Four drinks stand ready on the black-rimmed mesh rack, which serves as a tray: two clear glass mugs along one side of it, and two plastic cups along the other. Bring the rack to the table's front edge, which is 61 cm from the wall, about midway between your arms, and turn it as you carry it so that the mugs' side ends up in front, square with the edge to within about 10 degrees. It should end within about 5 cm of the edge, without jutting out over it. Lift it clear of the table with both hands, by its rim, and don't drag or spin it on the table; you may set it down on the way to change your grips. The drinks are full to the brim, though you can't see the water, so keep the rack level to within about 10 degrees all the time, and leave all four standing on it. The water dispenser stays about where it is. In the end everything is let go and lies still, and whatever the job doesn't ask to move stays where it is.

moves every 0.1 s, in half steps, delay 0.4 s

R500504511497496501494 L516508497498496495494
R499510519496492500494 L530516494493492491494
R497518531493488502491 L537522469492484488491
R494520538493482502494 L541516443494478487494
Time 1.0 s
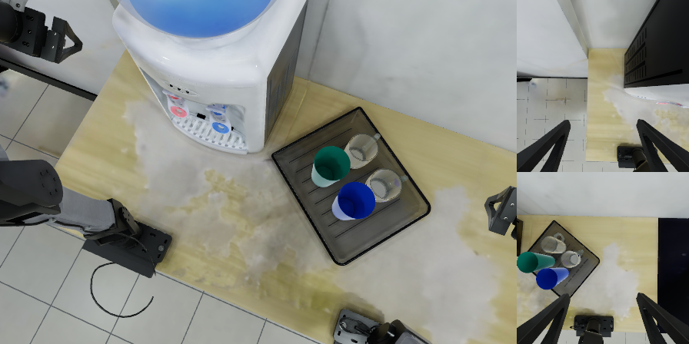C574 R604626270516590541594500465092 L411624349516588545593501464092

R495512535496484500500 L529504440500478489500
R495510535498484499494 L527494433505476493494
R494506534500484500494 L527500433505478493494
R490508537501482498500 L533512425500476494500
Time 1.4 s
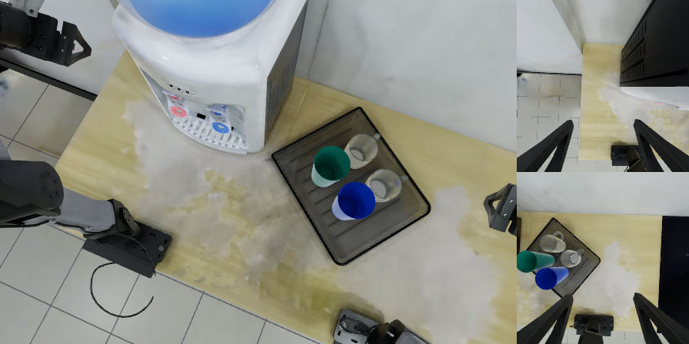C574 R604629272513591538594501467082 L415629347519590539594495467083

R490510539500482500493 L535512424498476493494
R490512539500482500493 L538512427498476495494
R490514539499482502500 L540516429498476495500
R488516538499482502494 L542520428493476495493
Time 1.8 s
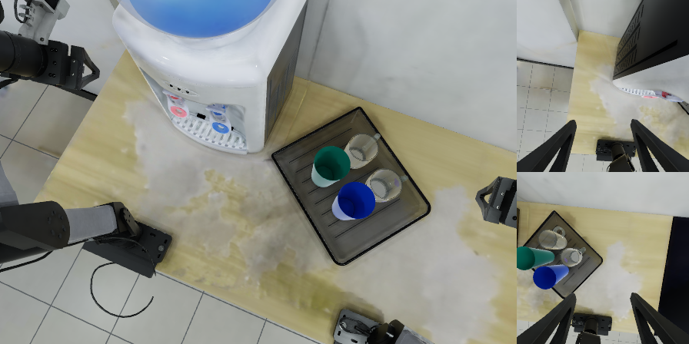C574 R603633276509593535596501473075 L420632335518590539597491477076

R485516539499482502494 L544522429493474495494
R484516541499480502500 L543522431491472495500
R484520543499480504494 L544526429488470493494
R483522545499480504494 L543526431486468491494
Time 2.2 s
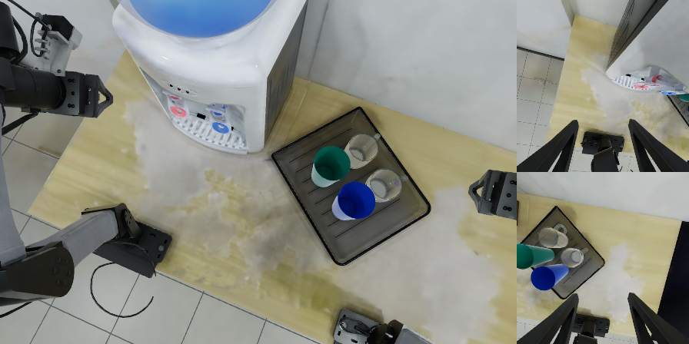C574 R602637280506594532598501479067 L427635323517591539598488485069

R482520547499480504500 L543530431484466492500
R480518548499478504494 L544532433483464494494
R481516551498478506494 L546532436481464493494
R481516551500476506500 L542532441483460494500
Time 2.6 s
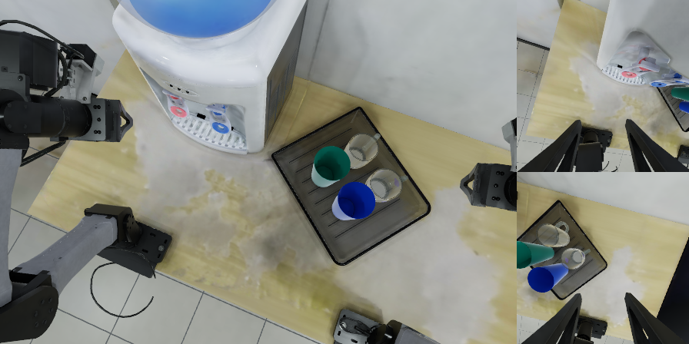C574 R600641285503596529599501487059 L437638313518591537598485490060

R480518548500478506494 L541530449484458496494
R477518543500478506494 L543530454486460497494
R477516543500478506500 L546528462488460498500
R477516543500478506500 L551530468490462498500
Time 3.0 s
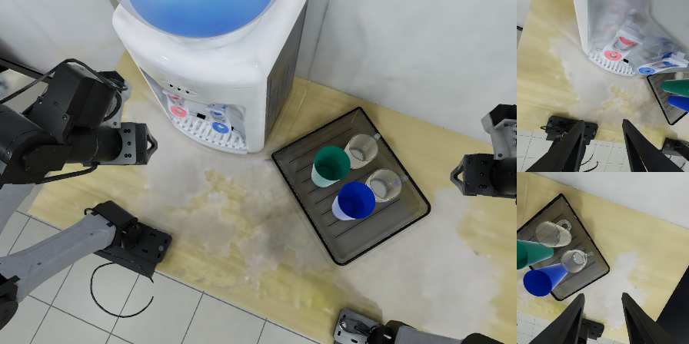C574 R599647291499597525600502495052 L449643303521593531598479495053

R478516541500480506500 L560528471494466498500
R477518538500480506500 L566524474497468497500
R478516536499482508500 L569522477498470495500
R478516536499482508500 L572522478498472495500
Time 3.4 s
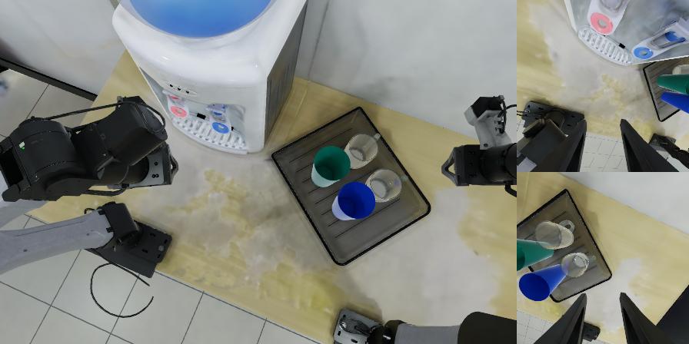C574 R597651296496598521600503503046 L459648293520595525597478505047

R476516534497482507500 L574522479500474494500
R475518531497482507500 L578520480500478494500
R475518531497482507500 L582514482500480494500
R477518528497482507500 L585510485498480493500
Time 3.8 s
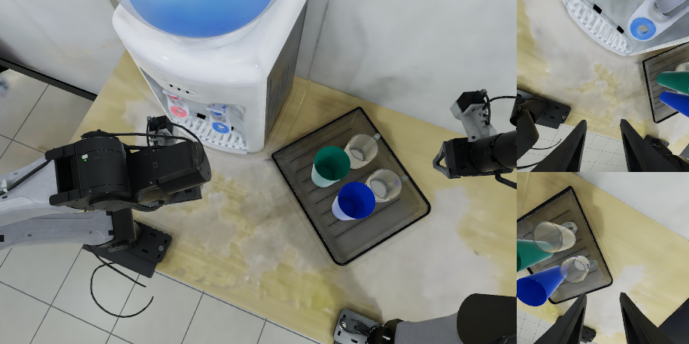C574 R596655300493598518599505510046 L470653287517596521597480514047

R477518528496482509500 L592506490499482491500
R477518528496482509500 L593506492499484491500
R475518527495484509500 L592508494497486492500
R473518526495484509500 L593510497494488493500
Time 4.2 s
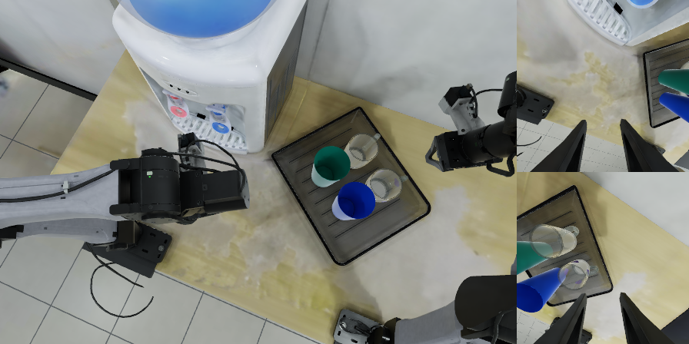C574 R594659304492598515598506516046 L482659282513597519596483522047

R473518526494482511500 L592510499494490493500
R474518522492482510500 L591510498491490495500
R476522519489482511500 L592512500489490494500
R472524513487482512500 L590516504487492495500
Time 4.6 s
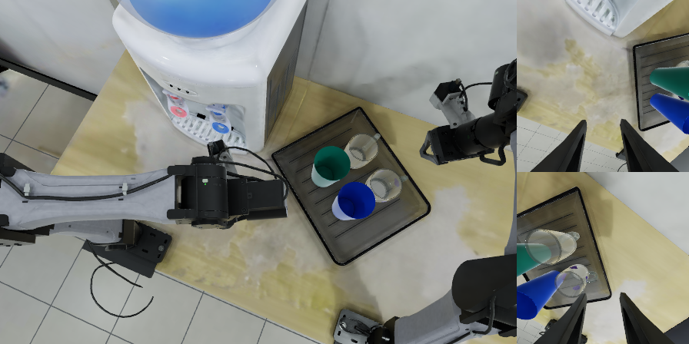C574 R593662308490599514597507522046 L494663281513597519594482528047

R470526510484482513500 L587518507484492496500
R469536508484480513500 L579526511484488496500
R471542504482480513500 L567530510484488498500
R472542496482480513500 L554530505485490499500
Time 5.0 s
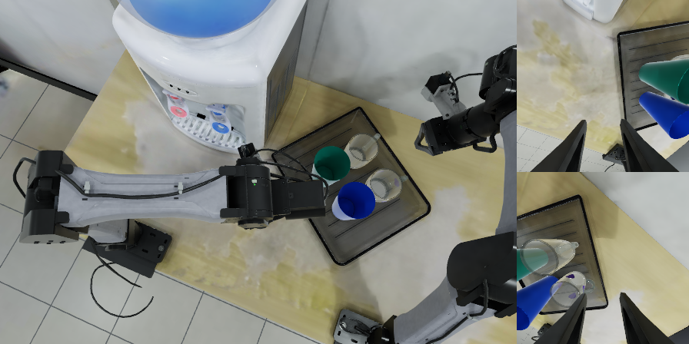C574 R593666315489599513596507528046 L510667280514598516593482532047

R473540492488482510500 L533530504490488498500
R475536486489482511500 L518528503494486498500
R476534484492484510500 L507526503496486499500
R478536490493484508500 L499534502495488502500
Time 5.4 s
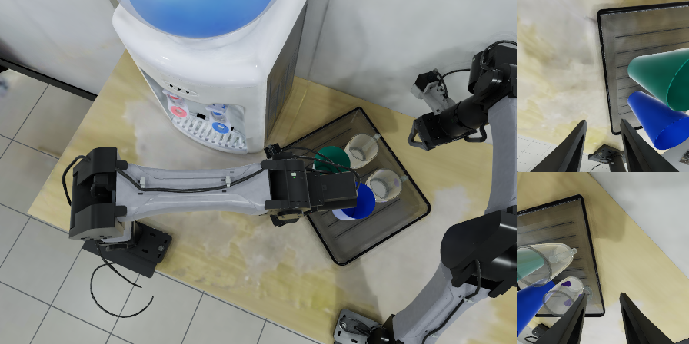C574 R592670319487599509594509534046 L522672282515598511592482536047

R479530492495488509500 L493532502496490505500
R480526497496488509500 L493532502496490505500
R481528495495490509500 L493530502496490505500
R481532493495490509500 L493532502498490506500
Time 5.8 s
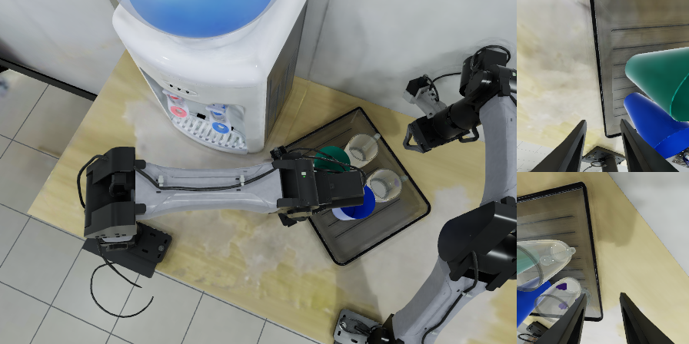C574 R591676318486599504591512540046 L526676282517598509590481540047

R479534492495490509500 L493532502498490506500
R479532492495490509500 L491530501498492506500
R481522493495492509500 L491524501498494506500
R481516495495492509500 L491518501498496506500
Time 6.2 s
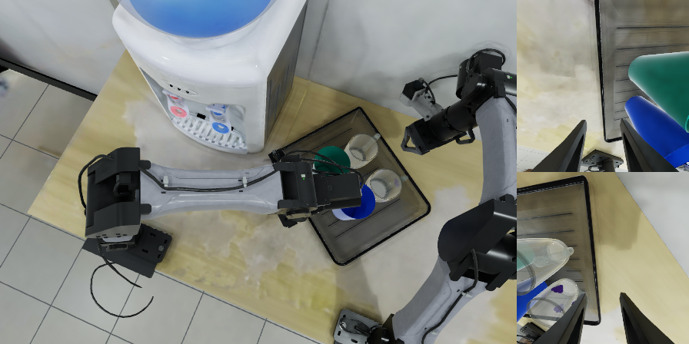C574 R591678318486599504590511543046 L527679282517598509588481543047

R481514493495494509500 L491514501498496506500
R479514492495494509500 L489514500499496508500
R479514492493494508500 L489514500499496508500
R480514490493496508500 L489514502499496508500
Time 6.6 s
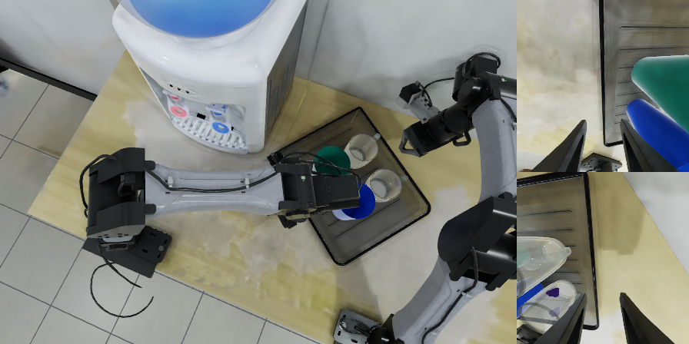C574 R591681318486599504589511545046 L527681282517598509587481545047

R480514490492496510500 L489514502499496508500
R480514490492496510500 L489512500500498506500
R480514490492496510500 L489512500499498508500
R480514490492496510500 L489512502499498508500
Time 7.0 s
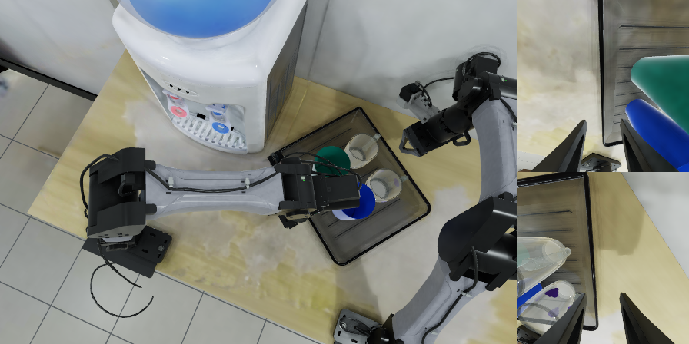C574 R591681319486599504588511546046 L527681282517598509587481546047

R480514490492496510500 L489512502499498508500
R482512491493496508500 L489512500500498506500
R486506491493496506500 L489512500500498506500
R491498490 L489512500500498506500
R493496489 L489512502499498508500
R495496490 L489512502499498508500
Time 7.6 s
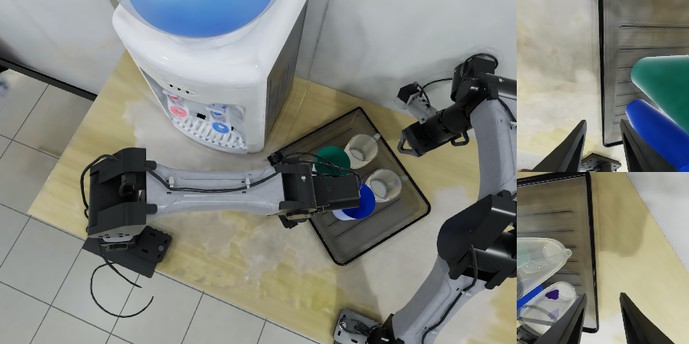C574 R590682319484599503588513546046 L527681282517598509587481546047

R495496490 L489512500500498506500
R495496490 L491508501498498506500
R495496490 L491508501
R497496492 L491508501
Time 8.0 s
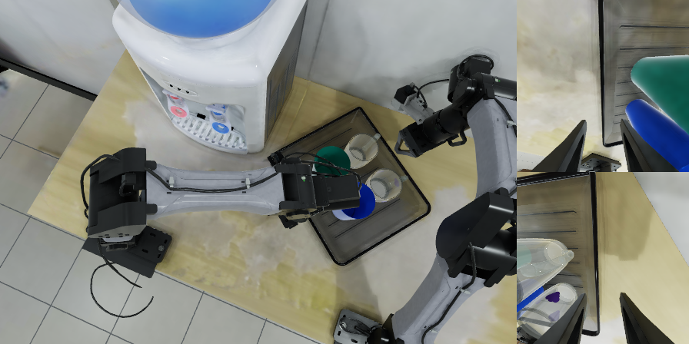C574 R589683319482598502587514547046 L527681282517598509587481546047

R498496495 L493508502
R499496497 L493508502
L493508502
R499496502 L493508502
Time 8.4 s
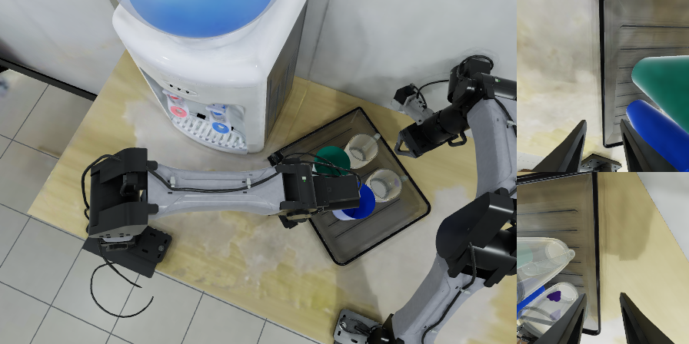C574 R589683318482598501587515547046 L527682282517598509587481546047

R499496502 L493508502
R501496503 L493506502
R501496503 L493504502
R501498503 L493500502
L493500502
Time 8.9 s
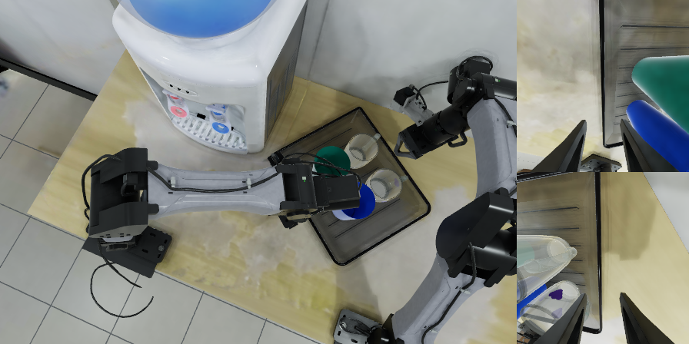C574 R588683317481598500587516547046 L527682282516598509587481546047

L493500502
R498512499 L497514501
R495526496 L499528502
R492542493 L502544501
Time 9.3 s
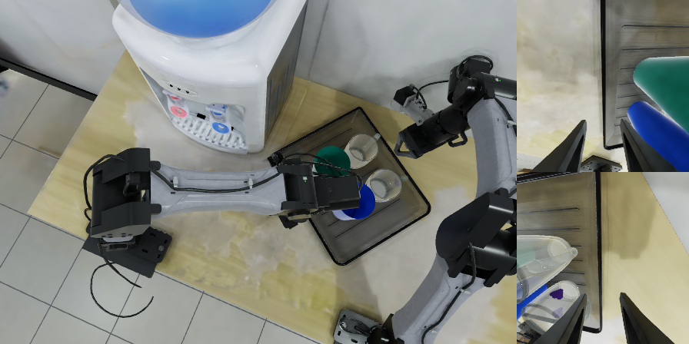C574 R588683317482598500587516547046 L527683282516598508587482546047

R491552495 L506552502
R494544504510502497500 L509550504
R499538515512502496500 L513544505
R502524518514502497500 L513534505
R504512523515504495500 L511526504
R504506519512504496494 L509516504501498496494
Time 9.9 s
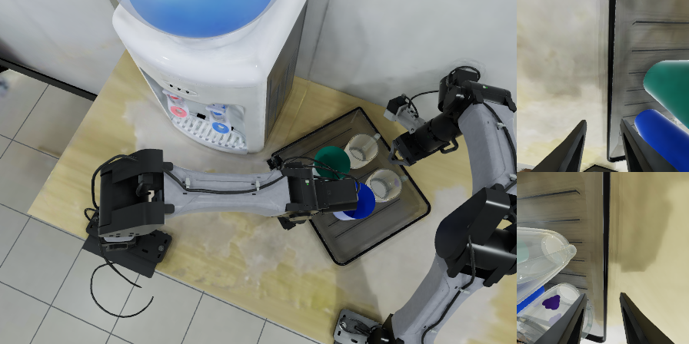C574 R586690314480598495586520547046 L526689282512599508587485546047

R503502514512504496494 L507510505501498498494
R502500511510504497488 L503508503501498498488
R503500510510504497488 L501508503500498500488
R504494512510504497488 L501506503500498500488
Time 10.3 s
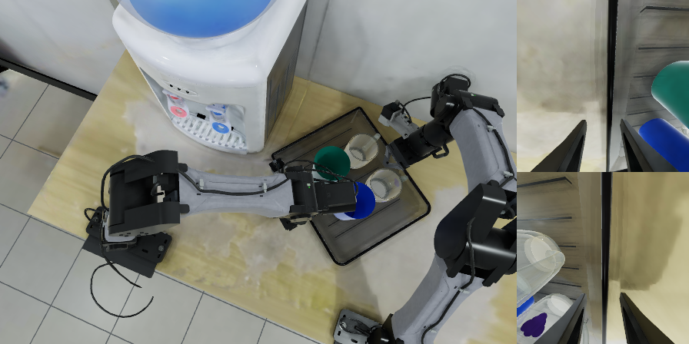C574 R586695314480598496586519547046 L527694282513599508587484546047

R503492510510504497488 L499504502500498500488
R503492510508504497488 L499504502500498500488
R503492510508504497488 L501502503500500500488
R503490510508504497490 L499502502500500500490
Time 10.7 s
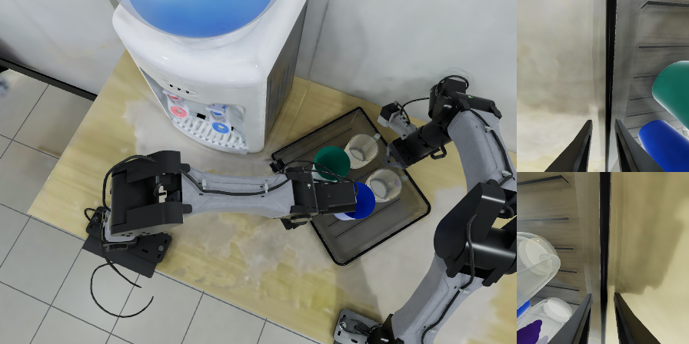C574 R586696314481598497586519548031 L528695282514599508587484547032

R503490508507504498492 L499502504500500500492
R502490505507504498494 L495502502500500500494
R502490505507504498495 L495502502499500502495
R502490507507504498495 L495502502499500502495
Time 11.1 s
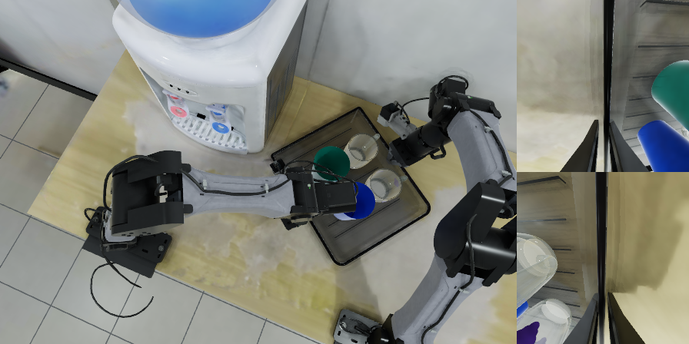C574 R586697314481598497586518548013 L528696282515599508587483547015

R502476507507504498504 L496488500499500502504
R502460505507504498500 L497472501
R502440505507504498500 L497454501
R502422505507504498500 L497434501
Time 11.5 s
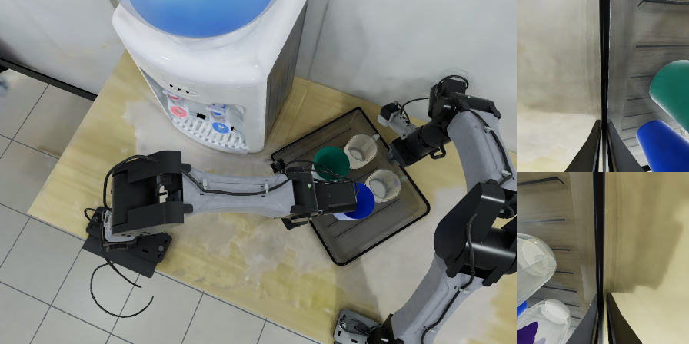C574 R586697315481598497586518548010 L529696282515599508587483547010

R504412506507504498500 L500426500
R504410506507504498500 L500424500
R504424501507504498500 L498438499
R501438498506504500500 L495450496
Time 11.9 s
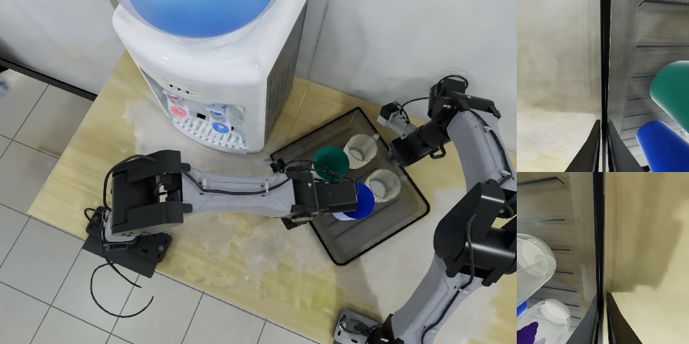C574 R585696315481598497586518548010 L528694282514599508586484548009

R499448497506504500500 L493458495
R499448497506504500500 L495458496
R499448497506504500500 L495458496
R499448497506504500500 L495458496
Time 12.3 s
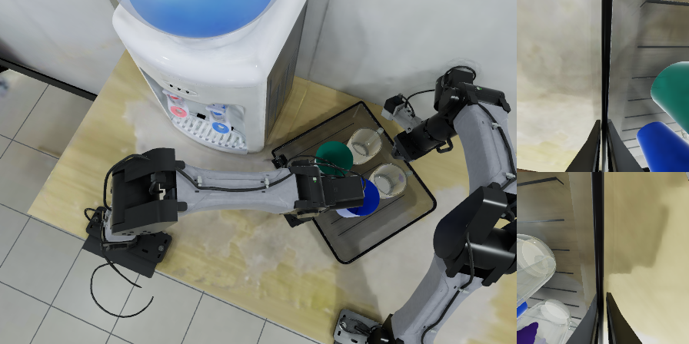C574 R586690316482598498586517548010 L529690283513599508586485549009

R501448498506504500500 L495458496
R501448498506504500500 L495458496
R501452498506504500500 L494462498
R501456498506504500500 L496468500503504497500
R504456501509504499500 L499474502504504495500
R505458504510504497500 L503478503504502495500
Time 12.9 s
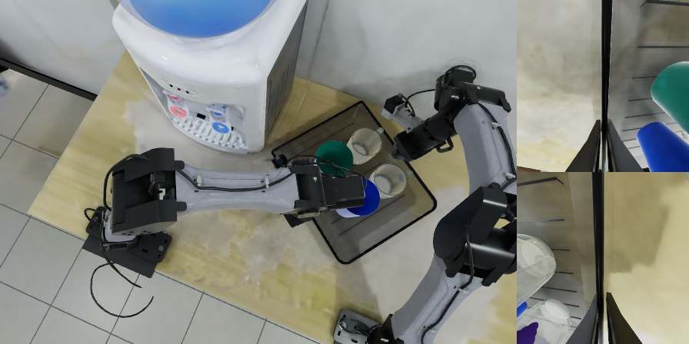C574 R586690316482598497586517548010 L529689283513599507586485549009

R507458505510504497500 L505478504505502493500
R507458503510504497500 L504478506505502493500
R509458504510504497500 L504478506505502493500
R507458503510504497500 L504478506505502493500
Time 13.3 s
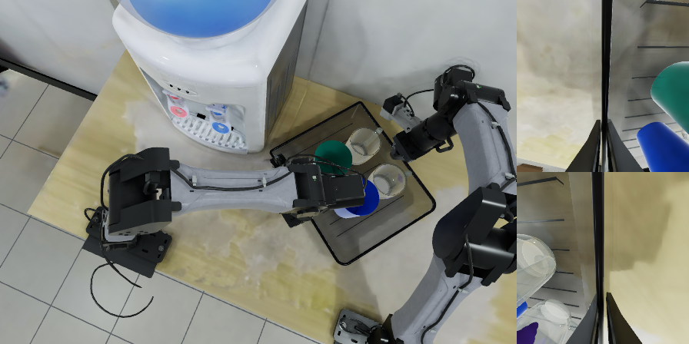C574 R585689315481598496586519548010 L528687282512599506586487549009

R507458503510504497500 L505478504505502493500
R507458505510504497500 L505480504505502493500
R509458505510504497500 L506480507505502493500
R511458506511504498500 L509482505505502493500
R511458506512504496500 L509484505505502493500
R509458505512502496500 L509484505505502493500
R509460505512502496500 L509484505505502493500
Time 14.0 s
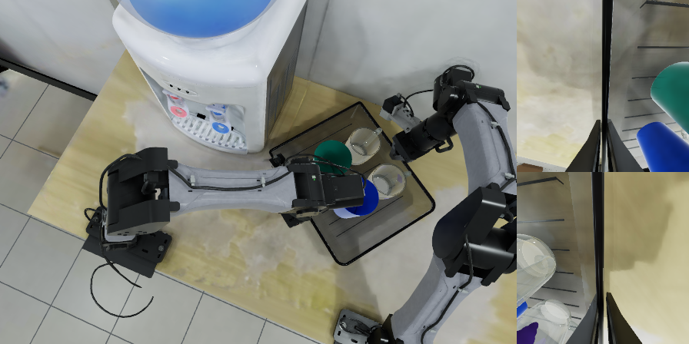C574 R584689315480598495586519548010 L528687282511599506586487549009

R509460505512502496500 L509484505505502493500
R509458505512502496500 L509484505505502493500
R509454488509510499500 L501484503505510498500
R509450471506516500500 L494486500506516500500
R513450443506530500500 L487486501506530500500
R519454422504542500500 L483490504504542500500
R518464436504536500500 L487498506504536500500
R511472436504538500500 L488506510504538500500
R507482430506544500500 L484514515504544500500
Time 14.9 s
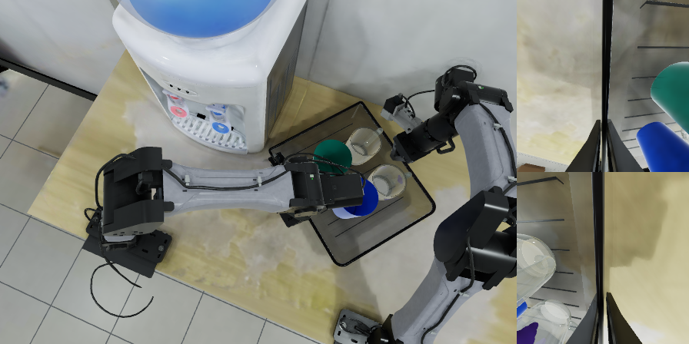C574 R584687313480598496587519545010 L526684282511599506588487547009

R506486438506540500500 L484518513504540501500
R503480437509542499500 L485516518503544499500
R498480437511546498500 L484518524503546499500
R498484444510540497500 L487522518503542499500
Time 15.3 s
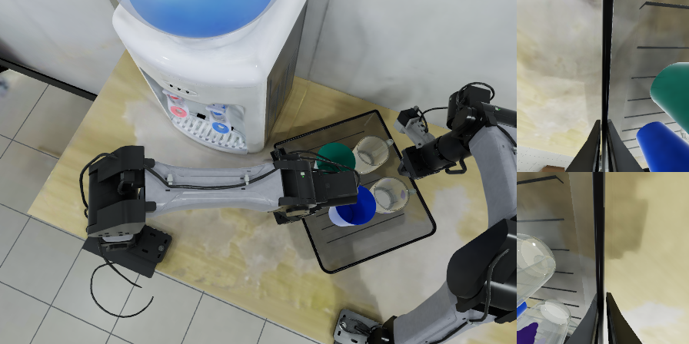C574 R586684302481598499594519529010 L523681282513599505594486531009

R492482441510542497500 L485520518501544498500
R486484441510544497500 L483522521501544498500
R484488445510540497500 L485522518500542500500
R476488444510542497500 L484522520500542500500
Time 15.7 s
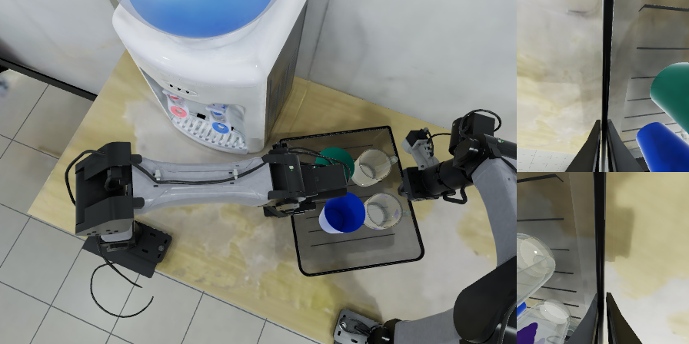C574 R584684290481598502598519510010 L519681283513599502599487511009

R469490446510544497500 L481522523500544500500
R470494450510542497500 L478524519498540499500
R461494451510542497500 L476524519498542499500
R456494453510542497500 L473524520498542499500
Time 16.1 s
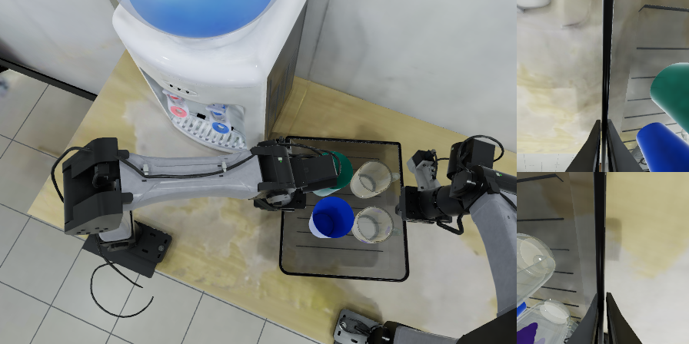C574 R582683280482598505598518493010 L516681285513599500599487494009

R455496455510542497500 L475524521498542499500
R450496457510542495500 L473522520498540499500
R443498457510542497500 L471524519497542501500
R446500462510538497500 L473524515496538500500
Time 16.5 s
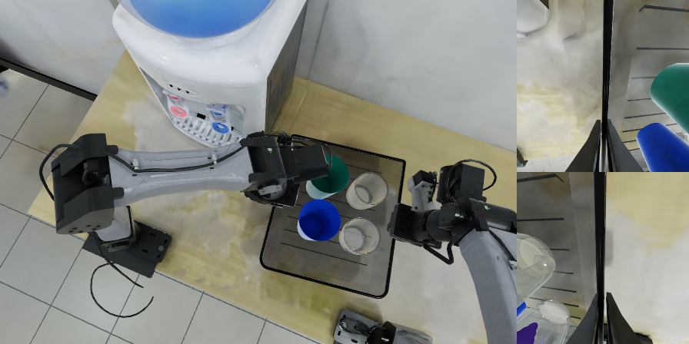C574 R575683269484598508594517472010 L512681288513599498595487473009

R445512464509538499500 L474532514494536500500
R441522465507538498500 L472540513494536500500
R452536475507532498500 L475554510494530500500
R467542490512528496500 L486562510494524498500
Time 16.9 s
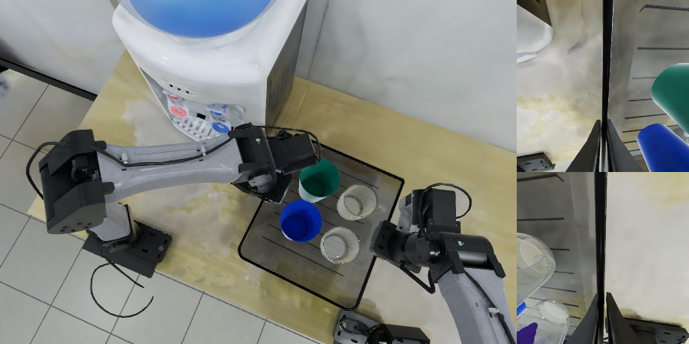C574 R565682260488599512588516455010 L507681291512599497589487455009

R493542508515520495500 L499562513498516495500
R505538515515516495500 L507560511498510495500
R514532520515512495500 L511556511498508495500
R514530520513508494500 L511554511497506497500
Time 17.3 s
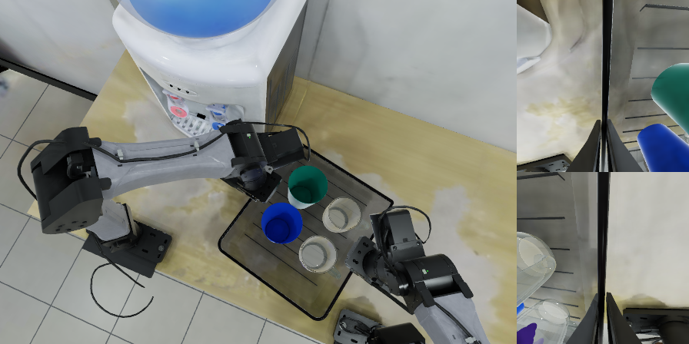C574 R554686252488599510581516443010 L501684291509599492581488443009

R514528520513508494500 L510556508496504499500
R514528518511508493500 L508558507496504499500
R514526518511506493500 L509558505494504500500
R513524518511506493500 L507556505494504500500
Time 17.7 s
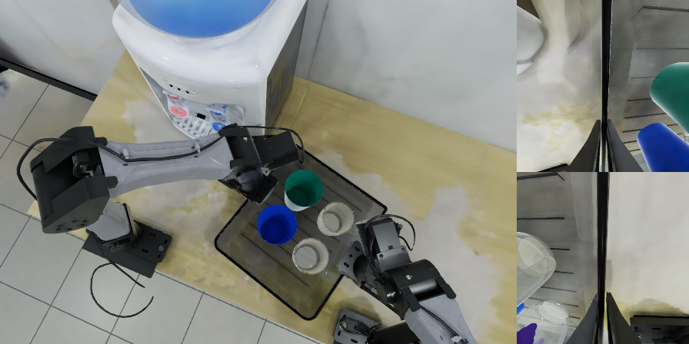C574 R552691251488599512578517440010 L501689292511599493579487440009

R513522518511506493500 L507554505494504500500
R513520518511506493500 L505554504494502500500
R513518518510506495500 L503554503493502502500
R513516516510506495500 L503552503495502502500
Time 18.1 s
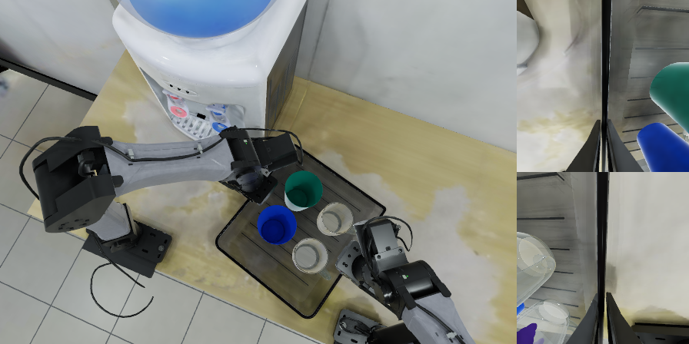C574 R552693251489599512578517440010 L501691292512599494578487439009

R511508515510506495500 L501542503495502502500
R511498515510506495500 L501530503495502502500
R511494515510506495514 L502524501493502502514
R511488517510506495509 L500520500493502502511
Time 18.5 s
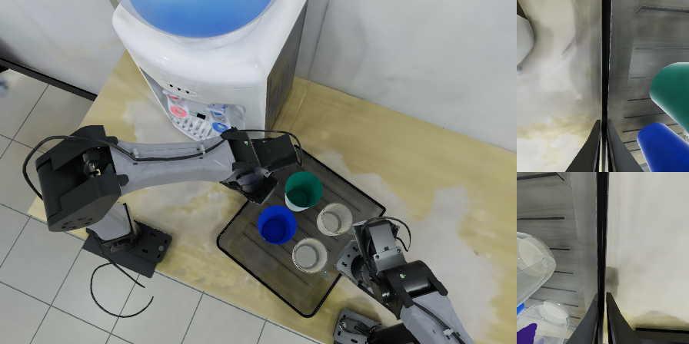C574 R553695251489599513578516440010 L501693293512599494578487439009

R511470517510502495513 L502500501493504502514
R509450516510500495506 L502480501493504502507
R511418517510486495521 L503444499495518502521
R513398511508472495517 L495418496493528506517
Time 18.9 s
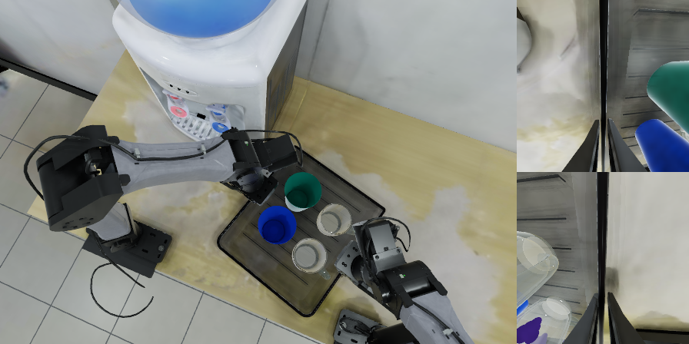C574 R553696251489599513578516439017 L501694293512599494577486438017

R519402507507460494508 L472424489496540511509
R524418498501450492500 L449442483497548518500
R525434501497446490500 L420468468497552525500
R524440511497442490500 L413480459499554525500
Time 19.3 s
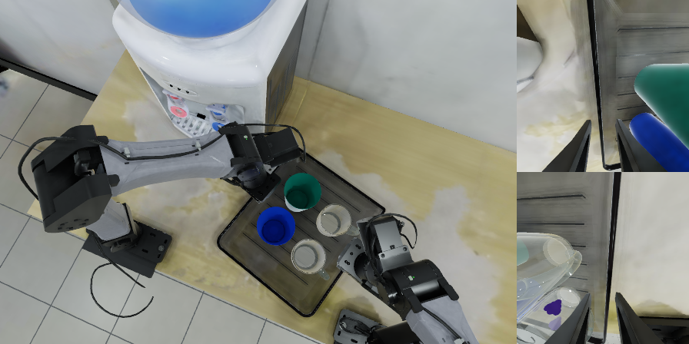C574 R553686254489598515580518442038 L504686294515599495573485433039

R520450533497440490500 L420490440499554521500
R516460549497442490500 L431502423497554518500
R512474543501454492500 L446520428495542519500
R508486552501456492500 L460530425495538519500
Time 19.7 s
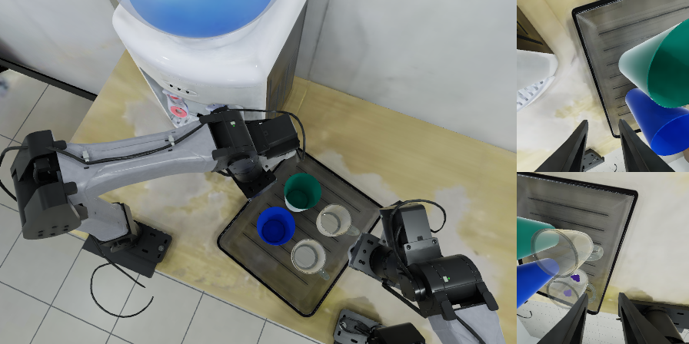C574 R555671256487598515590518461043 L499672293514599495556489418043

R507490560501456492500 L474532422497536518500
R508492565503462493500 L480530422498532516500
R506498569505462493500 L490526419498532516500
R507500567505462491500 L497526422500530517500
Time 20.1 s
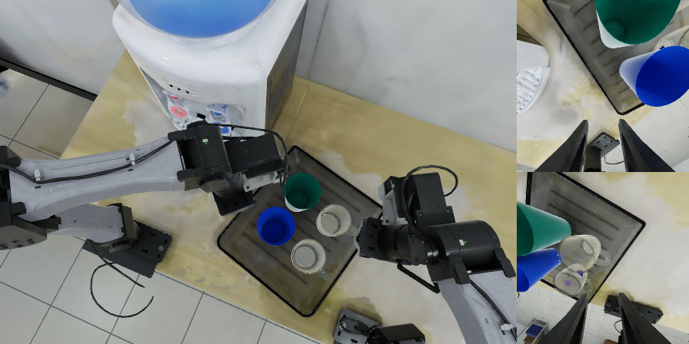C574 R555664262487599509598515485043 L492666283511599496533492406043

R506502569505464491500 L500526425502528518500
R507508573504462491500 L513526421503530516500
R507512573504460491500 L525526422504528517500
R508512569504460491500 L528530427504526519500
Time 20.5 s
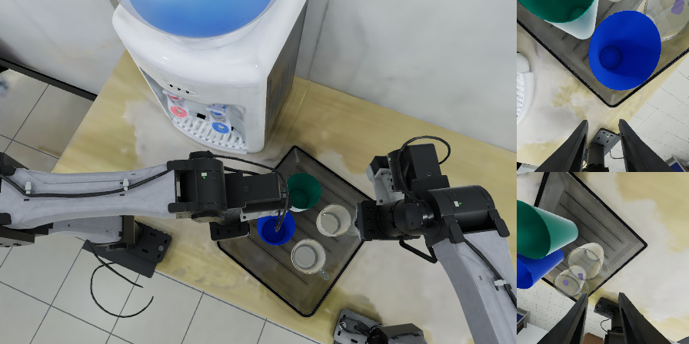C574 R555663271487599505599513505043 L491666271509599496513495401043

R507516571502460488500 L537534431504526519500
R507518573502458488500 L543536433506528517500
R509520572502462488500 L543538437506528517500
R509526567501460485500 L550540440506532517500
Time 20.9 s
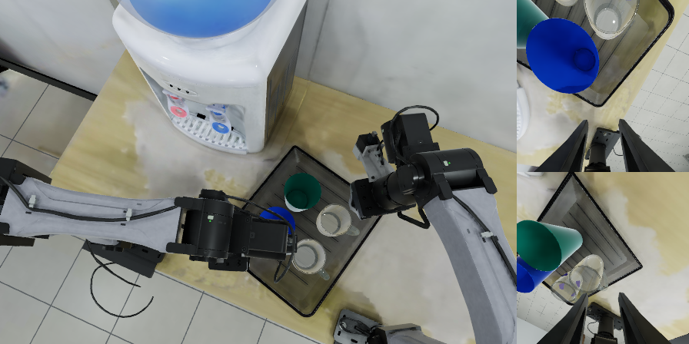C574 R553663282487599502597512523043 L493665258508600497492497400043

R505528566502458484500 L557542447506534517500
R505528562502460484500 L556544455506532517500
R501542554501458485500 L549560456507536520500
R503550544501458485500 L538570461507536520500
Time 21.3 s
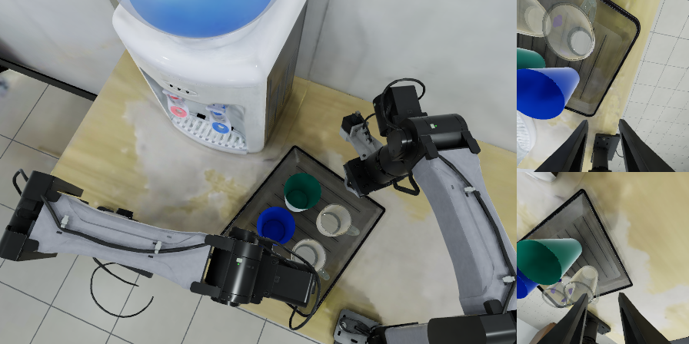C574 R552664293488599500591511540043 L501664247506600498476499403043

R505552538501460485500 L531574465507536520500
R508552531503466486500 L516580476506530519500
R511548528506472489500 L506580485504524517500
R512544526510478491500 L501580492504518517500
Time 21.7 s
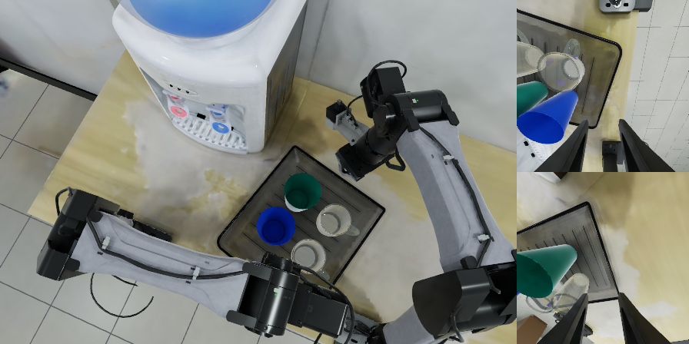C574 R550668301491600498582509557043 L511665240506600499460502409043

R512546524509482493500 L499584491503516514500
R514550518507486492500 L499586491503514514500
R514548518507488492500 L502586490503512514500
R514548518505488491500 L504582489501510513500
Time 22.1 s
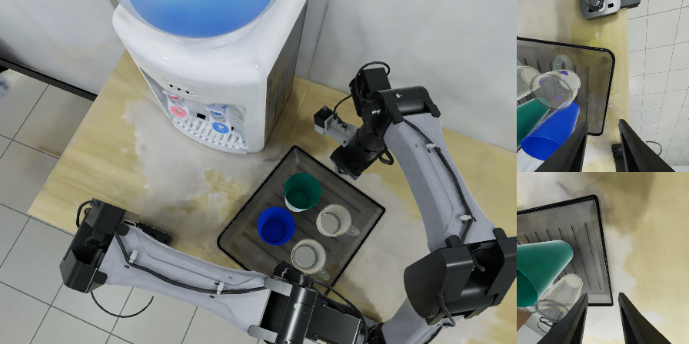C574 R550673303493600495572509569043 L514669237504600501446502416043

R514546520505488491500 L504584489501508513500
R514544518505490491500 L502584490501508513500
R513542516505494491500 L500578489501506513500
R514538514504496491500 L500572489501504513500
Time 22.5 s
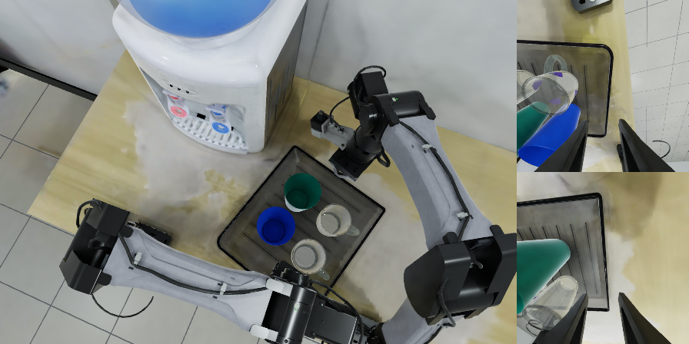C574 R549676303493600495567508574043 L513672238503600502441503419043

R514534514505498491500 L500568489501502513500
R514532514504498491500 L499566491501500513500
R514532514504498491500 L497566490501500515500
R514530514504498491500 L497566490501500515500
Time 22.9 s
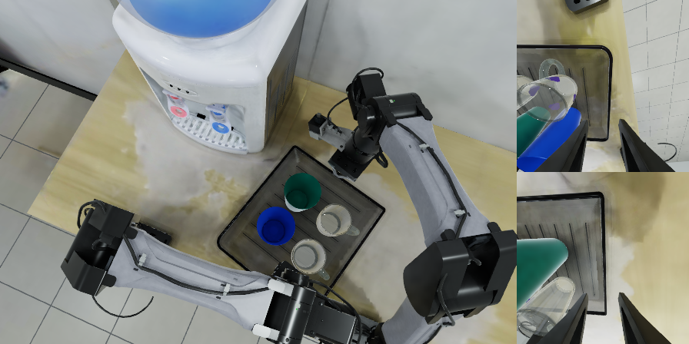C574 R549678304493600496564508577043 L513674238503600502438503422043

R514530514504498491500 L497566492501500515500
R514530514504498491500 L497566490501498515500
R514530514504500491500 L497566490501498515500
R513526511503500493500 L497566490501498515500
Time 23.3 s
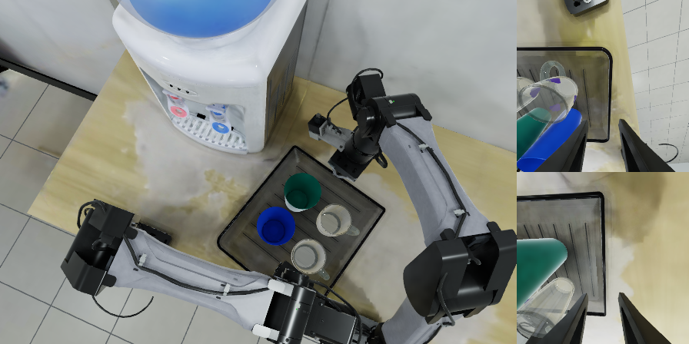C574 R549678304493600496564508577043 L514674238503600501437503422043

R510518508502500494500 L497566490501498515500
R508510507 L497566490501498515500
R507508505 L497566490501498515500
R505508504 L497560492501498513500
R505508504 L496544494501498509500
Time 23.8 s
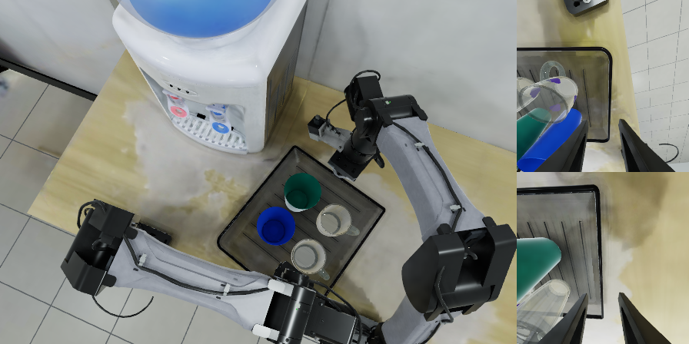C574 R550681305496600496563506577043 L514674238503600501437503422043

R505508504 L498522495
R505508504 L500508496
R505508504 L500508496
R505508504 L498508495
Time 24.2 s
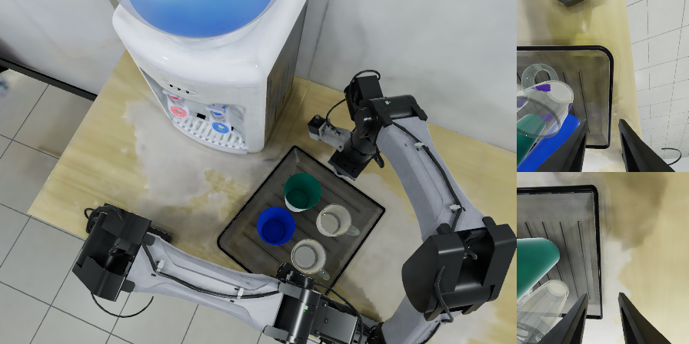C574 R551681305496600497563505577043 L514680237499600503437502423043

R504508501 L497508497
R504506501 L497508497
R502504501 L497508497
L497508497
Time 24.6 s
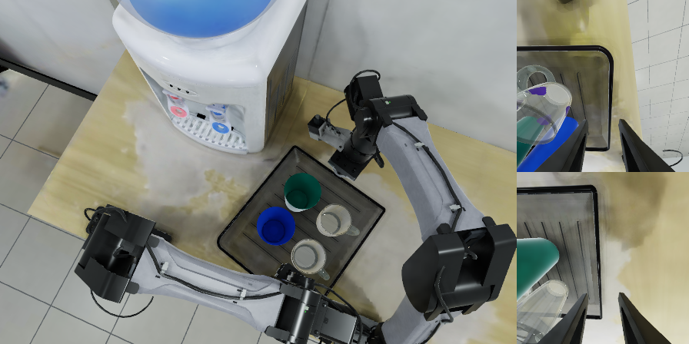C574 R551681305496600497563505577043 L514681237499600503437502423043

L497508497
L497508497
R497516497 L495522492
R494530493500498500500 L492536486
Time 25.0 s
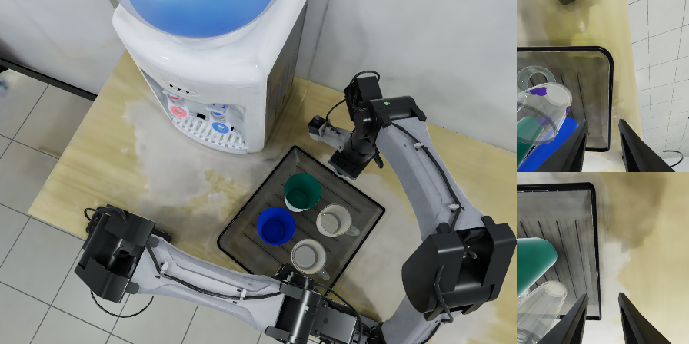C574 R551682305497600497563504577043 L514681237500600503437502423043

R488544491 L491550484499496504500
R485548494 L494556481
R487546501 L501554485
R491544507506500500500 L504550489
R494534511506500500500 L507538492
R493524512506500500500 L507530494
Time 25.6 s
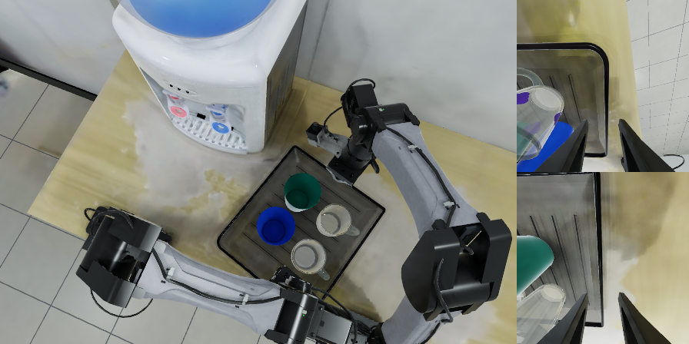C574 R551687303498600495563505578043 L512687236498600504437501423043

R494514511506500502494 L507520494496496499494
R495508509504502501494 L504514495498496499494
R496506505502502501488 L502510494497496501488
R497504503502502501488 L500508496497498501488
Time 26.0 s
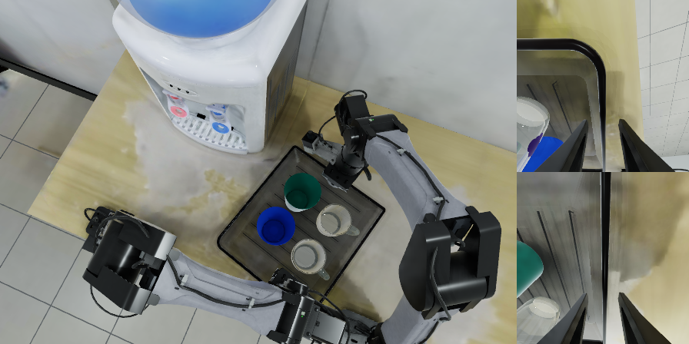C574 R550694302498600496562505579043 L512694235497600504437501422043

R497502501502502501488 L497506497499498502488
R497500501500502500488 L497506497499498502488
R497498501500502500488 L496506499499498502488
R497498501500502500490 L496506499499498502489
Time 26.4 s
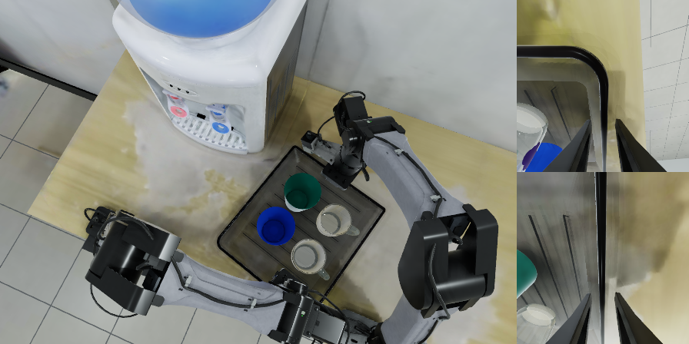C574 R549696303498600497562504579030 L513695235499600503438502422031

R497498501500502500492 L496506499499498502492
R499498504502502501494 L496506499499498504494
R500498504502502501495 L495506496497498503495
R500498504502502501495 L495506496497498503495
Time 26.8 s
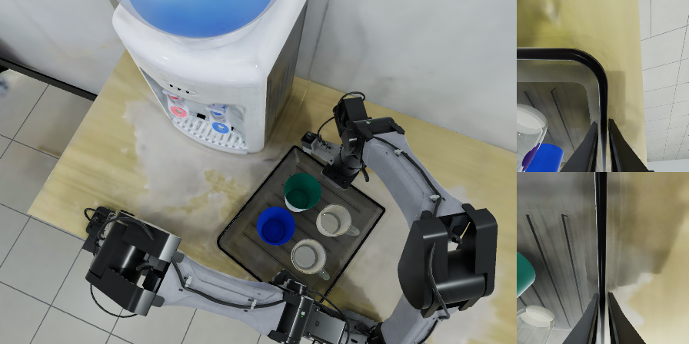C574 R549696303498600497561504579012 L513696234499600503438502422013

R500498506502502501495 L495504496497498503495
R500482504502502501504 L495490496497498503504
R500468506 L495474496
R500448506 L495456496
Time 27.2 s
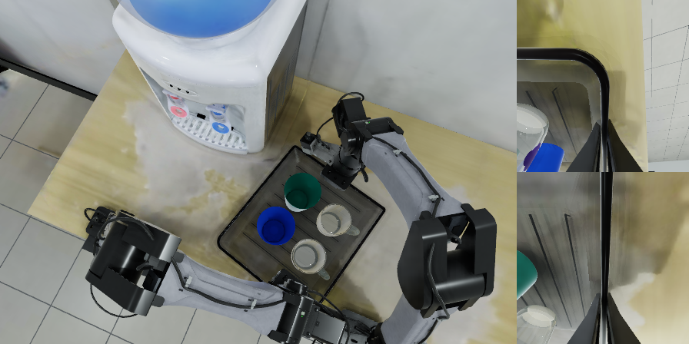C574 R549696302498600497561504579008 L513696235499600504438503422008

R500430506 L495436496
R500418504 L494426498
R500416504 L492422499
R501428503 L487436501
R502436501 L485446501
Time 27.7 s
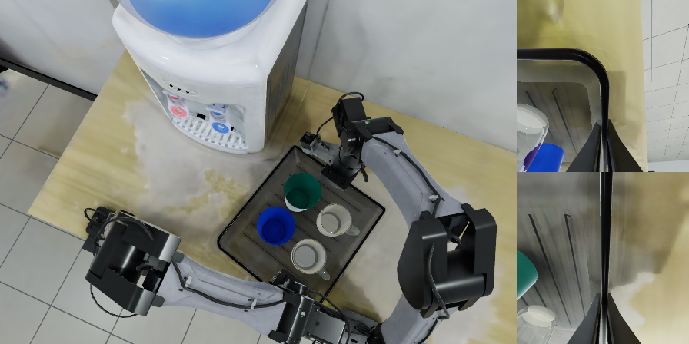C574 R549696303498600497561504579008 L514695234499600504438503422008

R504444501 L485454501
R504446501 L485454501
R502446501 L485454501
R502446501 L485454501
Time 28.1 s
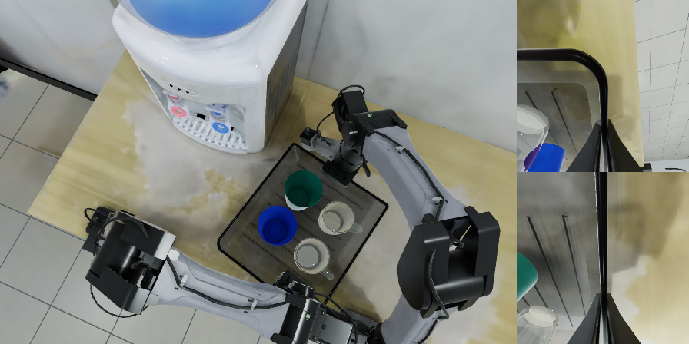C574 R549691303498600496561505579008 L515691234499600504439502421008

R502446501 L485454501
R502446501 L485454501
R501446503506504502500 L484458503
R500450504506502502500 L483466504
R500460504507502503500 L486478503
R502468505507502503500 L490486503
R502472505507502503500 L490488503
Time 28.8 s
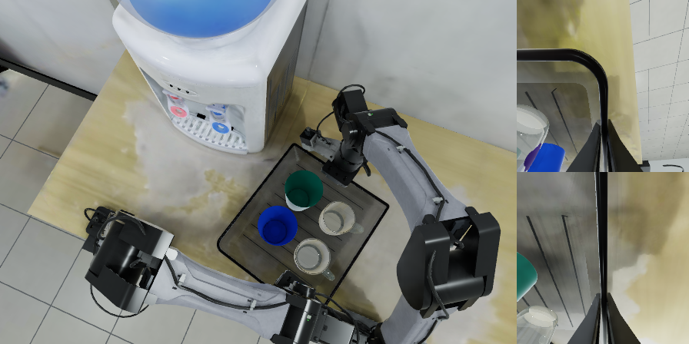C574 R548690303498600494561505579008 L515688234499600503439501421008

R502470505507502503500 L490488503
R502472505507502503500 L490488503
R502472505507502503500 L490488503
R502470505507502503500 L490488503
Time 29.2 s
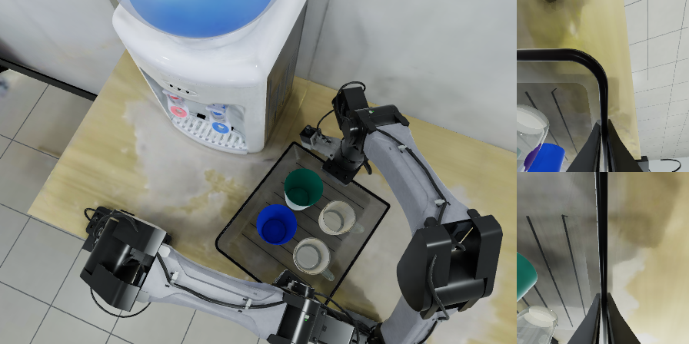C574 R548688303498600494561506579008 L514686234499600502438501421008

R502472505507500503500 L493490502
R504472506508500501500 L495492502
R504472506508500501500 L497494503
R504472506508500501500 L499496504
R504472506508500501500 L499496502
R505466498508506497500 L491498501506504496500
R509458488510510491500 L484502503510510491500
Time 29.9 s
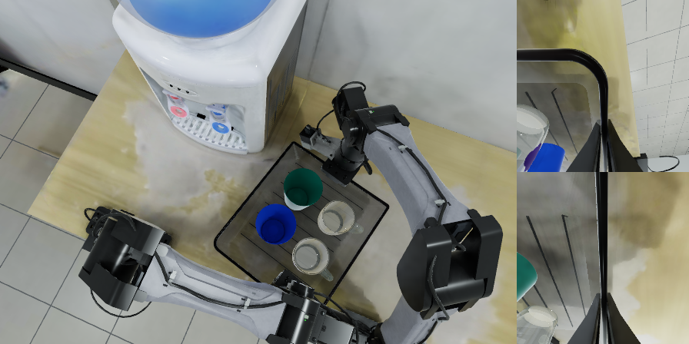C574 R548688302497600494562506579008 L513685234498600502438500422008

R514458475508522490500 L463500507508522490500
R522466465507534492500 L446502512507532492500
R527484450502542494500 L439506513503542493500
R535494443500546494500 L438512517503546493500
R533500440500550496500 L437516525502550494500
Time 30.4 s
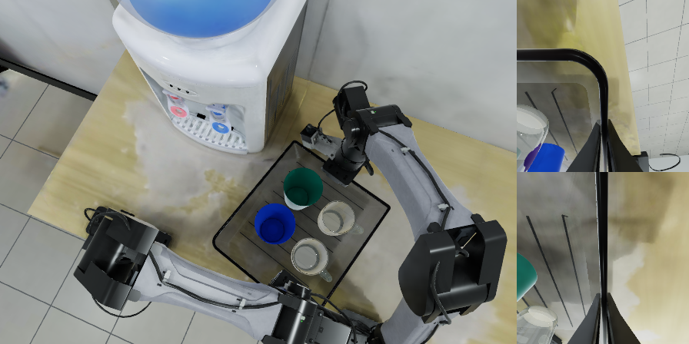C574 R548685302498600496564504577008 L511684234499600504436502423008

R530502439501550496500 L437518532502550494500
R526502437501550496500 L440518535502552494500
R522502436501550496500 L440518539501552496500
R517504434501550496500 L446518542503550497500
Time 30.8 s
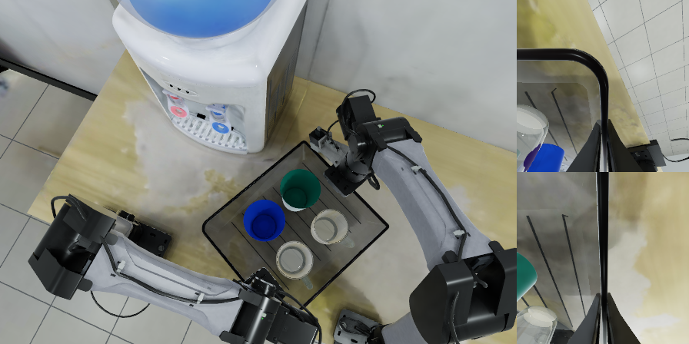C574 R549681295499600497578502562008 L499682237501600504421504438008

R512506434501550496500 L444520545503552499500
R503508435503552497500 L445522550504552500500
R499508434501552496500 L445520554504554501500
R496510432501552496500 L448520557504554501500
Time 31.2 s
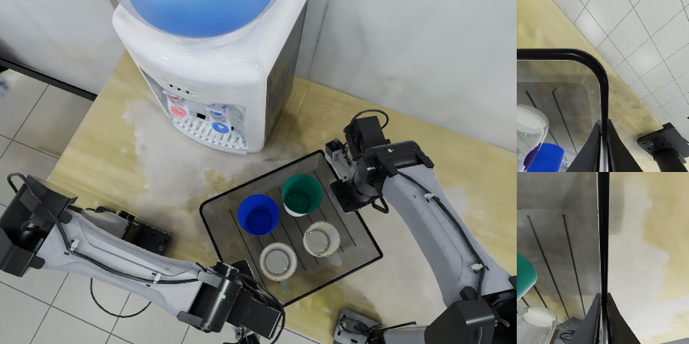C574 R552681284499600497592502539008 L488681241504600503408505461008

R492510431501554496500 L452518559504554501500
R486510429501554498500 L455518562504554501500
R483510427501556498500 L457516563503556503500
R479512430501554498500 L463516559503554503500
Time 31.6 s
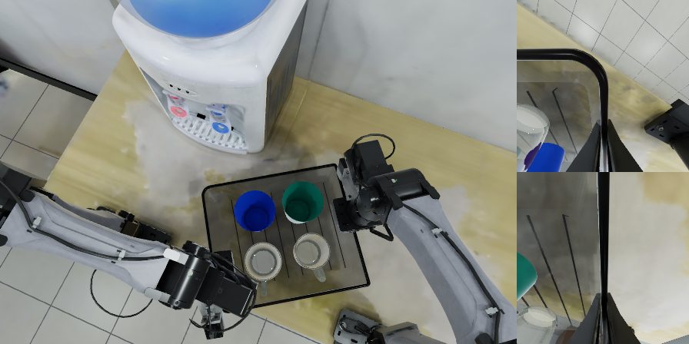C574 R551681273499600497599501515008 L479681248506600501401506486008

R477512431499552497500 L468518556503550503500
R478524440497544497500 L475528544502544505500
R481532448497538497500 L481538538500538504500
R490546460497530497500 L489552528500530504500
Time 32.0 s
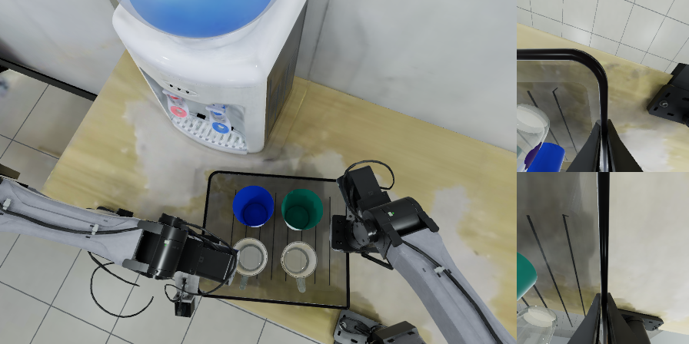C574 R548680262499600499599501489008 L472681257507600500401507512008

R494554470497524497500 L495562524501524503500
R501554481497518497500 L499562515502516501500
R505552487497512497500 L501558509502512501500
R507546492497508497500 L502550505501508503500
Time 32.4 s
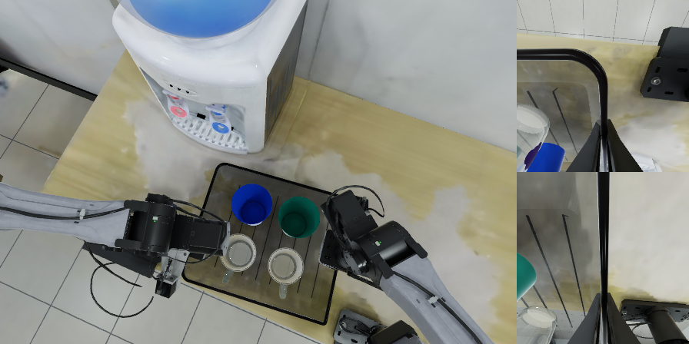C574 R544682254499600499595501470008 L468683264506600499405506531008

R507544492497506497500 L502548505501506503500
R507542494497506497500 L502544507503506503500
R506540496497504497500 L500542506501506503500
R506538496497504497500 L500540506500506504500
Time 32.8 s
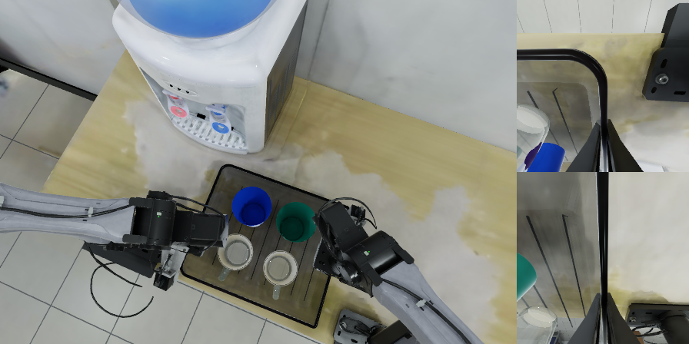C574 R542687252498600499593501464008 L467688265507600499407507536008

R506536496497504497500 L500538506500506504500
R507536494497504497500 L500536504501506503500
R507534494497504497500 L500536504
R507532494497504497500 L500534504
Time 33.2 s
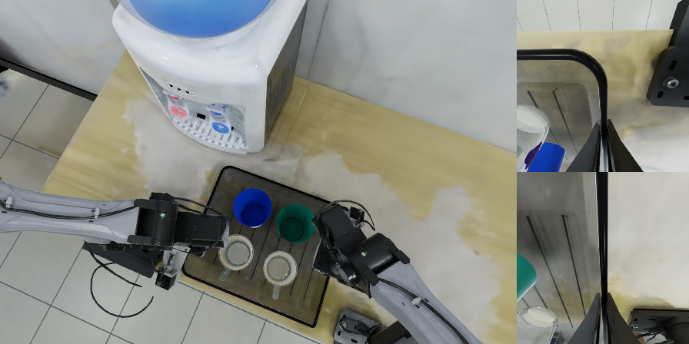C574 R543691251498600499593502464008 L467691265507600499407507537008

R508530495495504496500 L500532504501504503500
R508520495495504496500 L500524504501504503500
R508512495495504496500 L500516504501504503500
R508506495497504497514 L500512504501504503514
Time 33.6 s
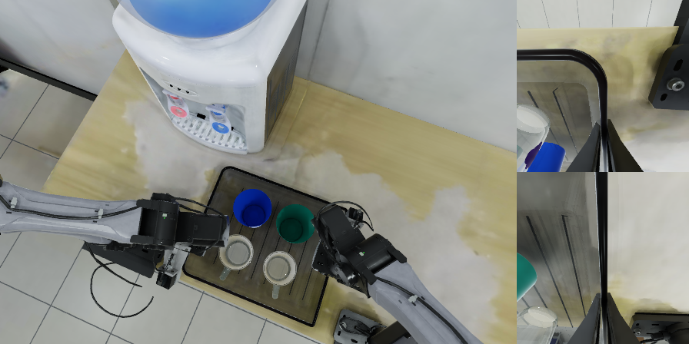C574 R542692251498600500593502463008 L467693266507600499407507537008

R508502495497504497510 L500508504501504503511
R508488495495504496514 L501494503501504503515
R507474494497504497507 L503482503501504503507
R506448496497504497521 L505458504501502503521
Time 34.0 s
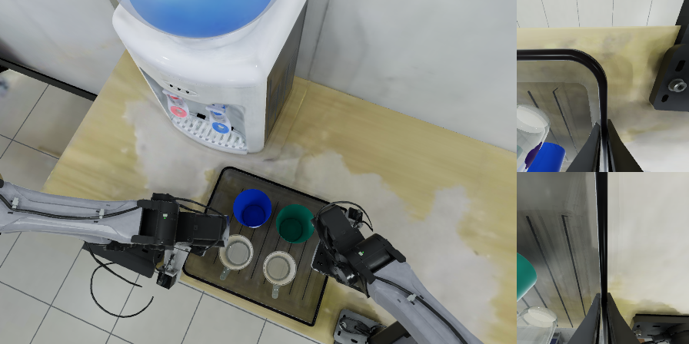C574 R542693252498600500593502463010 L467693266507600499407507537010

R509432493497504497517 L503442503500502504517
R511422489495504496509 L499430504502502507509
R513420483491504495500 L492428505501502509500
R514428480490504492500 L485438505502502511500
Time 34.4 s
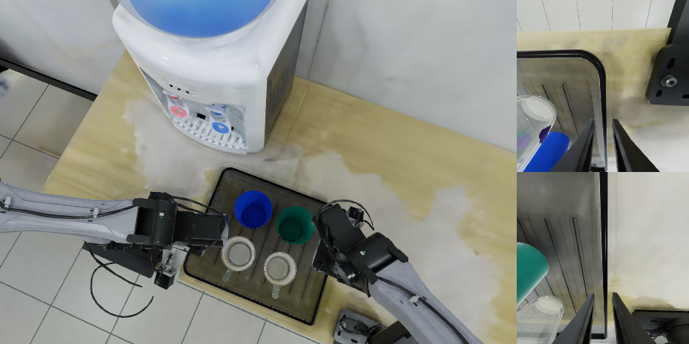C574 R542691252498600499593502463026 L467691266507600499408507538026

R514436480488504491500 L485446505502502511500
R515464478488504491500 L487474506502500511500
R516488480490504492500 L492498505502500511500
R513504482490504492500 L496514505502500511500
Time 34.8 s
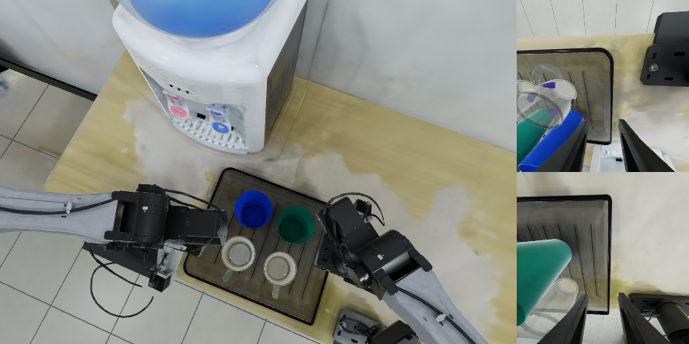C574 R541676254496600503593505464043 L469676265510599498408510539043

R511508489493504495500 L504516506502500507500
R507508494495504496500 L509516505
R506508496497504497500 L511516504
R504508495497504497500 L513516505
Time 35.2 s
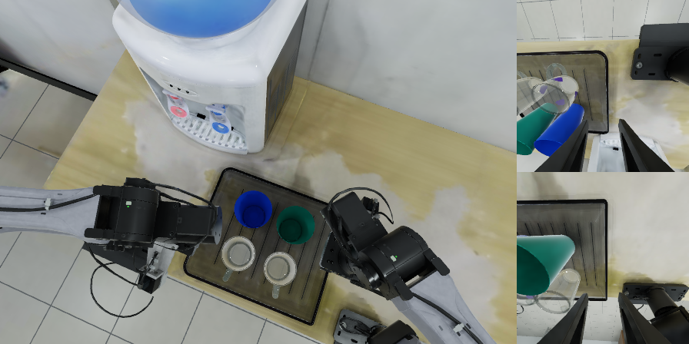C574 R542669252498600500593502464043 L467669265508600499408508539043

R504508495497504497500 L513516505
R504508495497504497500 L513516505
R506508496497504497500 L513516505
R506508496497504497500 L513516505
R506508496497504497500 L513516505
R504508495497504497500 L511512504
R504508495497504497500 L512510502
R504508495 L510506502
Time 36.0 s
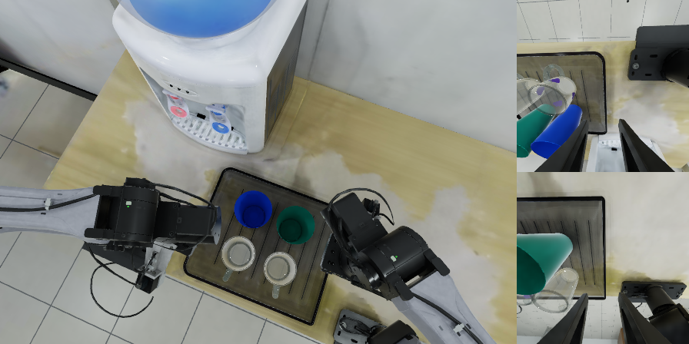C574 R543669252498600499593502463043 L466669266506600499408506539043

R506506496 L508506501
R506508496 L506506500
R506506496 L506506500
R503506497 L506506500
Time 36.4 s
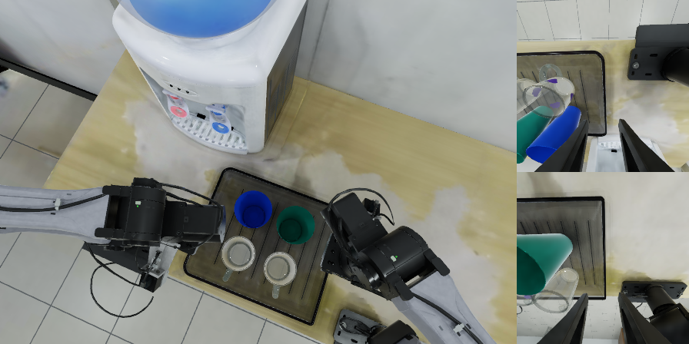C574 R543669252498600499593502463043 L466670266504600499408504539043

R503508497 L506506500
R503506497 L506506500
R503508497 L504506501
R505506498 L502504501
R505506498
R503508497
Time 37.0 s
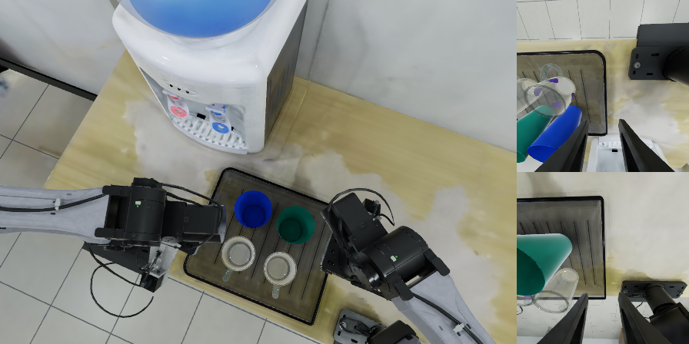C574 R543669251498600499593501462043 L467670266505600499408505539043

R503506497
R503506497
R505506498
R503508497
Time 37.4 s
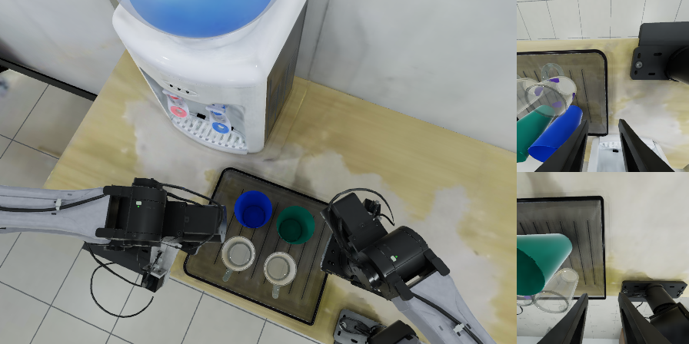C574 R543669251498600499593501462043 L467670266505600499408505539043

R503508497
R503506497
R505506498
R505508498
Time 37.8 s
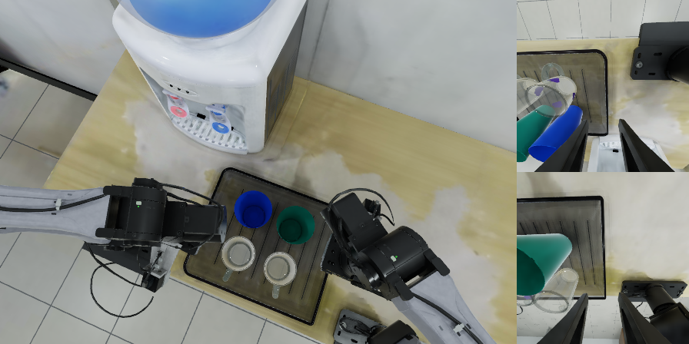C574 R543669251498600499593501462043 L468670266506600499408506539043

R503506497
R503506497
R503506497
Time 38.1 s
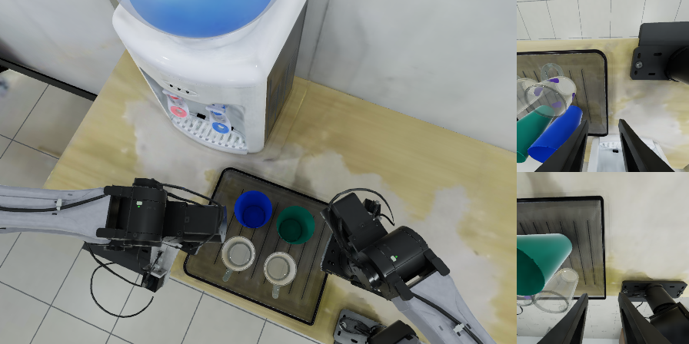C574 R543669251498600499593501462043 L467670266505600499408505539043

done
